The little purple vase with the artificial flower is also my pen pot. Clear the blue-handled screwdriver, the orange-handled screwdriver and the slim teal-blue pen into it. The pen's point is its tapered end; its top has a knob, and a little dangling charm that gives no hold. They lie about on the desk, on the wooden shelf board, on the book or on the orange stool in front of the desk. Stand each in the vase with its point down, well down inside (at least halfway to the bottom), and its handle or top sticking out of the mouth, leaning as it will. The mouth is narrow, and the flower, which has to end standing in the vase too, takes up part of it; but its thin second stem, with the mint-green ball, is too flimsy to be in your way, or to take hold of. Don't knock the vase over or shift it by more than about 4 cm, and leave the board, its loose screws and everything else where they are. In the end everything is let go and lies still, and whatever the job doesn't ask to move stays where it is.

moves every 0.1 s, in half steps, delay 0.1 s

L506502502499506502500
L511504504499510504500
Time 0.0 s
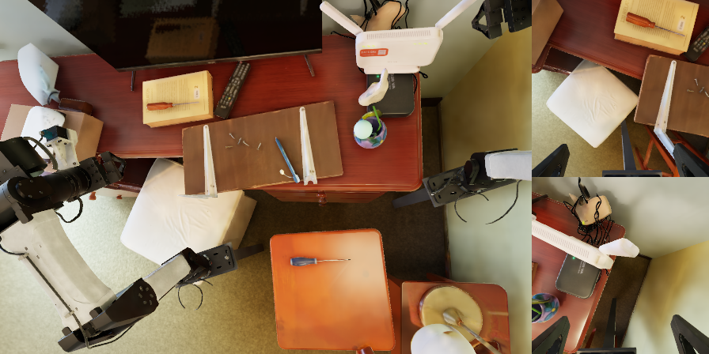C574 R585640352487588546595498530095 L370642285487590541594499533095

L525508508497524508500
L537514510497534509500
L554518514497552514500
L564518515498562518500
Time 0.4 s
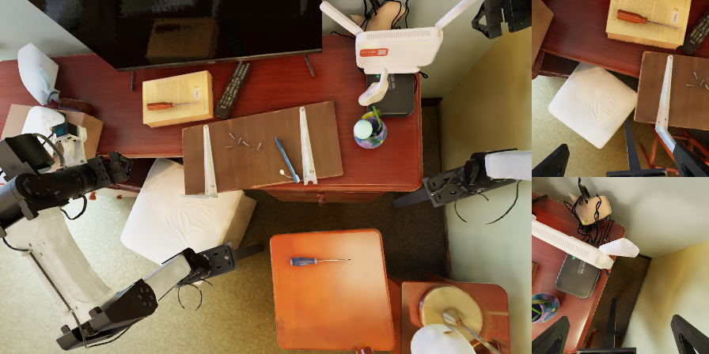C574 R585640352487588546595498530095 L375645288490591540598502519095

L578520520498576525460
L585522522499584527460
L587526523499590529466
L585528522501592530487
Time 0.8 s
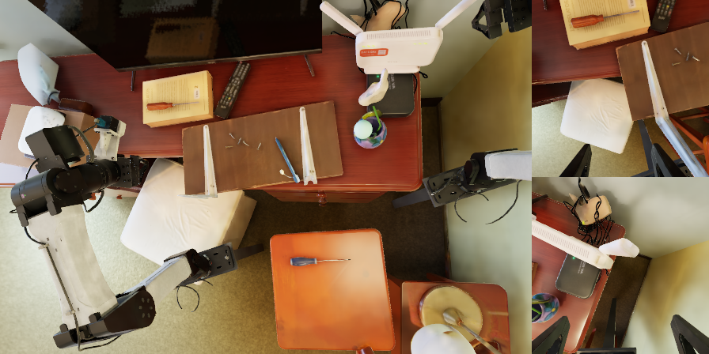C574 R585640352487588546595498530095 L389650292498592540597512478049

L586528520501592530493
L586532520502592530500
L587534519502594530500
L587540519501594530500
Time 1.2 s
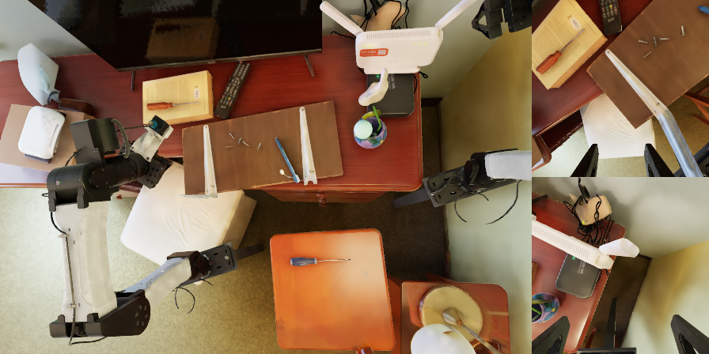C574 R585640352487588546595498530095 L403654294504592539577523440043

L587544519501594530500
L589548519501594528500
L590552513503594528500
L591554512503594528500
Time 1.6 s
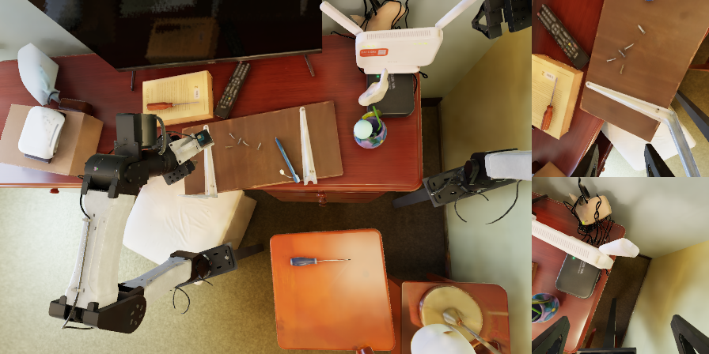C574 R585640352487588546595498530095 L420662297510593535530531410043

L590556509503594528500
L590560507503594528500
L587562504505594529500
L589562500506594527500
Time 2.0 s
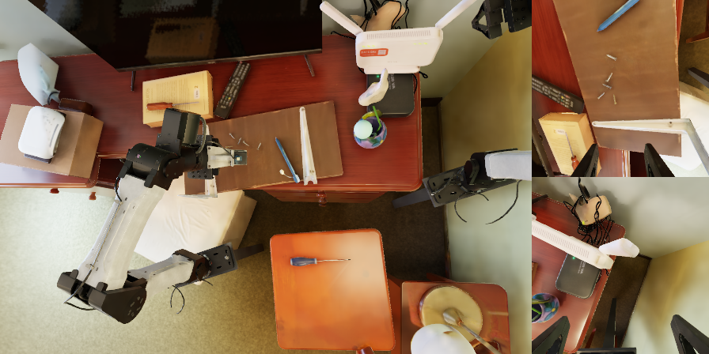C574 R585640352487588546595498530095 L434670298513594530487532406043

L585562499506594527500
L585562499506594527500
L580562495506588525500
L576560494506584525500
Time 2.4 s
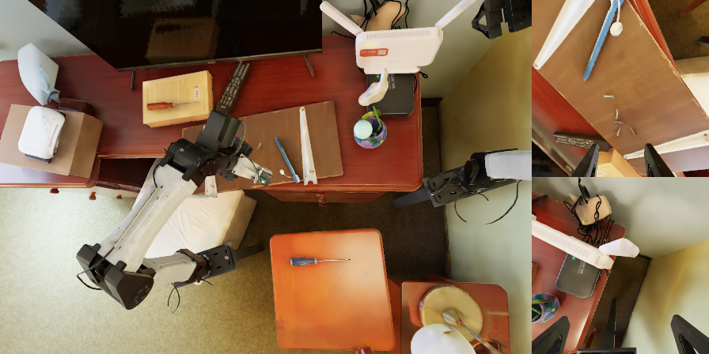C574 R585640352487588546595498530095 L451681298514596526437528428042

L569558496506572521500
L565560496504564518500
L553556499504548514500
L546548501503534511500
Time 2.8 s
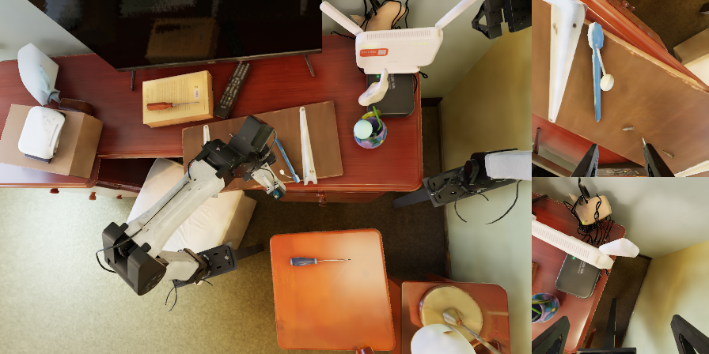C574 R585640352487588546595498530095 L461690297513596524416523451042

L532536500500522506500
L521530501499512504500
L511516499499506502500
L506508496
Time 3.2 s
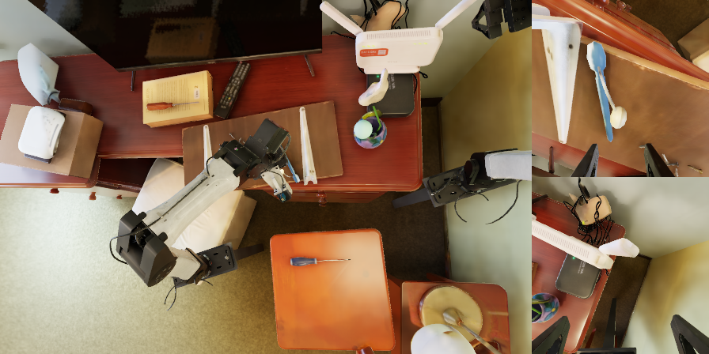C574 R585640352487588546595498530095 L466695298513596524411522461042

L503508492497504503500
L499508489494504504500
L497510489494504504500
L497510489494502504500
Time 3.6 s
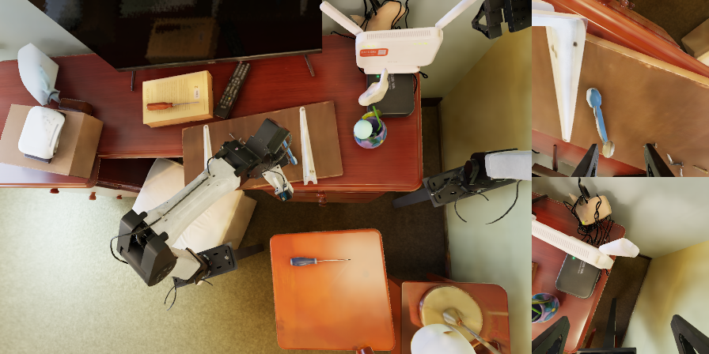C574 R585640352487588546595498530095 L466695299514596525410523462042

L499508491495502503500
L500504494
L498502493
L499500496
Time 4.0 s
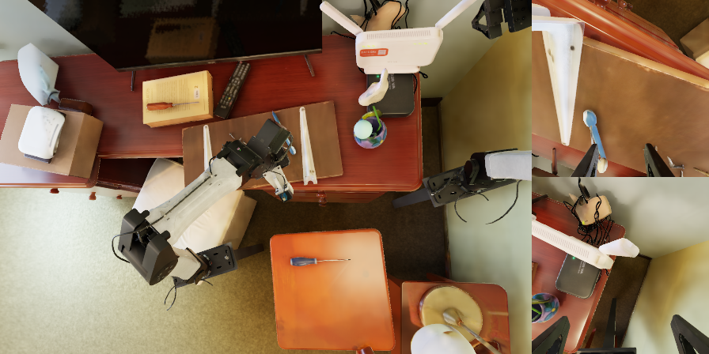C574 R585640352487588546595498530095 L467696298513596524410522462042

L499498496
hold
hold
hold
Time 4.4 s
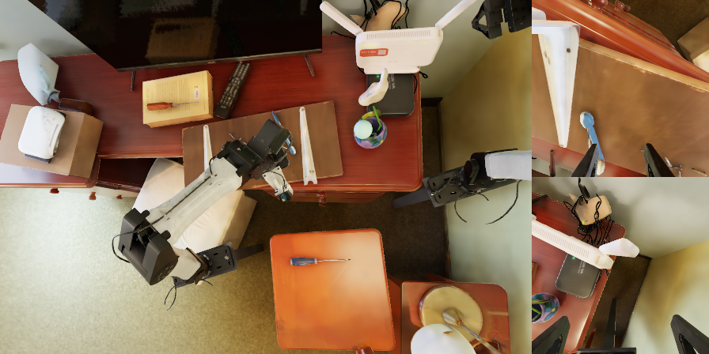C574 R585640352487588546595498530095 L466697297512597523410520462042

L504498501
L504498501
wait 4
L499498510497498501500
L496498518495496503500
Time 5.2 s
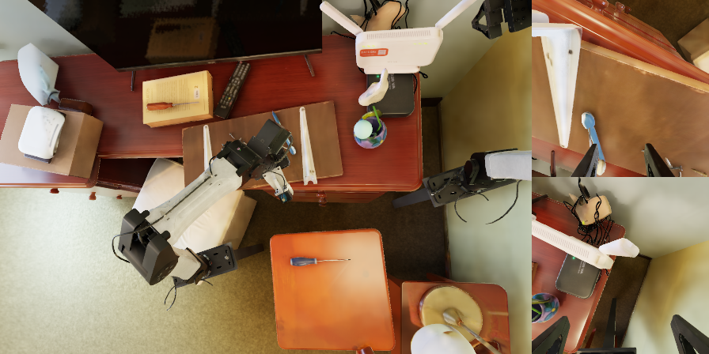C574 R585640352487588546595498530095 L467696298513597523410521462042

L492498535488492504500
L487502546478488508500
L487506565471484511500
L490510573466484514500
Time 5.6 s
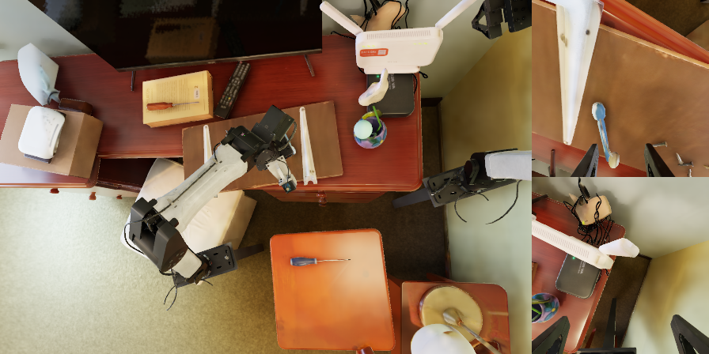C574 R585640352487588546595498530095 L469695305512597519411519459042

L502522558463490515500
L506532538463494515500
L500546506468496514500
L495554490472498514500
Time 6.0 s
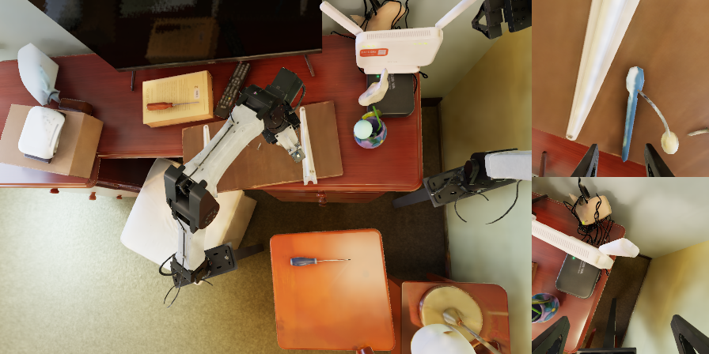C574 R585640352487588546595498530095 L474698320508599509413511452042

L484556480479498512500
L484552484487498508500
L485542487492498506500
L489538490493498502500
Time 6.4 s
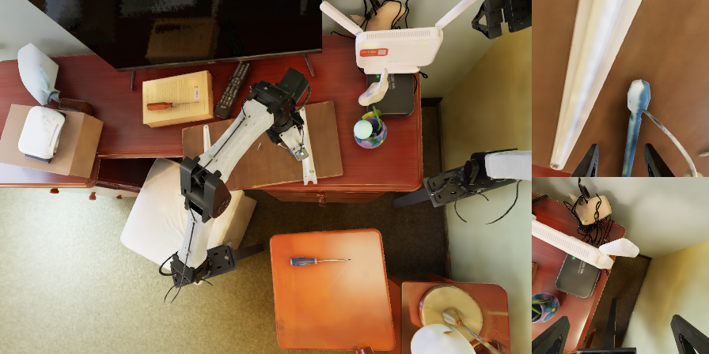C574 R585640352487588546595498530095 L474705319503600501413503451042

L491526495496498501493
L492520497497498501493
L491514497
L489514494
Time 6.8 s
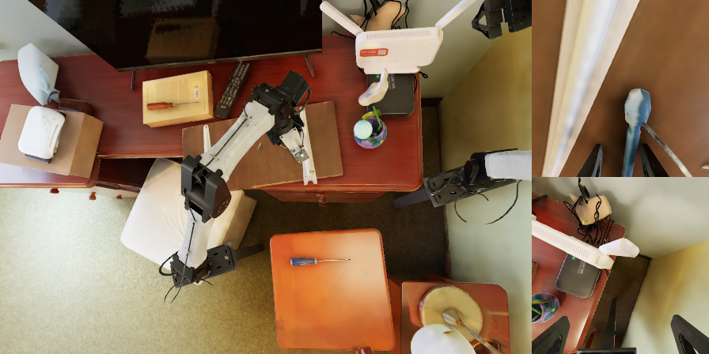C574 R585640352487588546595498530095 L474707319504600500413503451036

L489514494
L489514494
L491510495497498503492
L491508495497498503492
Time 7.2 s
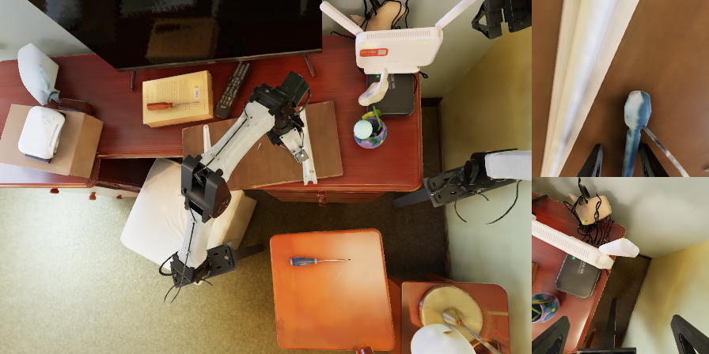C574 R585640352487588546595498530095 L473708319503600500413503451033

L492506497497498501489
L496504499498498499493
L498504499498498499475
L498506499498498499478
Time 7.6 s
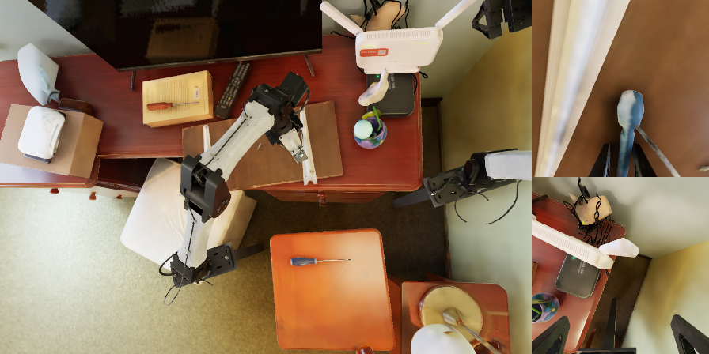C574 R585640352487588546595498530095 L472708319502600499413502451018

L498504499500498500488
L498504499500498500488
L498506499500500500488
L498504499
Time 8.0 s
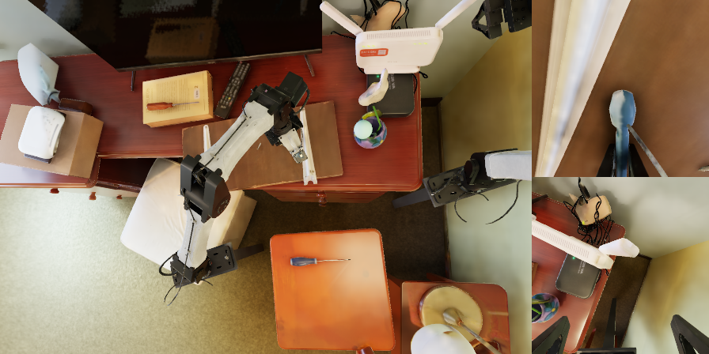C574 R585640352487588546595498530095 L472708318503600499413502451013

L498504499
L498504499
L498504499
L498504499
L498504499
L498504499
L498504499
L498504499
L498504499
L498504499
L498504499
L498504499
L498494499
L498484499
L498460499
L498434499
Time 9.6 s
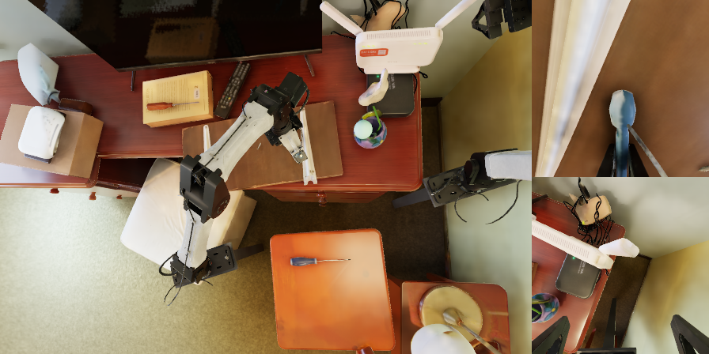C574 R585640352487588546595498530095 L472708318503600499413502451013

L504400501497490489490
L506378502494482479490
L513382498489470463490
L522392499486462449490
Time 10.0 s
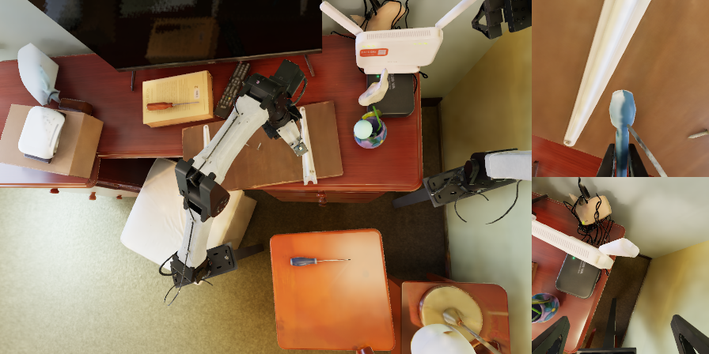C574 R585640352487588546595498530095 L474693322513599502417512445013

L541404491480458441490
L562388491483456431490
L592366489486456423490
L611356484485456419490
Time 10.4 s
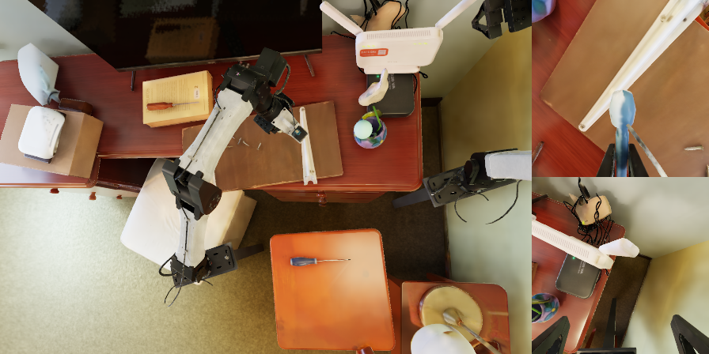C574 R585640352487588546595498530095 L479686321537593495436522426013

L626354483481456418490
L632356483477458418490
L633356486473462417490
L635352488472466415490
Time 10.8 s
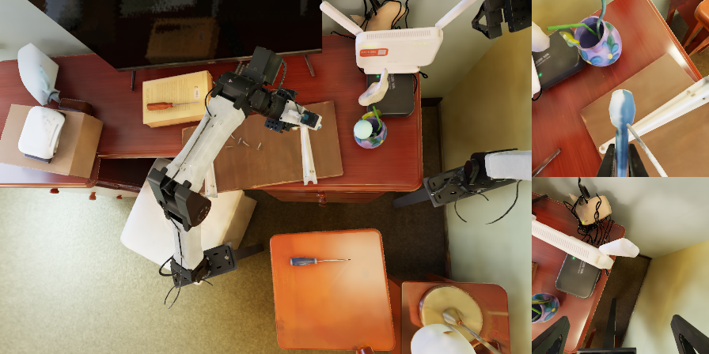C574 R585640352487588546595498530095 L493675318566575496465525410013

L627348494470470412490
L622340501471472410490
L614338500474476413490
L608334498478478415490
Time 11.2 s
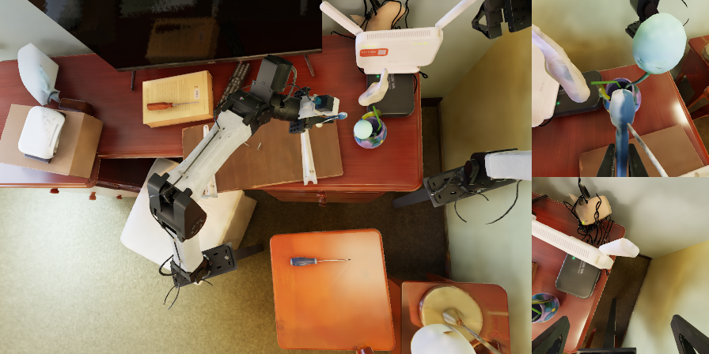C574 R585640352487588546595498530095 L507669317585553497488514402013

L599342493484482421490
L592348491491486427490
L583368492499490441490
L577396496506492451490
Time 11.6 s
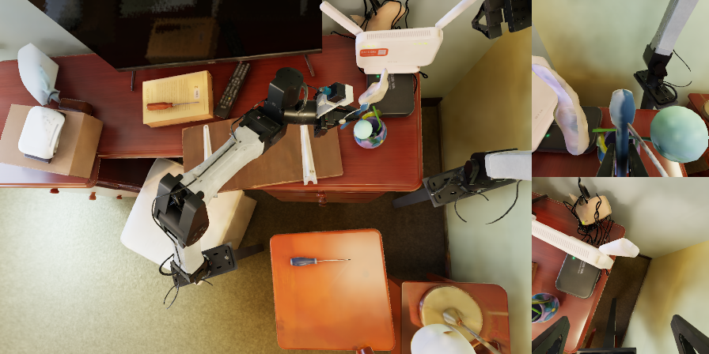C574 R585640352487588546595498530095 L521662316596527501501498400013

L562440504510494465490
L551480513508494477490
L537488515510494484490
L527474513513494485490
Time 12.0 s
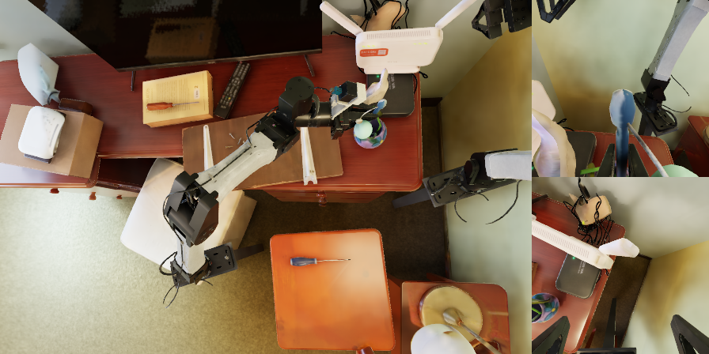C574 R585640352487588546595498530095 L529660314599516501502495400013

L520450509516494484490
L517440506518496485490
L515444505516496484490
L515446505515498486490
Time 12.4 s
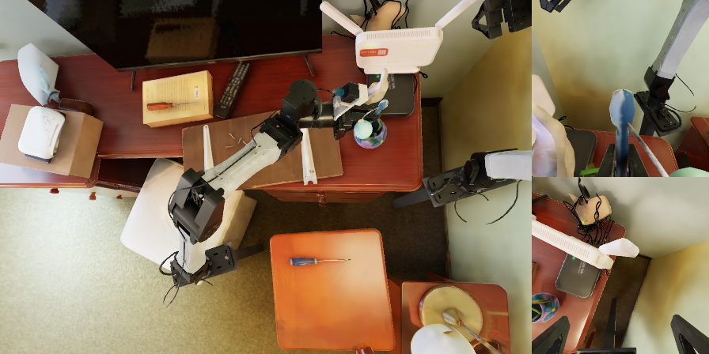C574 R585640352487588546595498530095 L531662315599515503504495400013

L515446505515498486490
L513450504515498488490
L513452504514498490490
L509464503511498491490
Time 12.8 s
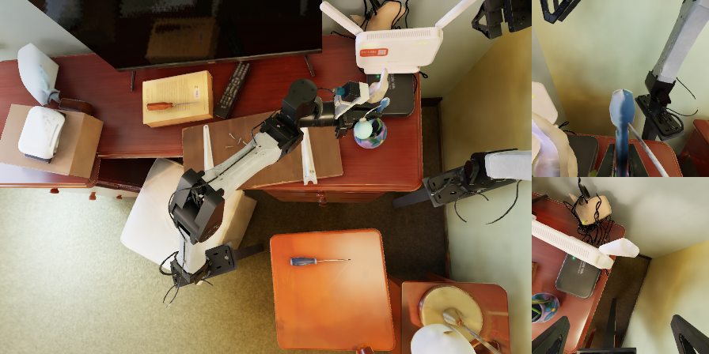C574 R585640352487588546595498530095 L532658316599511504504498400013

L503480503506498496490
L499494502
hold
hold
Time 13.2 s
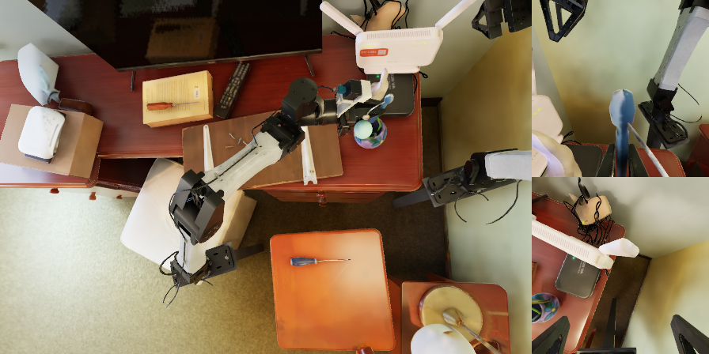C574 R585640352487588546595498530095 L533656316599509505505501400013

hold
L502508501
L503516503
L509530505501504503490
L515544507
L515558505501504503490
L511564499501506503490
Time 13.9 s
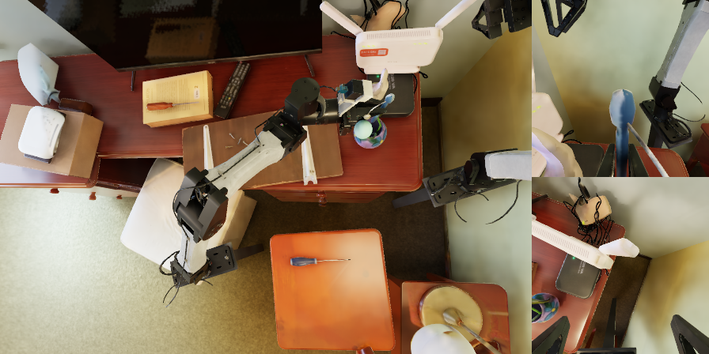C574 R585640352487588546595498530095 L534661317599510505505500400013

L504562495503504503490
L498560493506504502490
L493564489506504502490
L493570489503504503490
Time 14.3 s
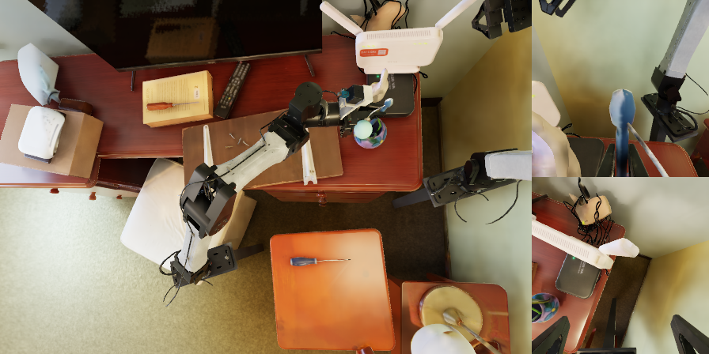C574 R585640352487588546595498530095 L534667318599510505504503400013

L491576490501504504490
L491572490
L489568490503504503490
L489564490
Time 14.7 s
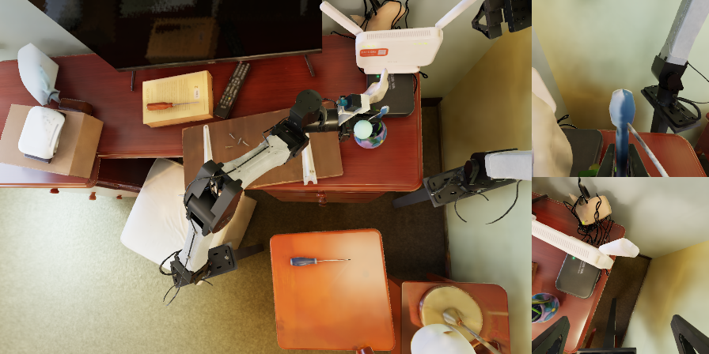C574 R585640352487588546595498530095 L534675317599511505504503400013

L491554490
L492548491
L492536491
L492528491
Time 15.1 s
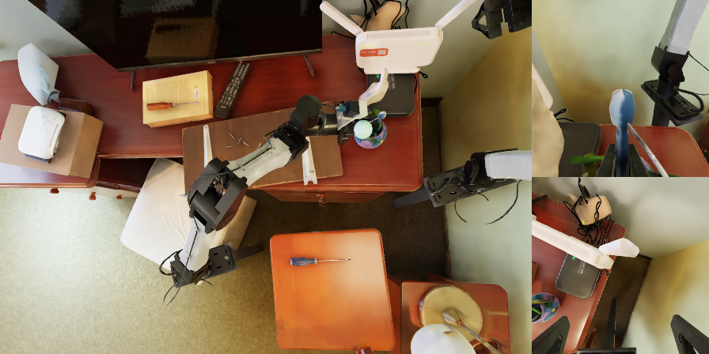C574 R585640352487588546595498530095 L533679317599511504504504400013

L493526489499504504517
L493528489499504504517
L493528489498504506514
L492528491496504505500
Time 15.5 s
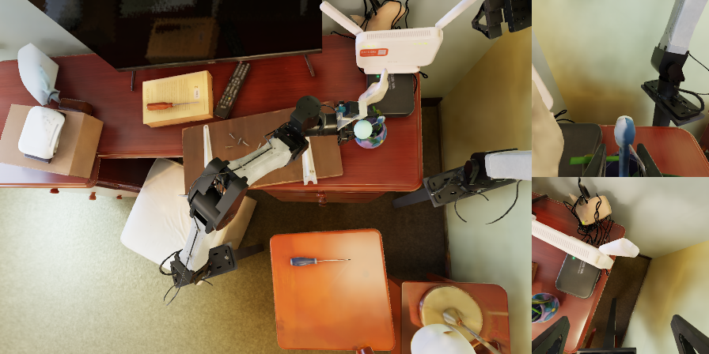C574 R585640352487588546595498530095 L533680316599511504503505400029

L494524492496504505500
L497518495
L496514499
L498512499
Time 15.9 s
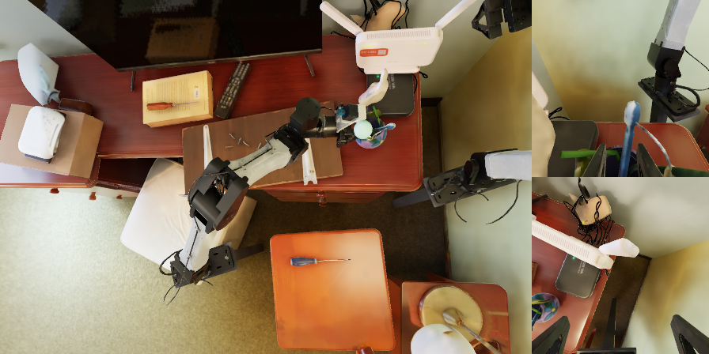C574 R585640352487588546595498530095 L533682315599512502502505400029

L497508501
L497506501
L499502502
hold
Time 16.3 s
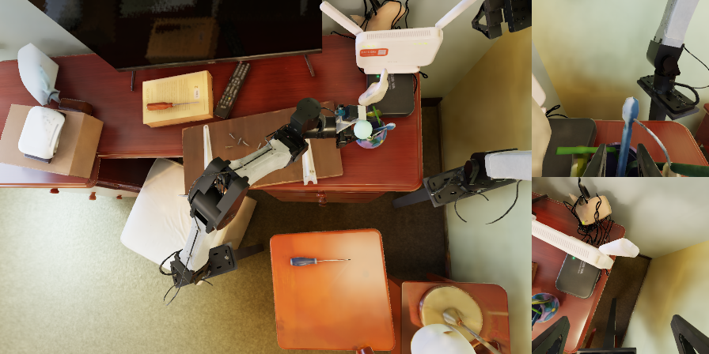C574 R585640352487588546595498530095 L533683315599513502501504400029

hold
hold
L499498504
hold
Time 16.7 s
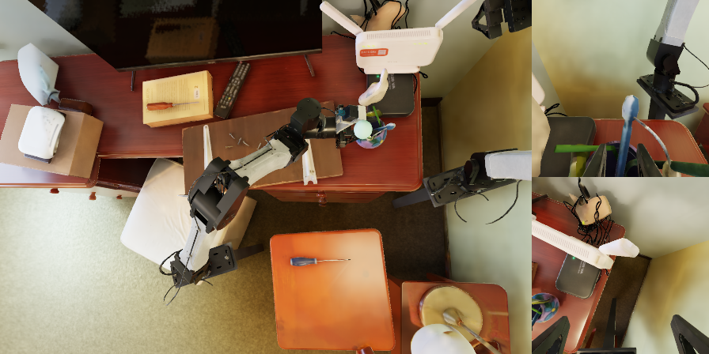C574 R585640352487588546595498530095 L533683315599513502501504400029

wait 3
L496488501
L490480499
L473460499
L459440497
L439406499501498496500
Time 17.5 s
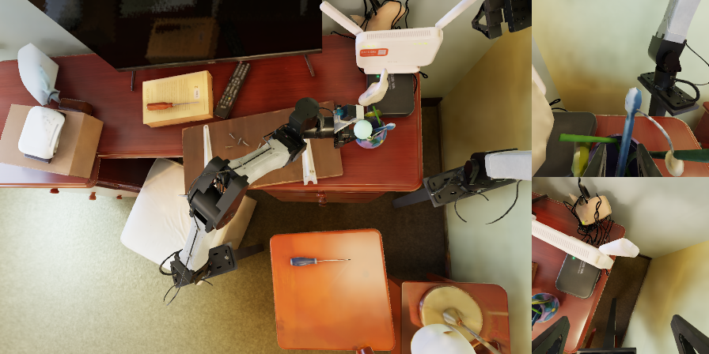C574 R585640352487588546595498530095 L530686316599516502502500400029

L430370500504498493500
L414364511495488496529
L401380524483480501529
L382416538461466508516
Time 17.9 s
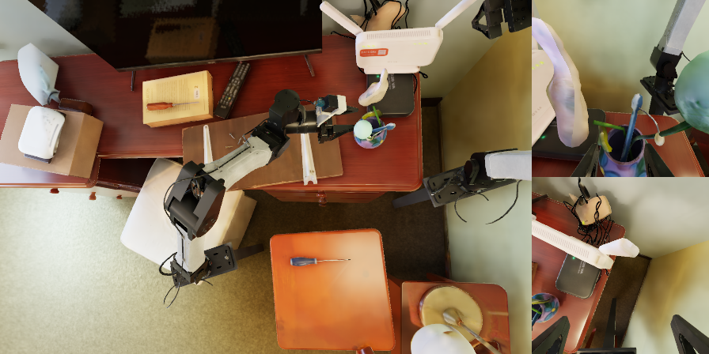C574 R585640352487588546595498530095 L519672318599515507507499400050

L367446550444454511500
L356468557430444513500
L353478560427438511500
L353482556425434509500
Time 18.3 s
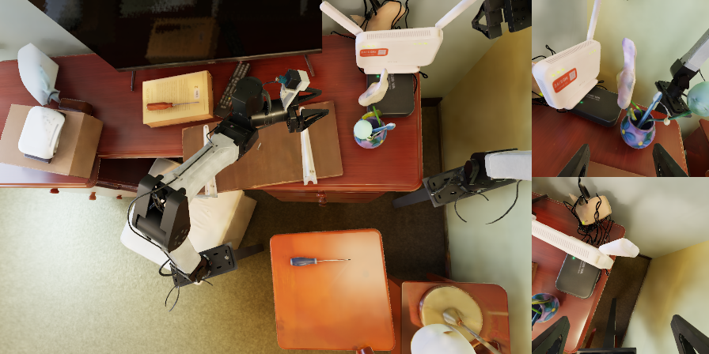C574 R585640352487588546595498530095 L497665328594524525530477408058

L350486551426430507500
L346490543426428507500
L345492541427426505500
L342486538430424502500
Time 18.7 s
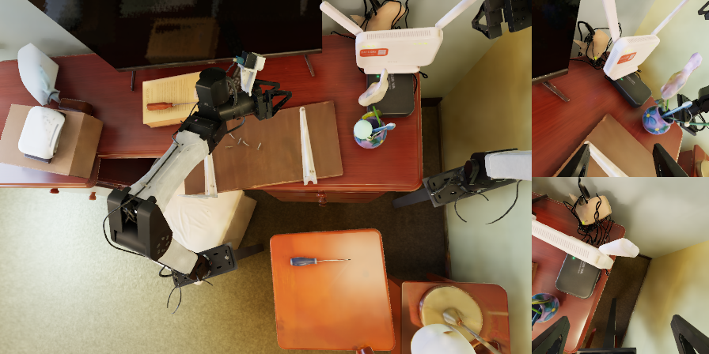C574 R585640352487588546595498530095 L470667339577544545563448443058

L340474537436422502500
L339470528439420501500
L337472519441420501500
L336482510441418501500
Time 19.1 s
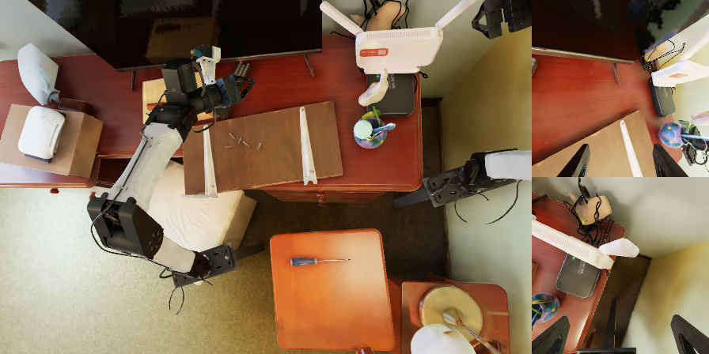C574 R585640352487588546595498530095 L444666347556561555578438490058

L334494503439418501500
L334512497437416500500
L334532493435416499500
L336544485435414499500
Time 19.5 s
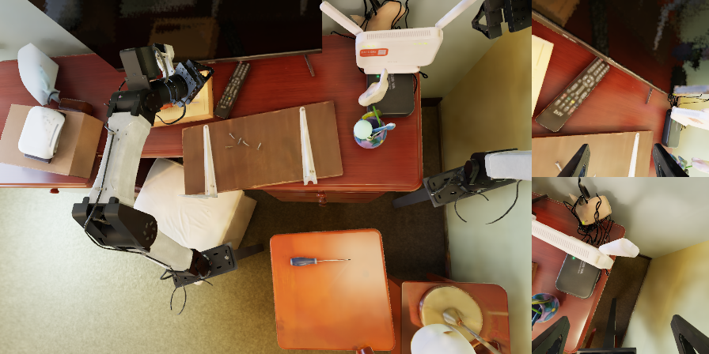C574 R585640352487588546595498530095 L417664351533576556571441538058

L336544481437412498500
L339544476442410497500
L341544472446410499500
L355550466452416499500
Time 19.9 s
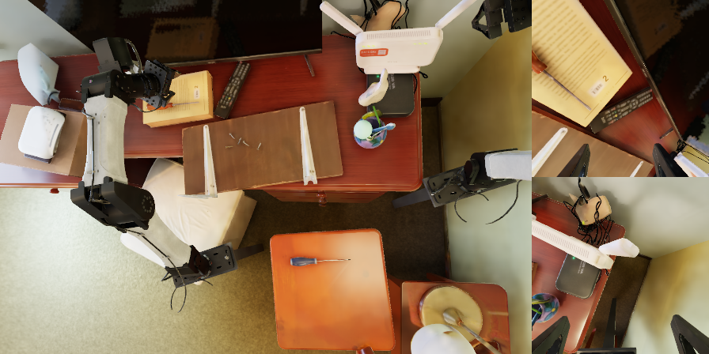C574 R585640352487588546595498530095 L394670352516587546549453573058

L369554462456420500500
L394558458462432500500
L411556464468442502500
L437552468476456502500
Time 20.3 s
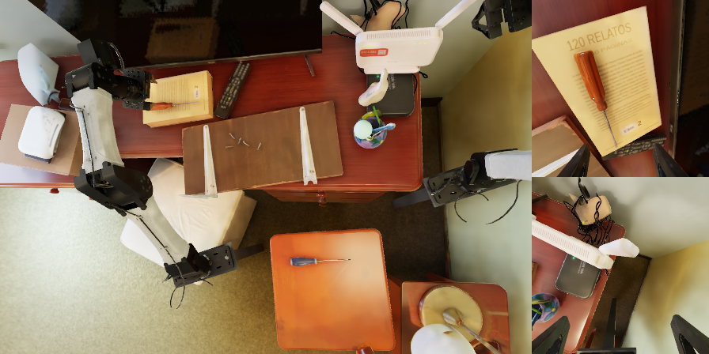C574 R585640352487588546595498530095 L373679350502595532517468593058

L455546477484466503500
L475534481488476504500
L484528486492484504500
L490512492496490505500
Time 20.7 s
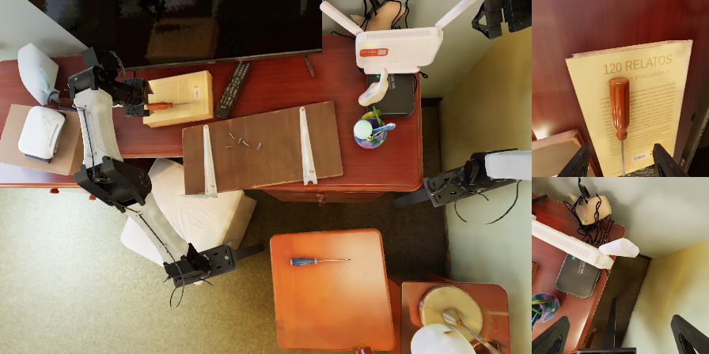C574 R585640352487588546595498530095 L367687348498597524503476597058

L492508493496492505500
L492498493499494504500
L494496492499494504500
L495496490497496503500
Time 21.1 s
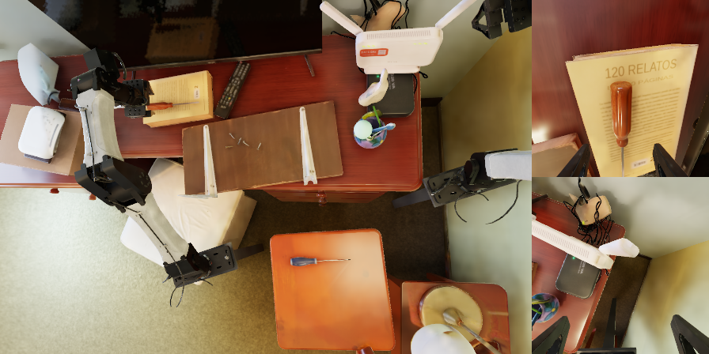C574 R585640352487588546595498530095 L366689348497597524501476597058

L495494490497496503500
L494490492
L496490492
L497490495
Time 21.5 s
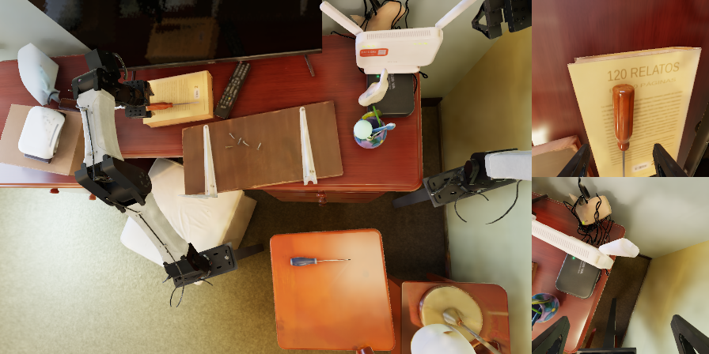C574 R585640352487588546595498530095 L366690347496597523500477597058

L499490496
L501490496
L501490498
L501490498
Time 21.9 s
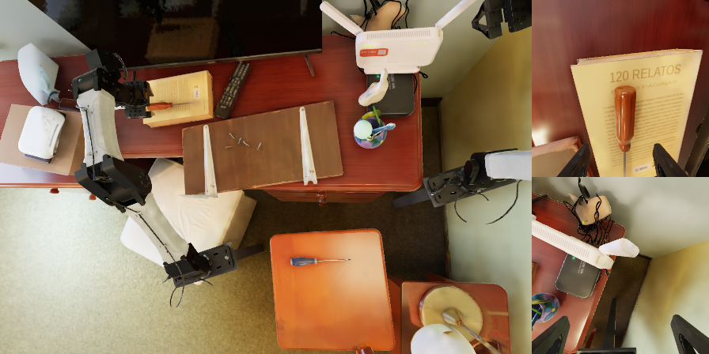C574 R585640352487588546595498530095 L365690347496597522500478597058

L500490500
L499490502
L499490502
L499490502
L499490502
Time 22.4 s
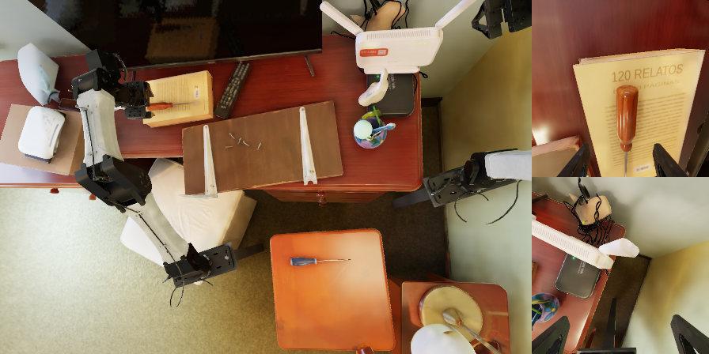C574 R585640352487588546595498530095 L365690347496597522500478598058

L501492503
L501496503
hold
hold
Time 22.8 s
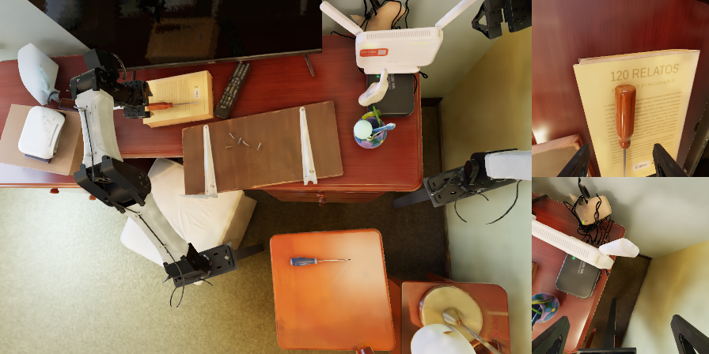C574 R585640352487588546595498530095 L365689347495597523500477597058

hold
L501508504
L497516508
L495534515
L493552521500498500500
L492566523
L494582523
L496588518492498497500
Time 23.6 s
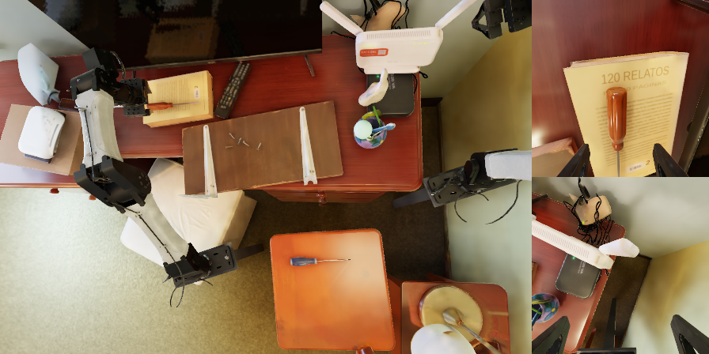C574 R585640352487588546595498530095 L364689350494596527500473596058

L496588511491498497500
L498578506491498497491
L499566502491500497491
L500560500491500497494
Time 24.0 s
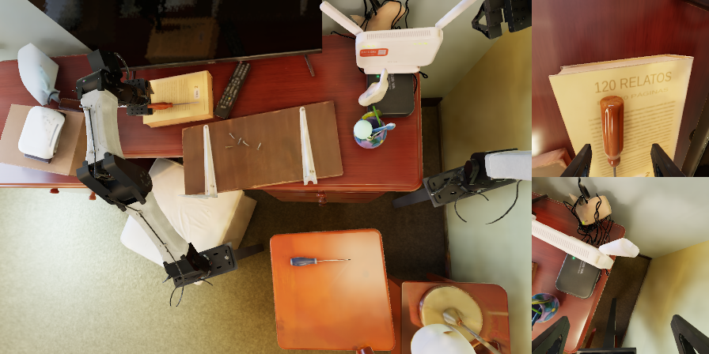C574 R585640352487588546595498530095 L364692351494596527499473596052

L501560498491500497500
L501560498491500497500
L501560498489500496500
L501554496491500497490
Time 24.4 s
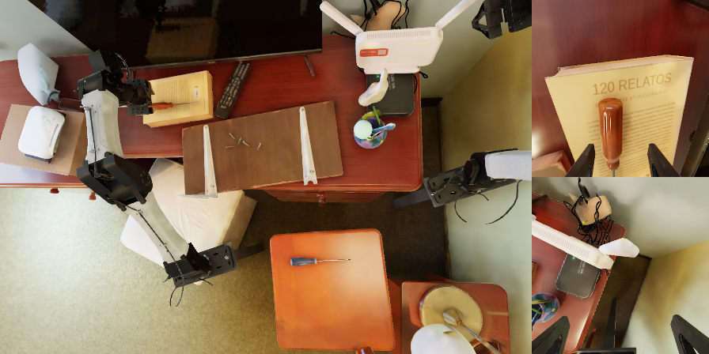C574 R585640352487588546595498530095 L364695351494596526499474597049

L501538496492500497490
L501512498498500499485
L499500502502500501490
L499500502500500500465
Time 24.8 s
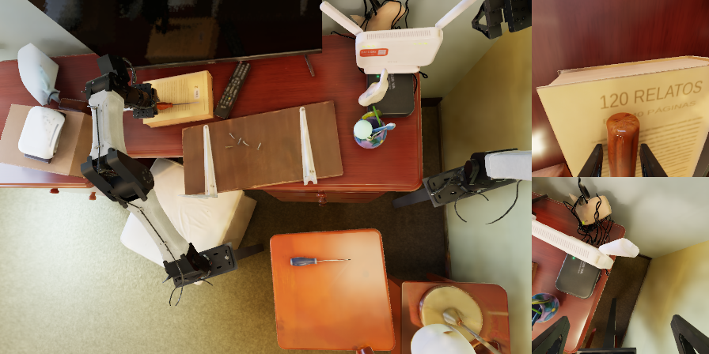C574 R585640352487588546595498530095 L364700351495597523499477597030

L502500501500500500470
L502500501500500500478
L500498500500500500478
L500498500500500500478
L500498500
L502498501
L502498501
L500498500
L502490494
L503480491
L506456481
L511432472
L527402469506506502490
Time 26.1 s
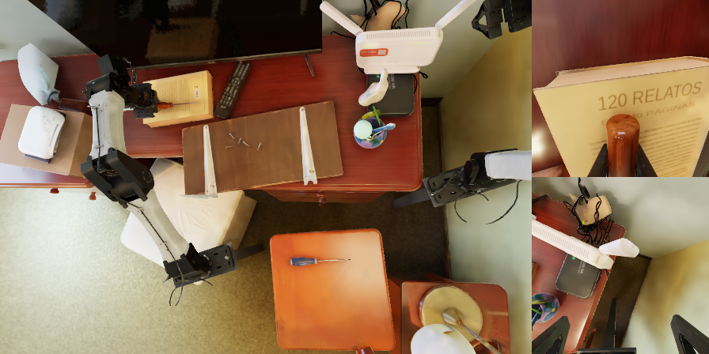C574 R585640352487588546595498530095 L364701351496597522499478597023

L542374470510514501490
L573356482522530503490
L602352492531544502490
L635364501539560503490
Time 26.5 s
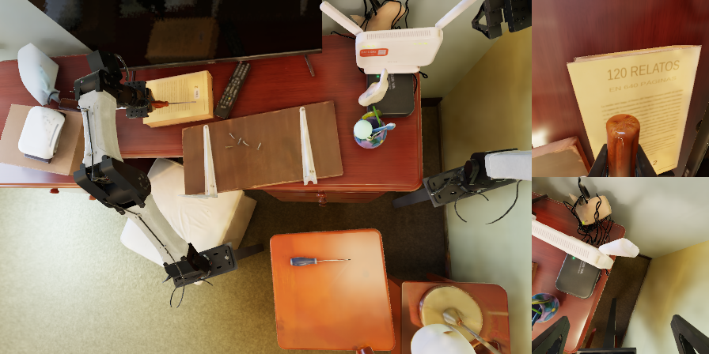C574 R585640352487588546595498530095 L370686346496596526507474596023

L651374510546570501490
L652382517554574501490
L650386523560574503490
L647388520566574503490
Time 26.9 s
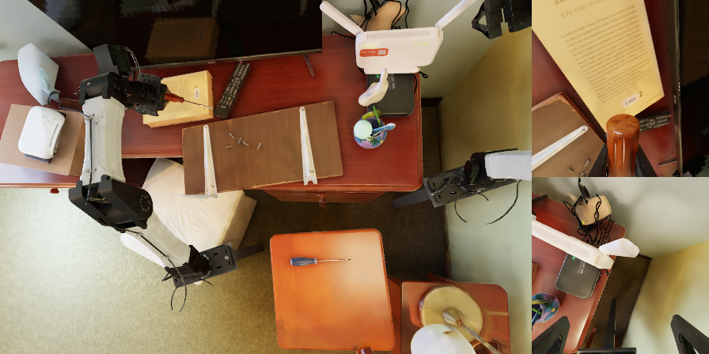C574 R585640352487588546595498530095 L391674346507592539533461586023

L649386521571574503490
L649384514576574500490
L648382512580572500490
L650382506583572498490
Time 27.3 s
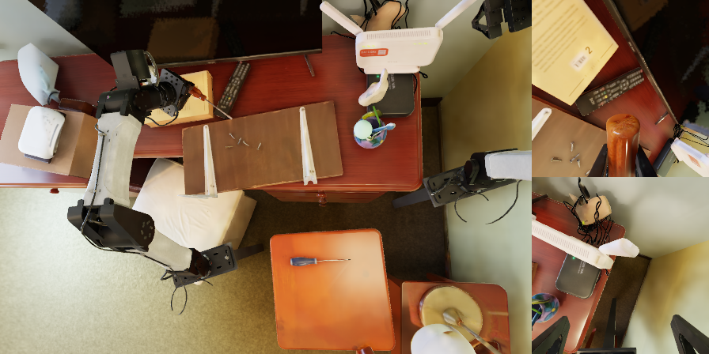C574 R585640352487588546595498530095 L415666345526579556560441554023

L649380502585570497490
L651378498588570496490
L651376491588570496490
L651374483590568494490
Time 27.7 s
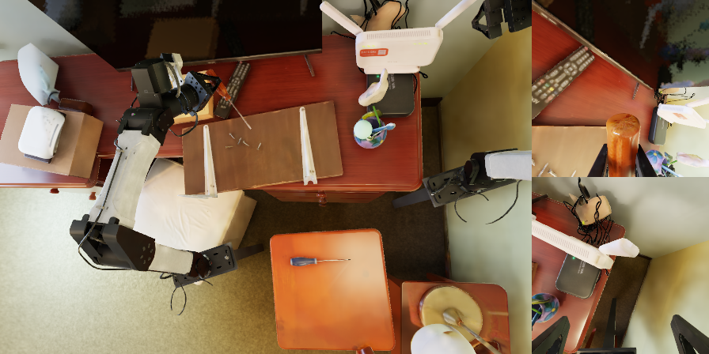C574 R585640352487588546595498530095 L437659344548561564570430514023

L651372477593568493490
L649374466594568491490
L647370459596568490490
L646372450597566488490
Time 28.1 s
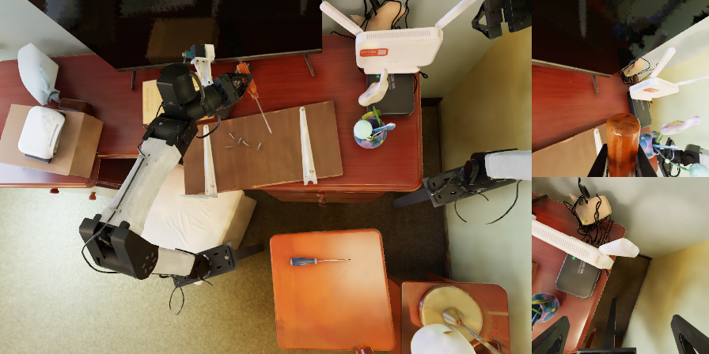C574 R585640352487588546595498530095 L460652341569540561566431470023

L644380443597564488490
L642396436595564488490
L637412432593562487490
L633424424591560486490
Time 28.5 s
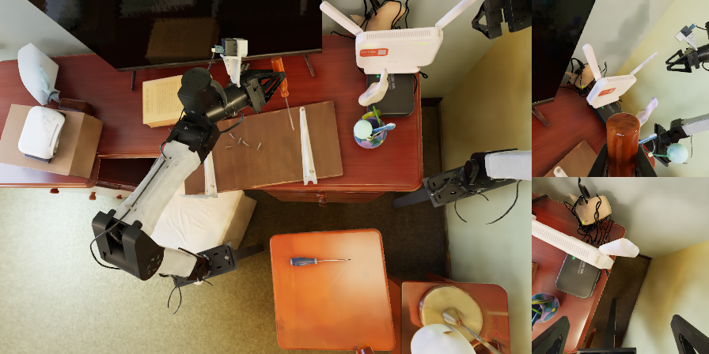C574 R585640352487588546595498530095 L483642334587516546547447430023

L629422417594558483490
L625418409596556479490
L622414406597554476490
L614426412591546474490
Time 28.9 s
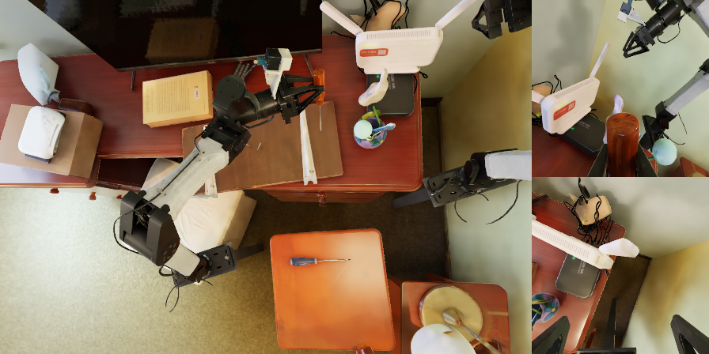C574 R585640352487588546595498530095 L504642324597501523522471407023

L605442419583540473490
L589464437565528477490
L575480453551518479490
L553488469537510483490
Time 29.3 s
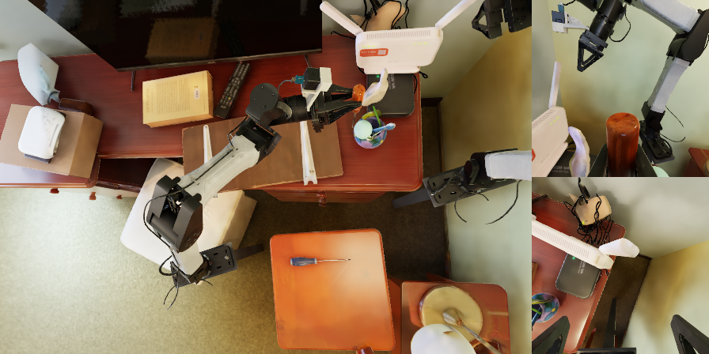C574 R585640352487588546595498530095 L520643316600492506505493400023

L536490480530506485490
L522482486526502486490
L516474489523502487490
L510462489522502486490
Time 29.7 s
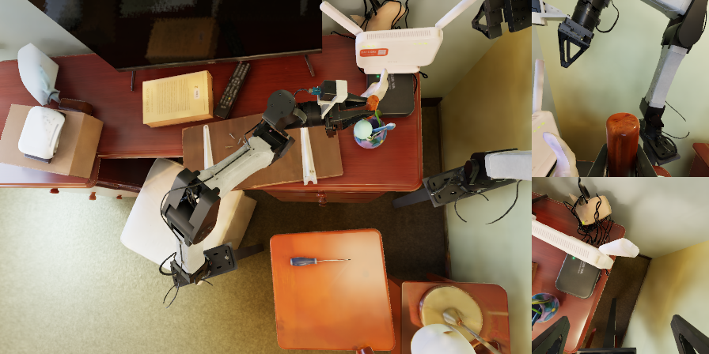C574 R585640352487588546595498530095 L526649314600491502502499400023

L506456487520502485490
L504456489519500487490
L502458488517500487490
L504460489516500489490
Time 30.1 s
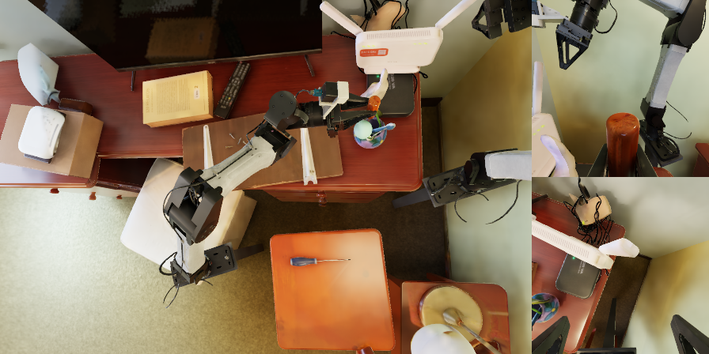C574 R585640352487588546595498530095 L526649314599490502502501400023

L502460488516502489490
L504464489514502490490
L501470492511500493490
L499482496508500496490
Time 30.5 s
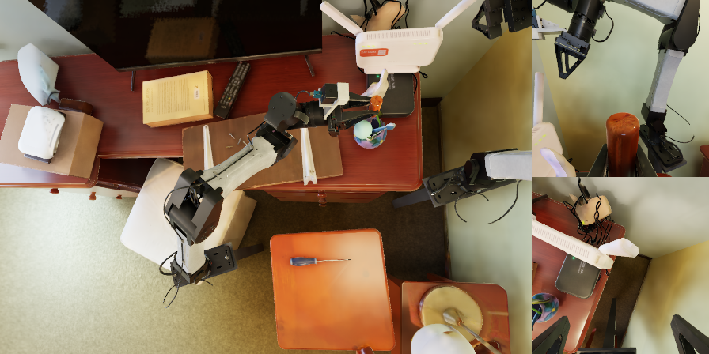C574 R585640352487588546595498530095 L527645313599486500501506400023

L498492499
L498494499
L498494499
L498494499
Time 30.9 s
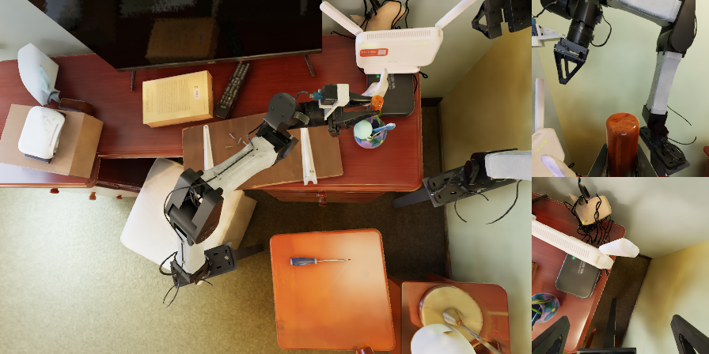C574 R585640352487588546595498530095 L527645312599485500501508400023

L498494499
L498494499
L498494499
L498496499
L498496499
L498496499
L498496499
L499502502
L501510503499500497490
L503526505501500496490
L506540506
L506562508502500494490
L506588508
L503602509
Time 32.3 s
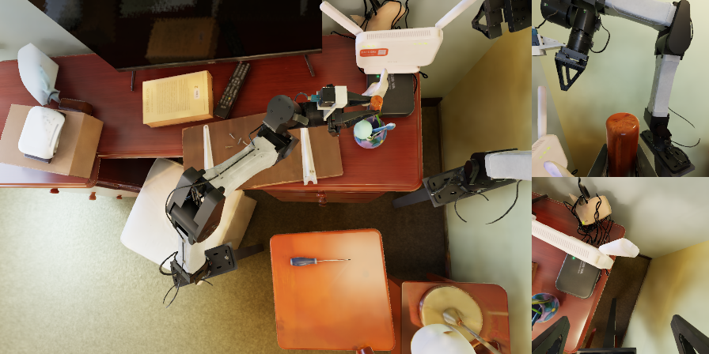C574 R585640352487588546595498530095 L527644312598481499502513401023

L501604509496500501490
L497598508
L497598508498502499490
L496596505
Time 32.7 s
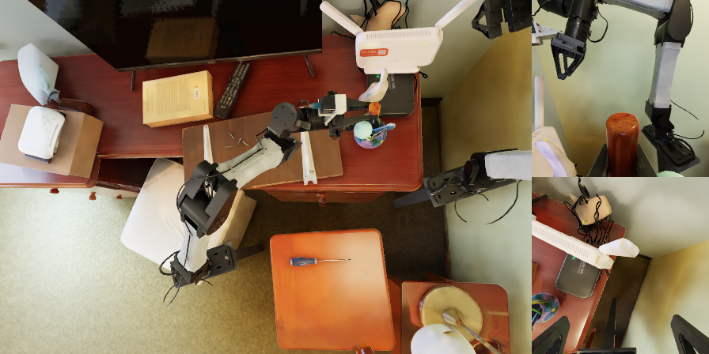C574 R585640352487588546595498530095 L528654313598479499502515401023

L496596505
L494592504496502501490
L492590506
L492582506
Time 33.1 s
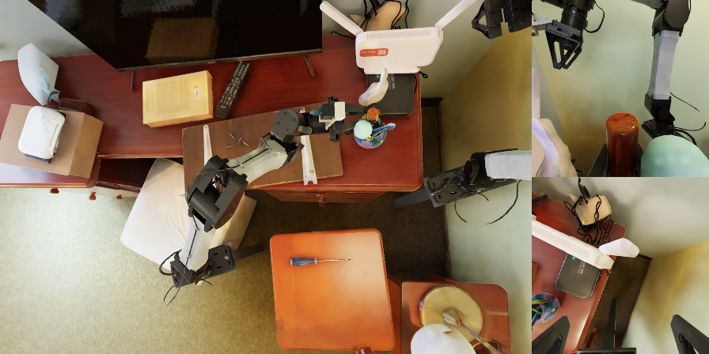C574 R585640352487588546595498530095 L528662313597478498502517401023

L492574506495500503490
L492558506495500503490
L492550504494502504490
L494550504492502506516
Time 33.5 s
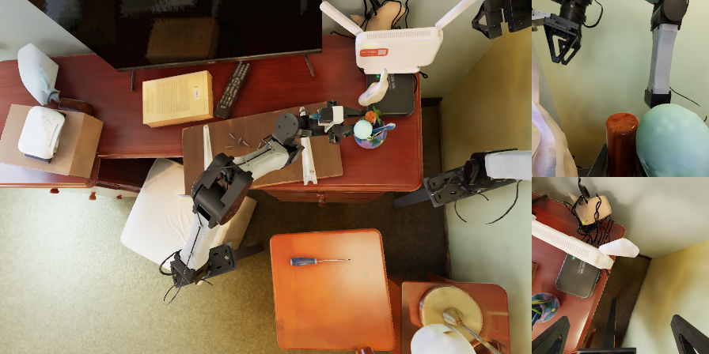C574 R585640352487588546595498530095 L528664313597477498502518402023

L494552504492502506516
L494552504492500506514
L496552505490500505500
L496550505489500507500
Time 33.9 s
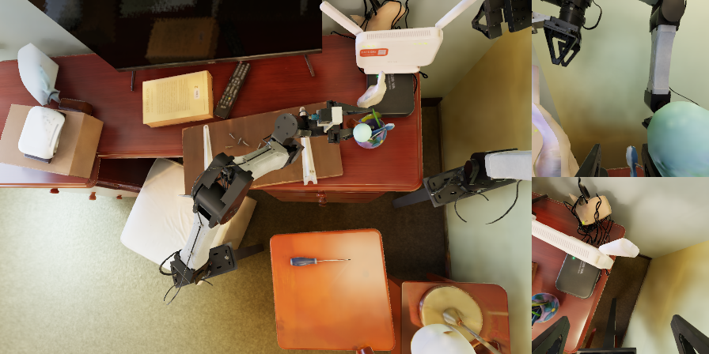C574 R585640352487588546595498530095 L527665313597476497502518402038

L497540503492500506500
L497522501494500504500
L498508499
hold
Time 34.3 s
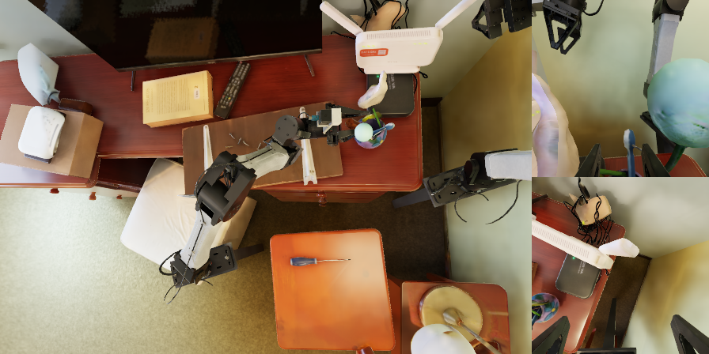C574 R585640352487588546595498530095 L527671314598479498501514401038

hold
hold
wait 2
L496492499
L492484499
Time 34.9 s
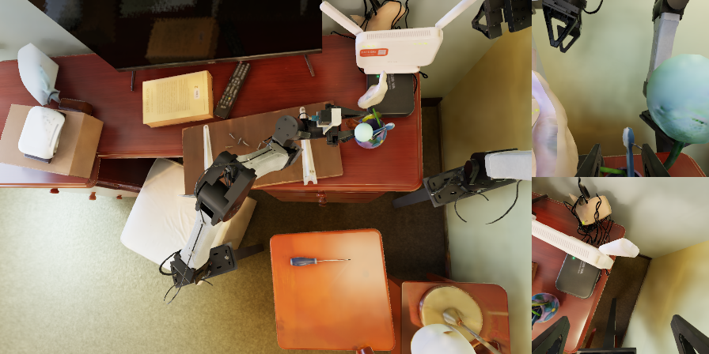C574 R585640352487588546595498530095 L527671314598479498501514401038

L475464500
L461438502
R492498493500498500468 L442406504502500507500
R485498487500496500468 L431376504501500515500
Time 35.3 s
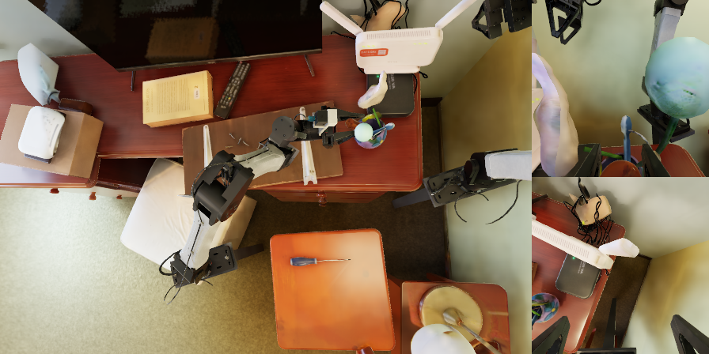C574 R585640352487588546595498530081 L522672315599483500501510400038

R468496470499490502482 L434382503496500530500
R454492455499486502500 L442410504491498546500
R436490432501482503500 L458460501486498554500
R425492416499478504500 L469500498480500559500
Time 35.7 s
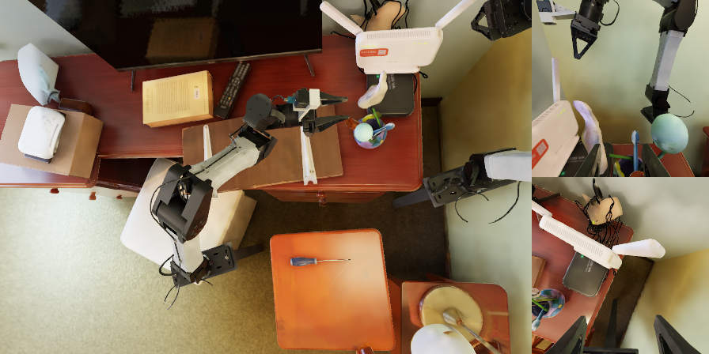C574 R577638347482587546592499539063 L511652317600497503503509400038

R415494400498474506500 L478516497480500552500
R410494392498472506500 L477514492483500545500
R409496387496468505500 L477504488489500532500
R412498386494470504500 L480486489497500522500
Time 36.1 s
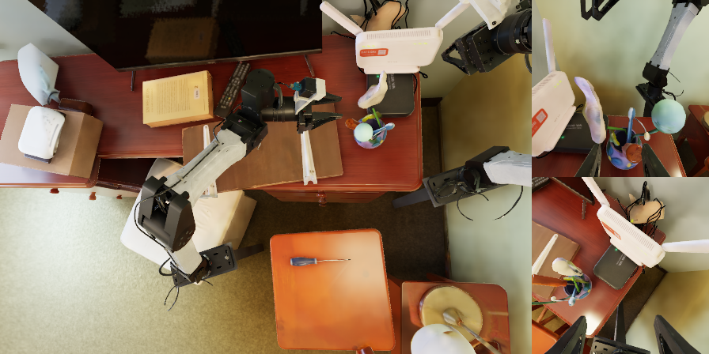C574 R561635332469585542582501557063 L509657318598519502503499400038

R417502390491472503500 L486472491503500511500
R419506390489472501500 L490462492507500504500
R420510393488472498500 L494456494511502499500
R417514394489474494500 L495450496513502498500
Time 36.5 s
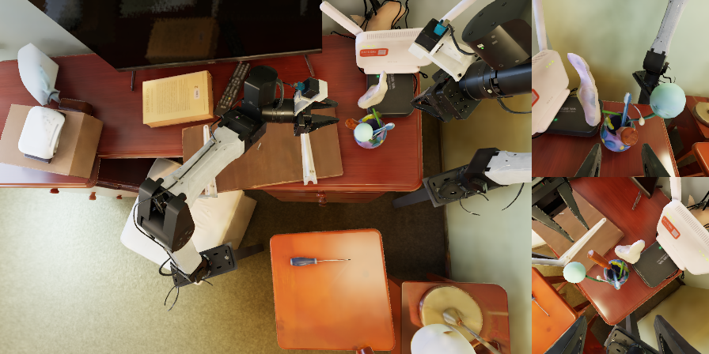C574 R544635312457586529563506577063 L508661317596528501503493400038

R417524396491476490500 L497446497514502496500
R417530396492476487500 L496448499513500494500
R418540399493478483500 L497464497510500495500
R415546400495480484500 L500488500
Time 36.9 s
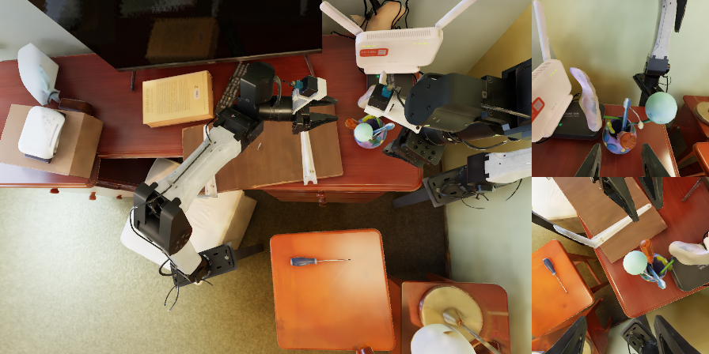C574 R528641289460591512544507590063 L507654316596526502502499400038

R415558402496480482500 L501504503
R414564404498482482500 L503510505
R414574406497482484500 L503510503
R416580404495480484500 L503510503
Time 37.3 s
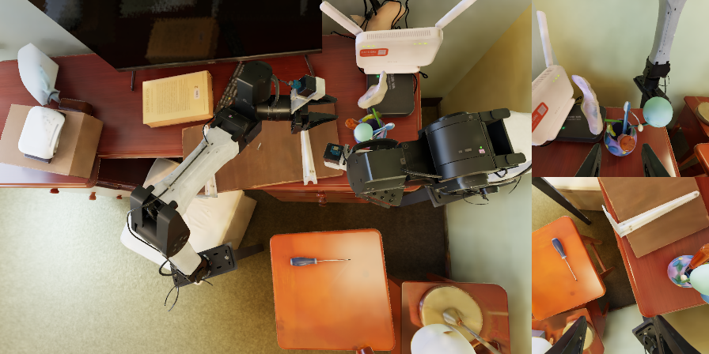C574 R516652274471595506533504594063 L507653316596526502502500400038

R420588406495480484500 L503510503
R420592406493480483500 L503510503
R422598406492480485500 L501510503
R424602407492480485500 L501512503
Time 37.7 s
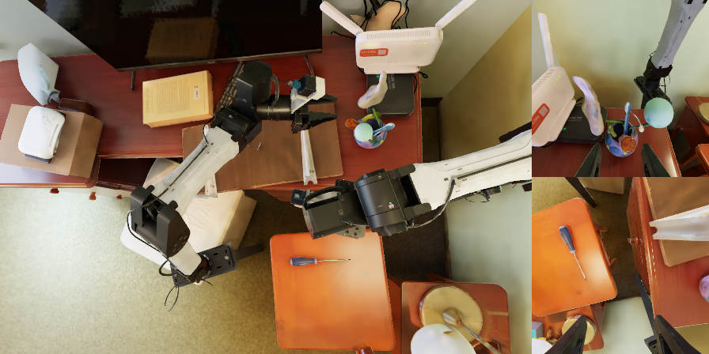C574 R504668259482598502522502598063 L507653317597526502502501400038

R426604406492478487500 L502512501
R429606404492476487500 L502512501
R435608404493474489500 L500510500
R441612406493474489500 L500506500
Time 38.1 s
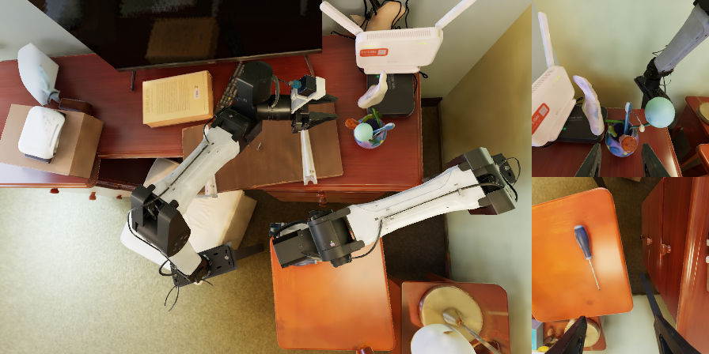C574 R492685245491600498512503599063 L507653317597526502502500400038

R452608416492476491500 L500504500
R462606426492478491500
R473596442494482494500
R478590453495484496500
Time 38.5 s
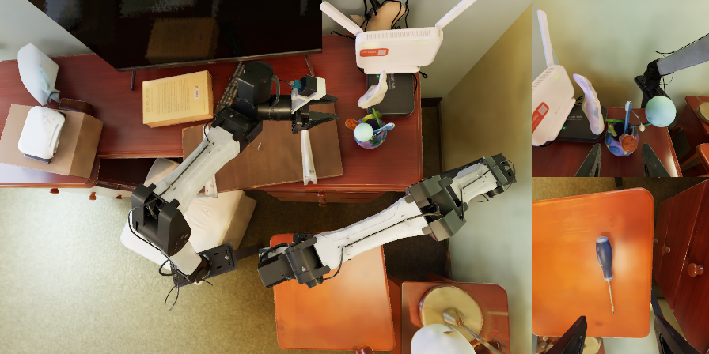C574 R483705231496600494500506600063 L507654317597526502502500400038

R486576466497488497500
R490568473496492499500
R494552481498494499500
R498544487
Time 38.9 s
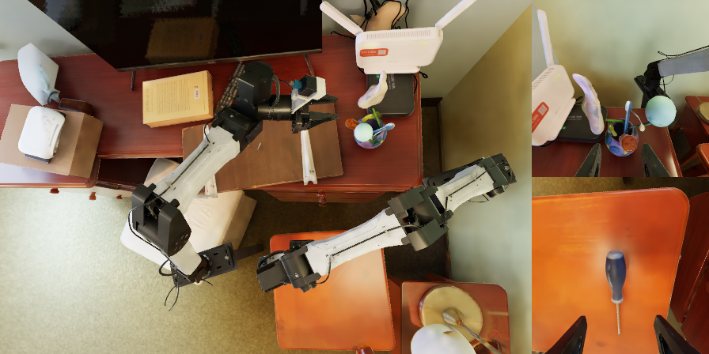C574 R481714227496600492497508600063 L507654317597526502502500400038

R506536494501496496500
R513536498503496492500
R515532499503496492500
R515530499503496491500
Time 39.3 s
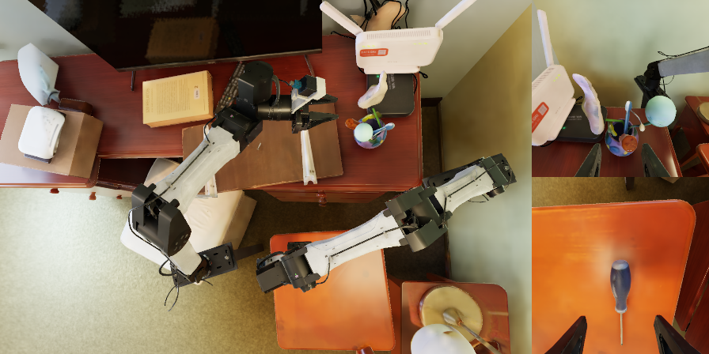C574 R479715226494599491496509599063 L507654317597526502502500400038

R517528499503496491500
R517526499503496491500
R515520501503498492500
R511510499
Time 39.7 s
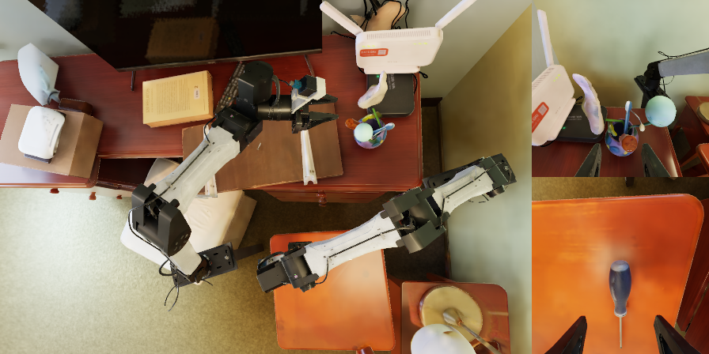C574 R480718226496600491495509600063 L507654317597526502502500400038

R506502500
R506502502
R503502503
hold
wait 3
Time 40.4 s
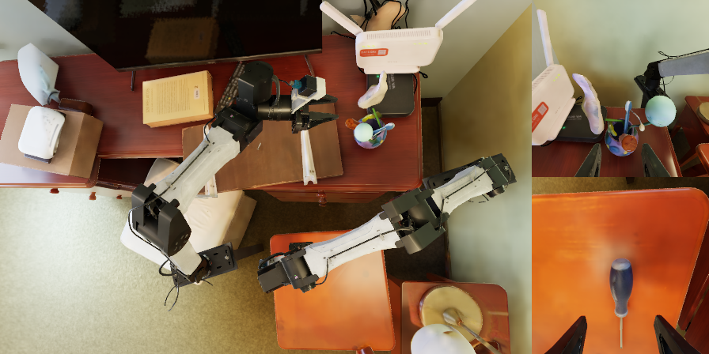C574 R481719226497600491495508600063 L507654317596526502502500400038

R497510501
R496518501
R492536499
R484550497
R480552496
R475550492
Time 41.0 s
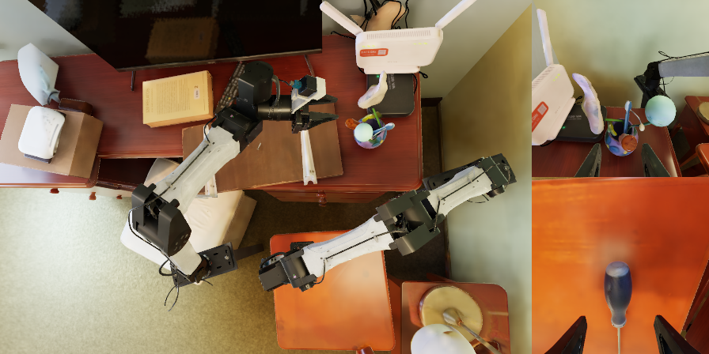C574 R482727227501600493495507600063 L507654317596526502502500400038

R472530490497500508500
R468512489496500511500
R472504490496500511490
R477504492497500508490
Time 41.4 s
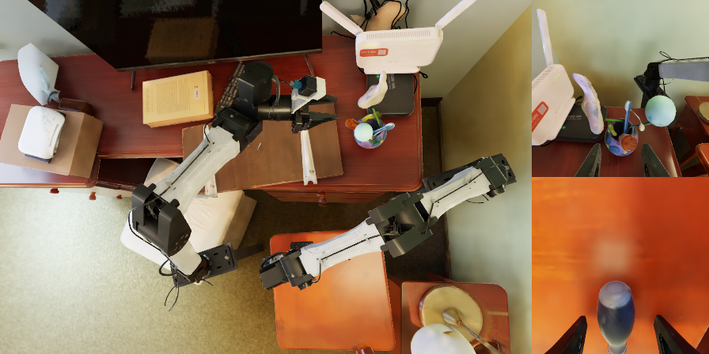C574 R481731226501600493495507600061 L507654317596526502502500400038

R479504493497500508494
R481504494497500508500
R484504497498500506500
R484504497498500506500
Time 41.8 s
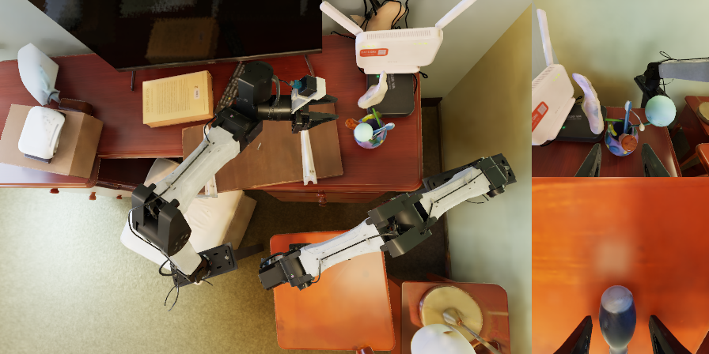C574 R480731226500600493495507600054 L507654317596526502502500400038

R485504495498500506490
R486504497498500506490
R490502499499502504494
R492502497
R494502498
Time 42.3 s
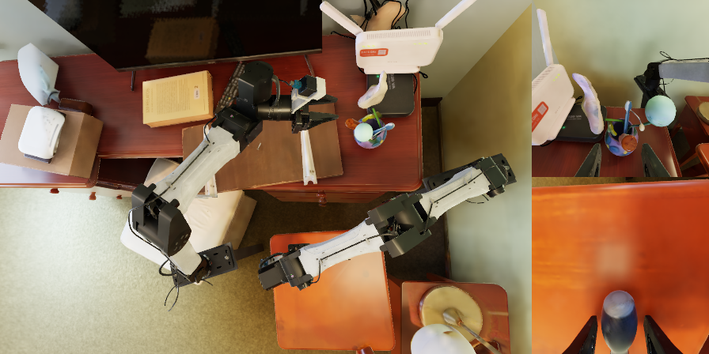C574 R479731225499600493495507600044 L507654317596526502502500400038

R494502498
R497502501498502499490
R497502501498502499490
R500502500498500499461
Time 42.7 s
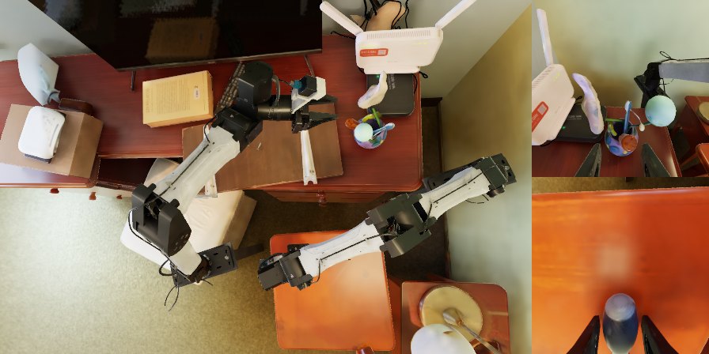C574 R478731225497600492495507600035 L507654317596526502502500400038

R503502499498500499466
R504500499501500498474
R504500501501500498475
R504500501501500498475
hold
R504502501
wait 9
R506490502
R508482503
R516458508
R523434512
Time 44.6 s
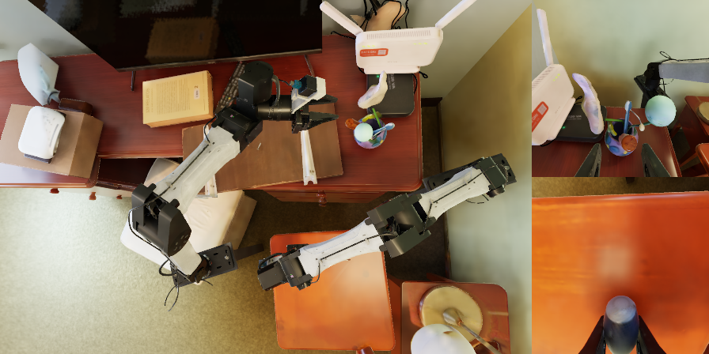C574 R478731225497600492495508600027 L507654317596526502502500400038

R534396524506504502490
R535360533510510508490
R531322553521520520490
R527298570530528531490
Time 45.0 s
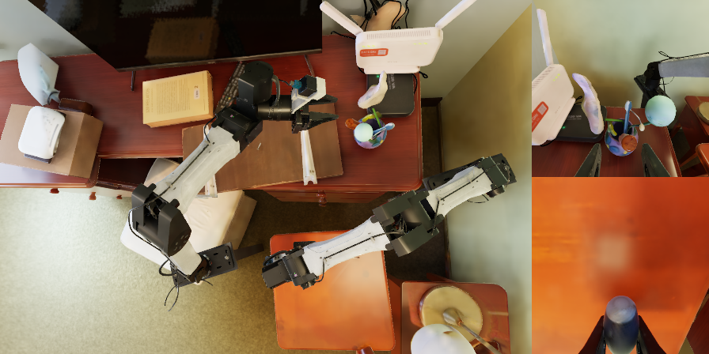C574 R486723229502600496498504600027 L507654317596526502502500400038

R532296587540536539490
R540310600547540541490
R552328610551544542490
R557338618554546546490
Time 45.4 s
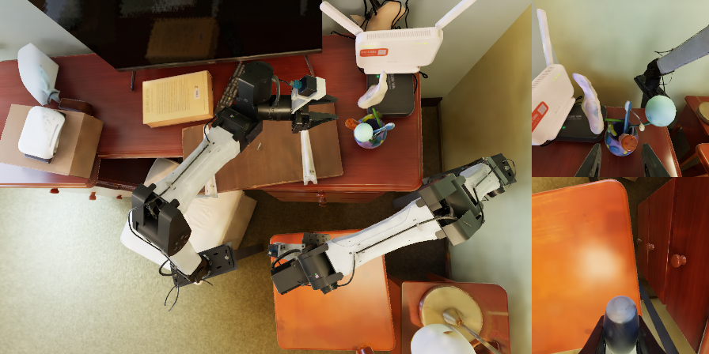C574 R491698241488598515515487598027 L507654317596526502502500400038

R564340625553546549490
R567338628551544555490
R572340632550542557490
R575342635550540559490
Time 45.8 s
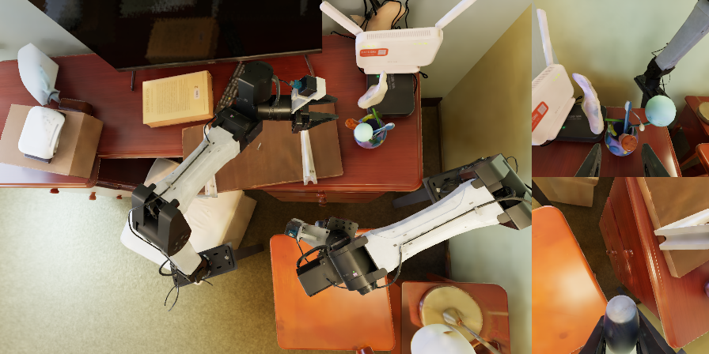C574 R501682255478590537535472589027 L507654317596526502502500400038

R577346635548538558490
R579350636548536558490
R580352639547536560490
R581352643549534561490
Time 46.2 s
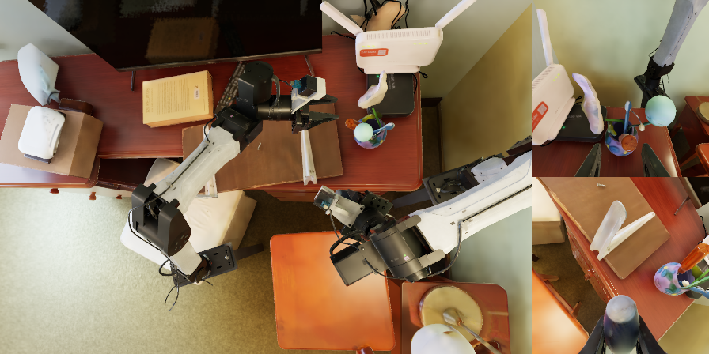C574 R514663274468573560559466573027 L507654317596526502502500400038

R575354648552536566490
R568354649556538572490
R555364639556538572490
R545374623556534572490
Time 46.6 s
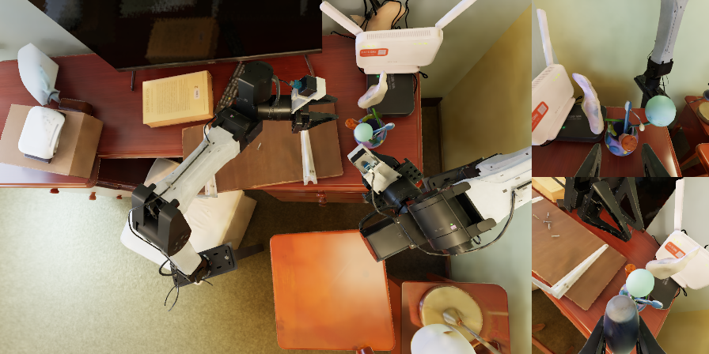C574 R523648293465550579580471553027 L507654317596526502502500400038

R535396604550530565490
R527414589545526561490
R518432573537522553490
R513446563532518544490
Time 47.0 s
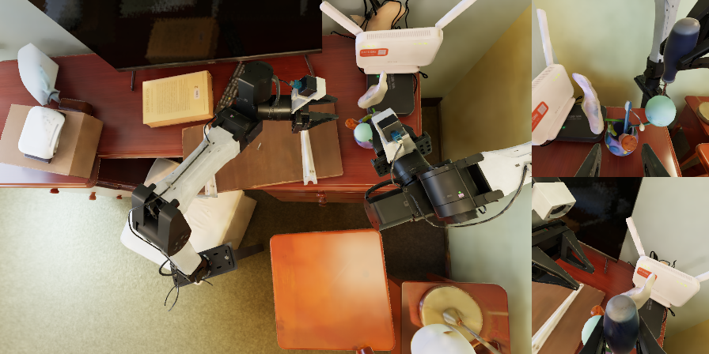C574 R527642306469530590590479538027 L507654317596526502502500400038

R507458555524514535490
R507464549519512532490
R505470542516510528490
R505480535513508523490
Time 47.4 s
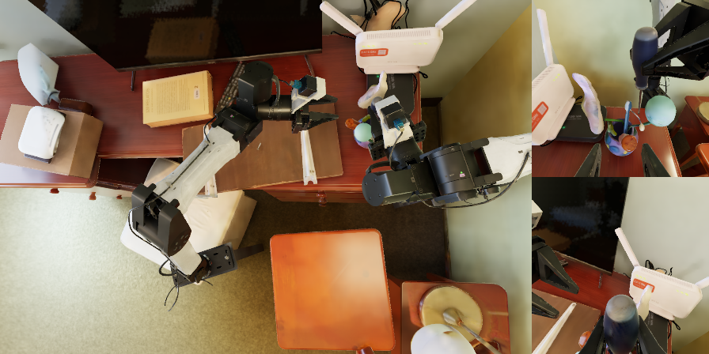C574 R527645315471520594593484532027 L507654317596526502502500400038

R508478528511506523490
R510472520508506522490
R511462512504504525490
R514458509504504525490
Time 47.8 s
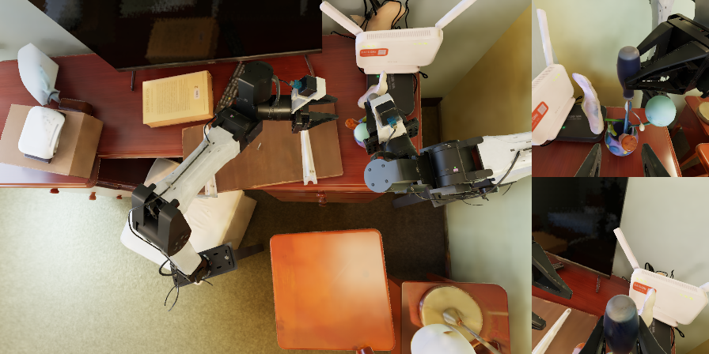C574 R525647318471516594594484531027 L507654317596526502502500400038

R518462508504504520490
R521464507504506520490
R521464507502506520490
R521466507502506520490
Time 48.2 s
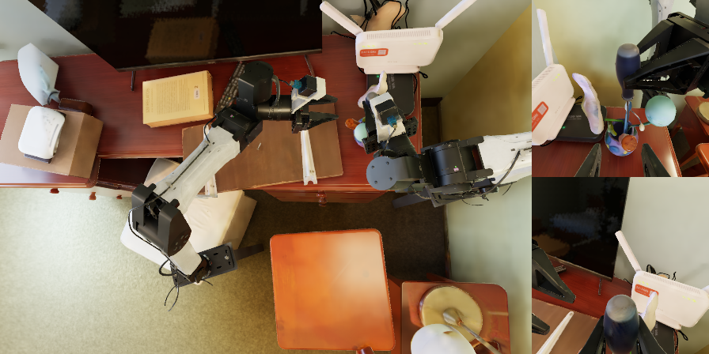C574 R525647318471515594594485532027 L507654317596526502502500400038

R521470507503506516490
R515480505503506509490
R509492503503506503490
hold
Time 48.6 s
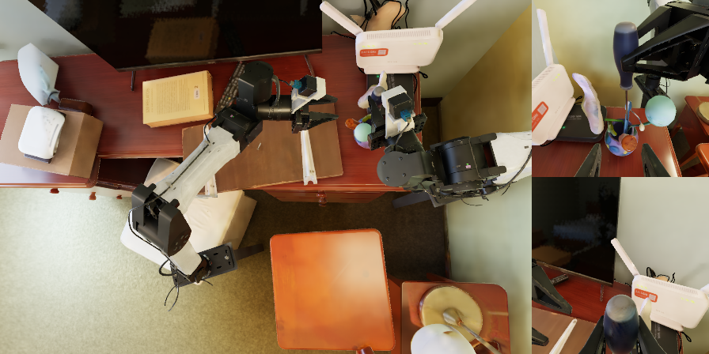C574 R527643319471513595595492530027 L507654317596526502502500400038

hold
hold
hold
R498504499
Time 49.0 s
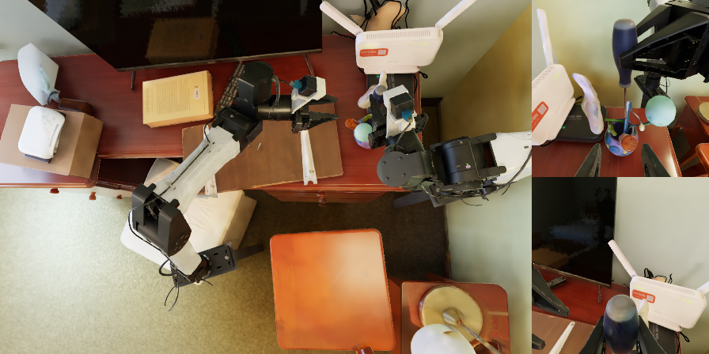C574 R528642319472512595596492529027 L507654317596526502502500400038

hold
hold
hold
hold
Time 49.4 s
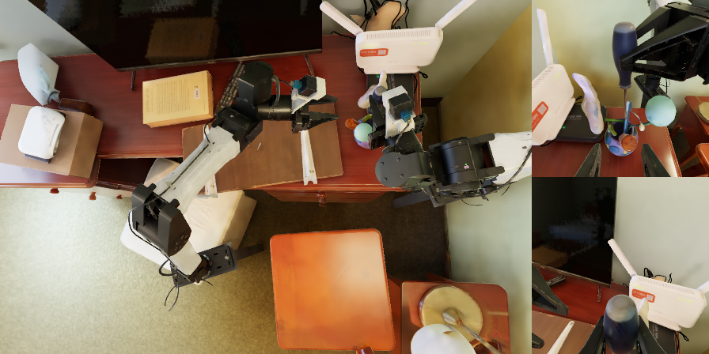C574 R528643319473512595596492528027 L507654317596526502502500400038

hold
R497506501
R498516506
R496530511
R497544516502498501490
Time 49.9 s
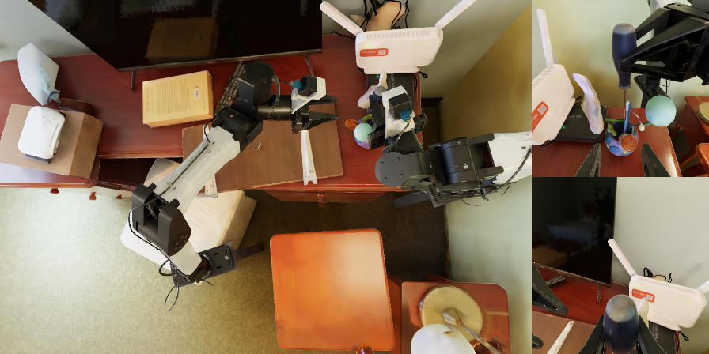C574 R528644320473512596596491528027 L507654317596526502502500400038

R494548513
R489546507503496505490
R488538498506494508490
R489542494508494509490
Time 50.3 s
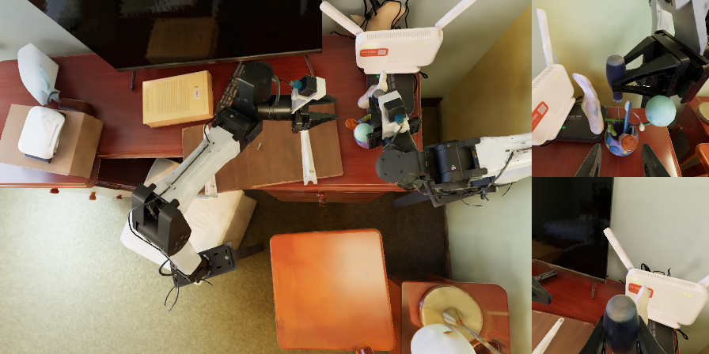C574 R529653322475510596596488527027 L507654317596526502502500400038

R494540492509494510490
R496532492509496511490
R496526492510496514490
R497524491509496516490
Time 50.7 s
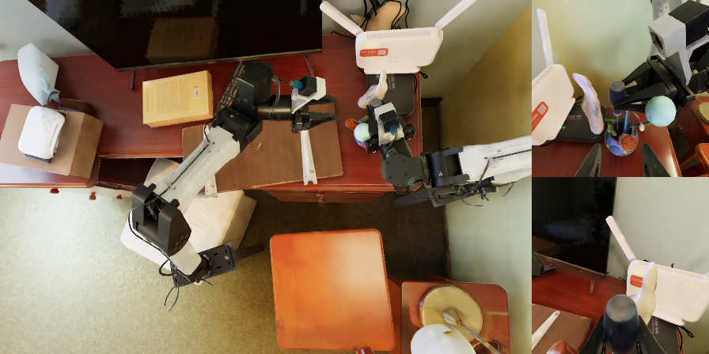C574 R529662322474507596595485527027 L507654317596526502502500400038

R499522491509496516490
R501516490509496518490
R501506492506496519490
R503500492504496518490
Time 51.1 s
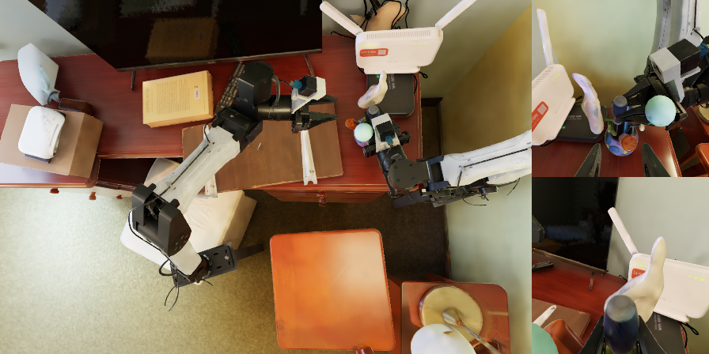C574 R529670321473502596595483527027 L507654317596526502502500400038

R502488494502496518490
R502488494501496515490
R500490494501496511516
R500494494502494507516
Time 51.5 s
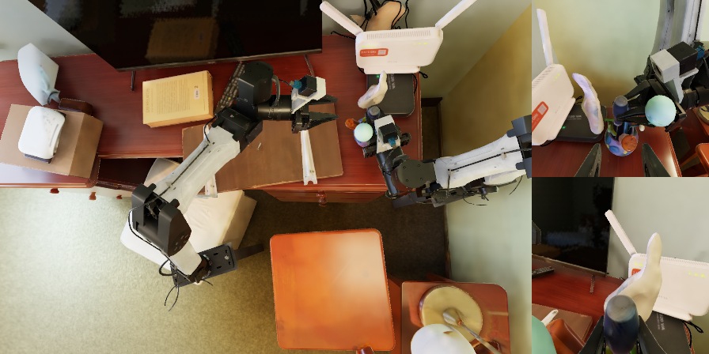C574 R529669321475499597596489525027 L507654317596526502502500400038

R498498493501494503514
R497500495502494501500
R497500495
hold
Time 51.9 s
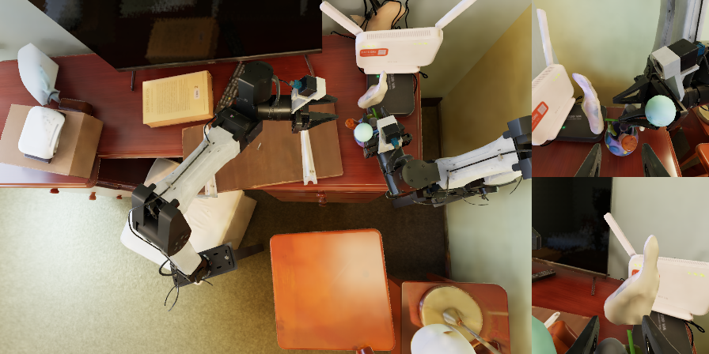C574 R530669320474499597596491526041 L507654317596526502502500400038

hold
hold
hold
hold
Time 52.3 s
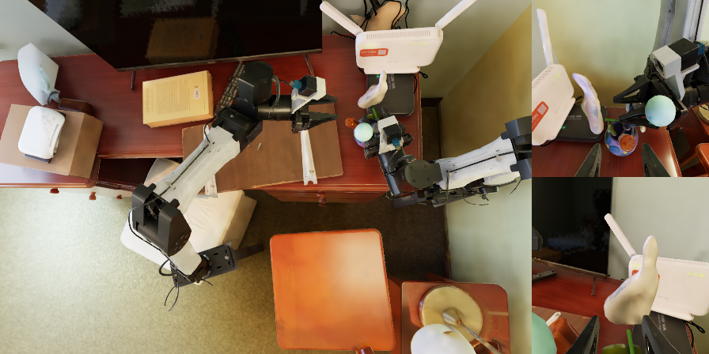C574 R530669320473498596596491526041 L507654317596526502502500400038

hold
R498494499498498499500
R501486498496498499500
R501470496492498499500
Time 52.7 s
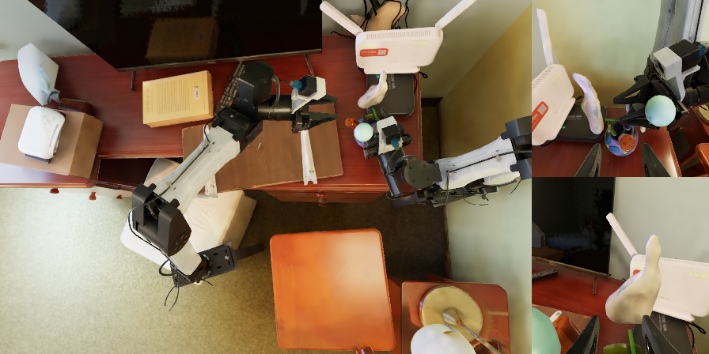C574 R530669320472499596596489528041 L507654317596526502502500400038

R500458494489498503500
R498456493489498501500
R500468494490498492500
R504476495489498488500
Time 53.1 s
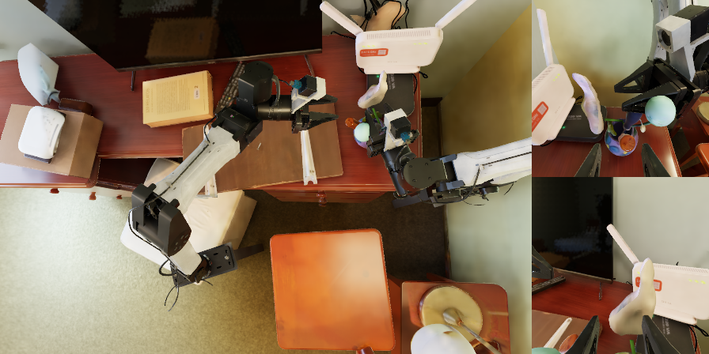C574 R530660319470501596595498530041 L507654317596526502502500400038

R506470494489498490500
R508462494488500492500
R512458496487500494500
R513450498485500493500
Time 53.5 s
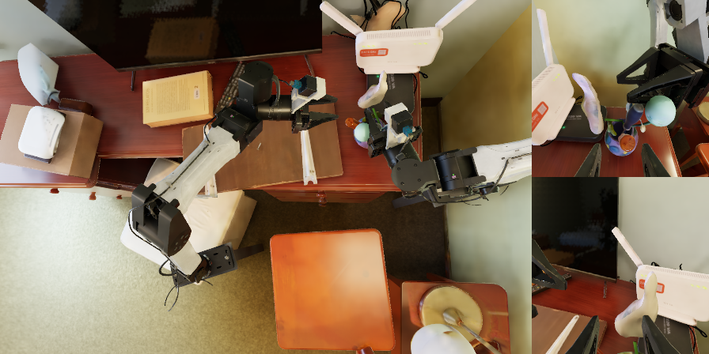C574 R528653317467508594594498533041 L507654317596526502502500400038

R518444498483498494500
R521442501483498494500
R523448501485498495500
R525466502489500494500
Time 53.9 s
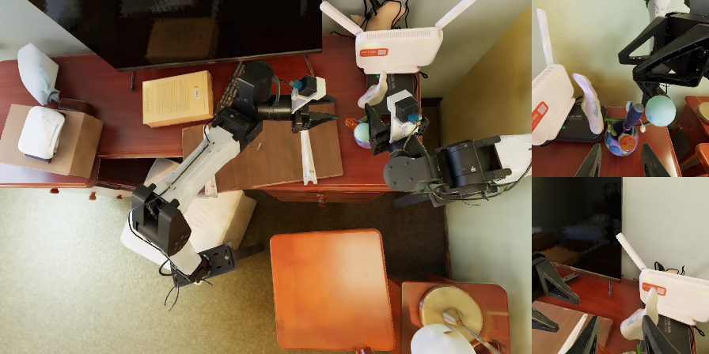C574 R527644316465516592593501536041 L507654317596526502502500400038

R522474503491502495500
R521484505495504496500
R517486506
R515490507
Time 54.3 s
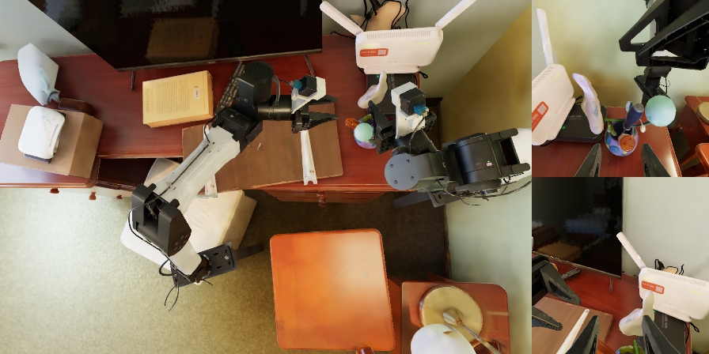C574 R529642316464521591593500537041 L507654317596526502502500400038

R513488506
R511486506
R511484506
R509484505
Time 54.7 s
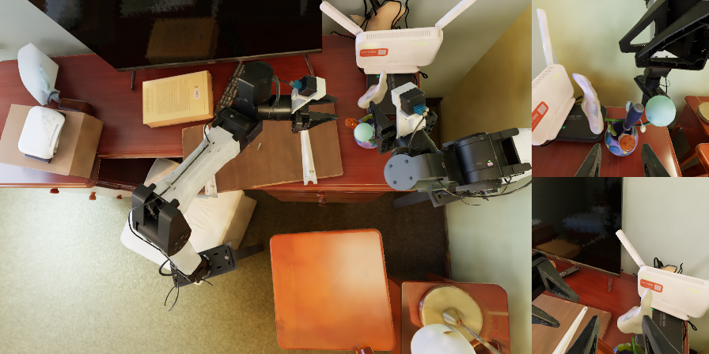C574 R529642316464522591593500536041 L507654317596526502502500400038

R509488505
R507492504
R505494504
R503494503
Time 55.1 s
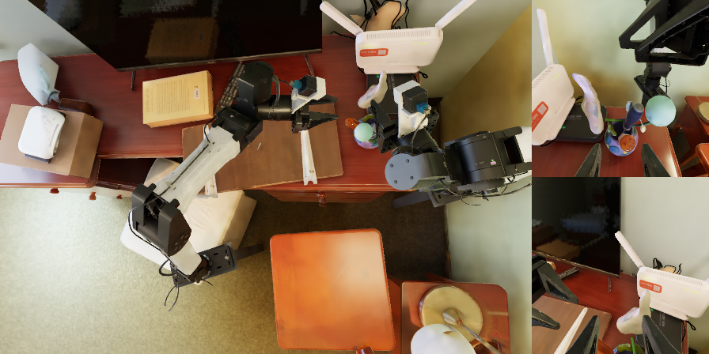C574 R529641316465522591593500536041 L507654317596526502502500400038

R503496503
R502496501
hold
hold
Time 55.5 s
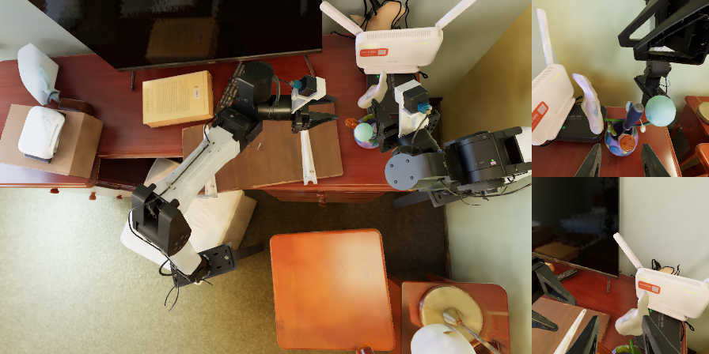C574 R530641317466521592594500535041 L507654317596526502502500400038

hold
hold
hold
hold
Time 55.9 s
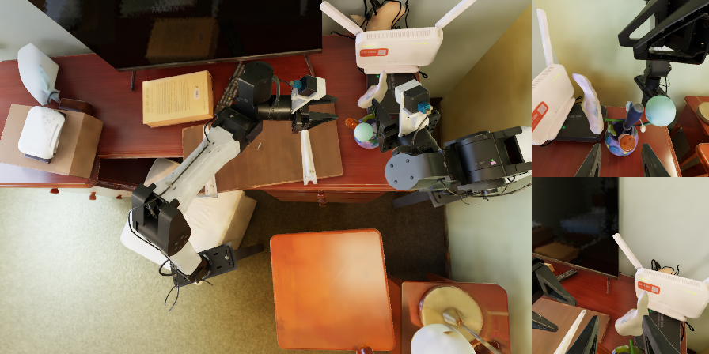C574 R530641317466521592594500535041 L507654317596526502502500400038

hold
hold
hold
hold
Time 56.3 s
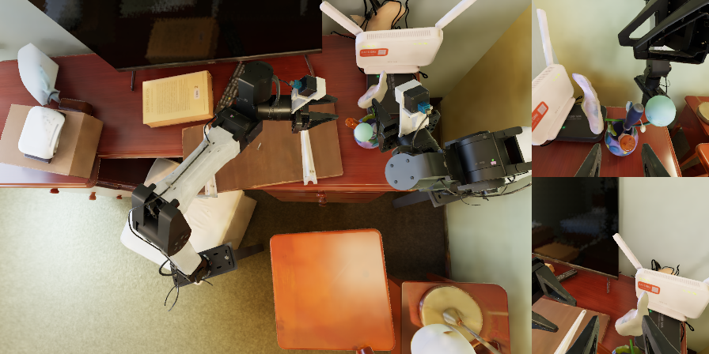C574 R530640317466521592594500535041 L507654317596526502502500400038

hold
hold
hold
hold
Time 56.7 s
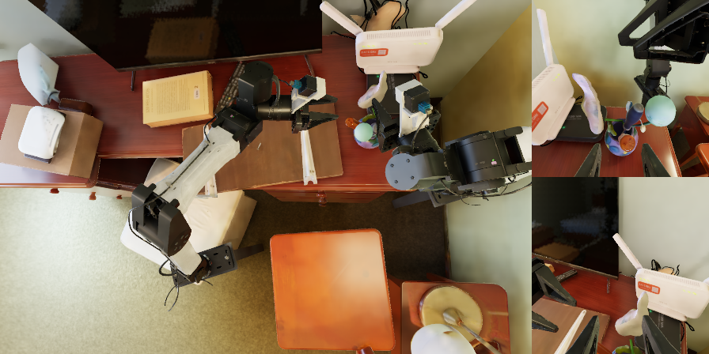C574 R530640317466521592594500535041 L507654317596526502502500400038

done
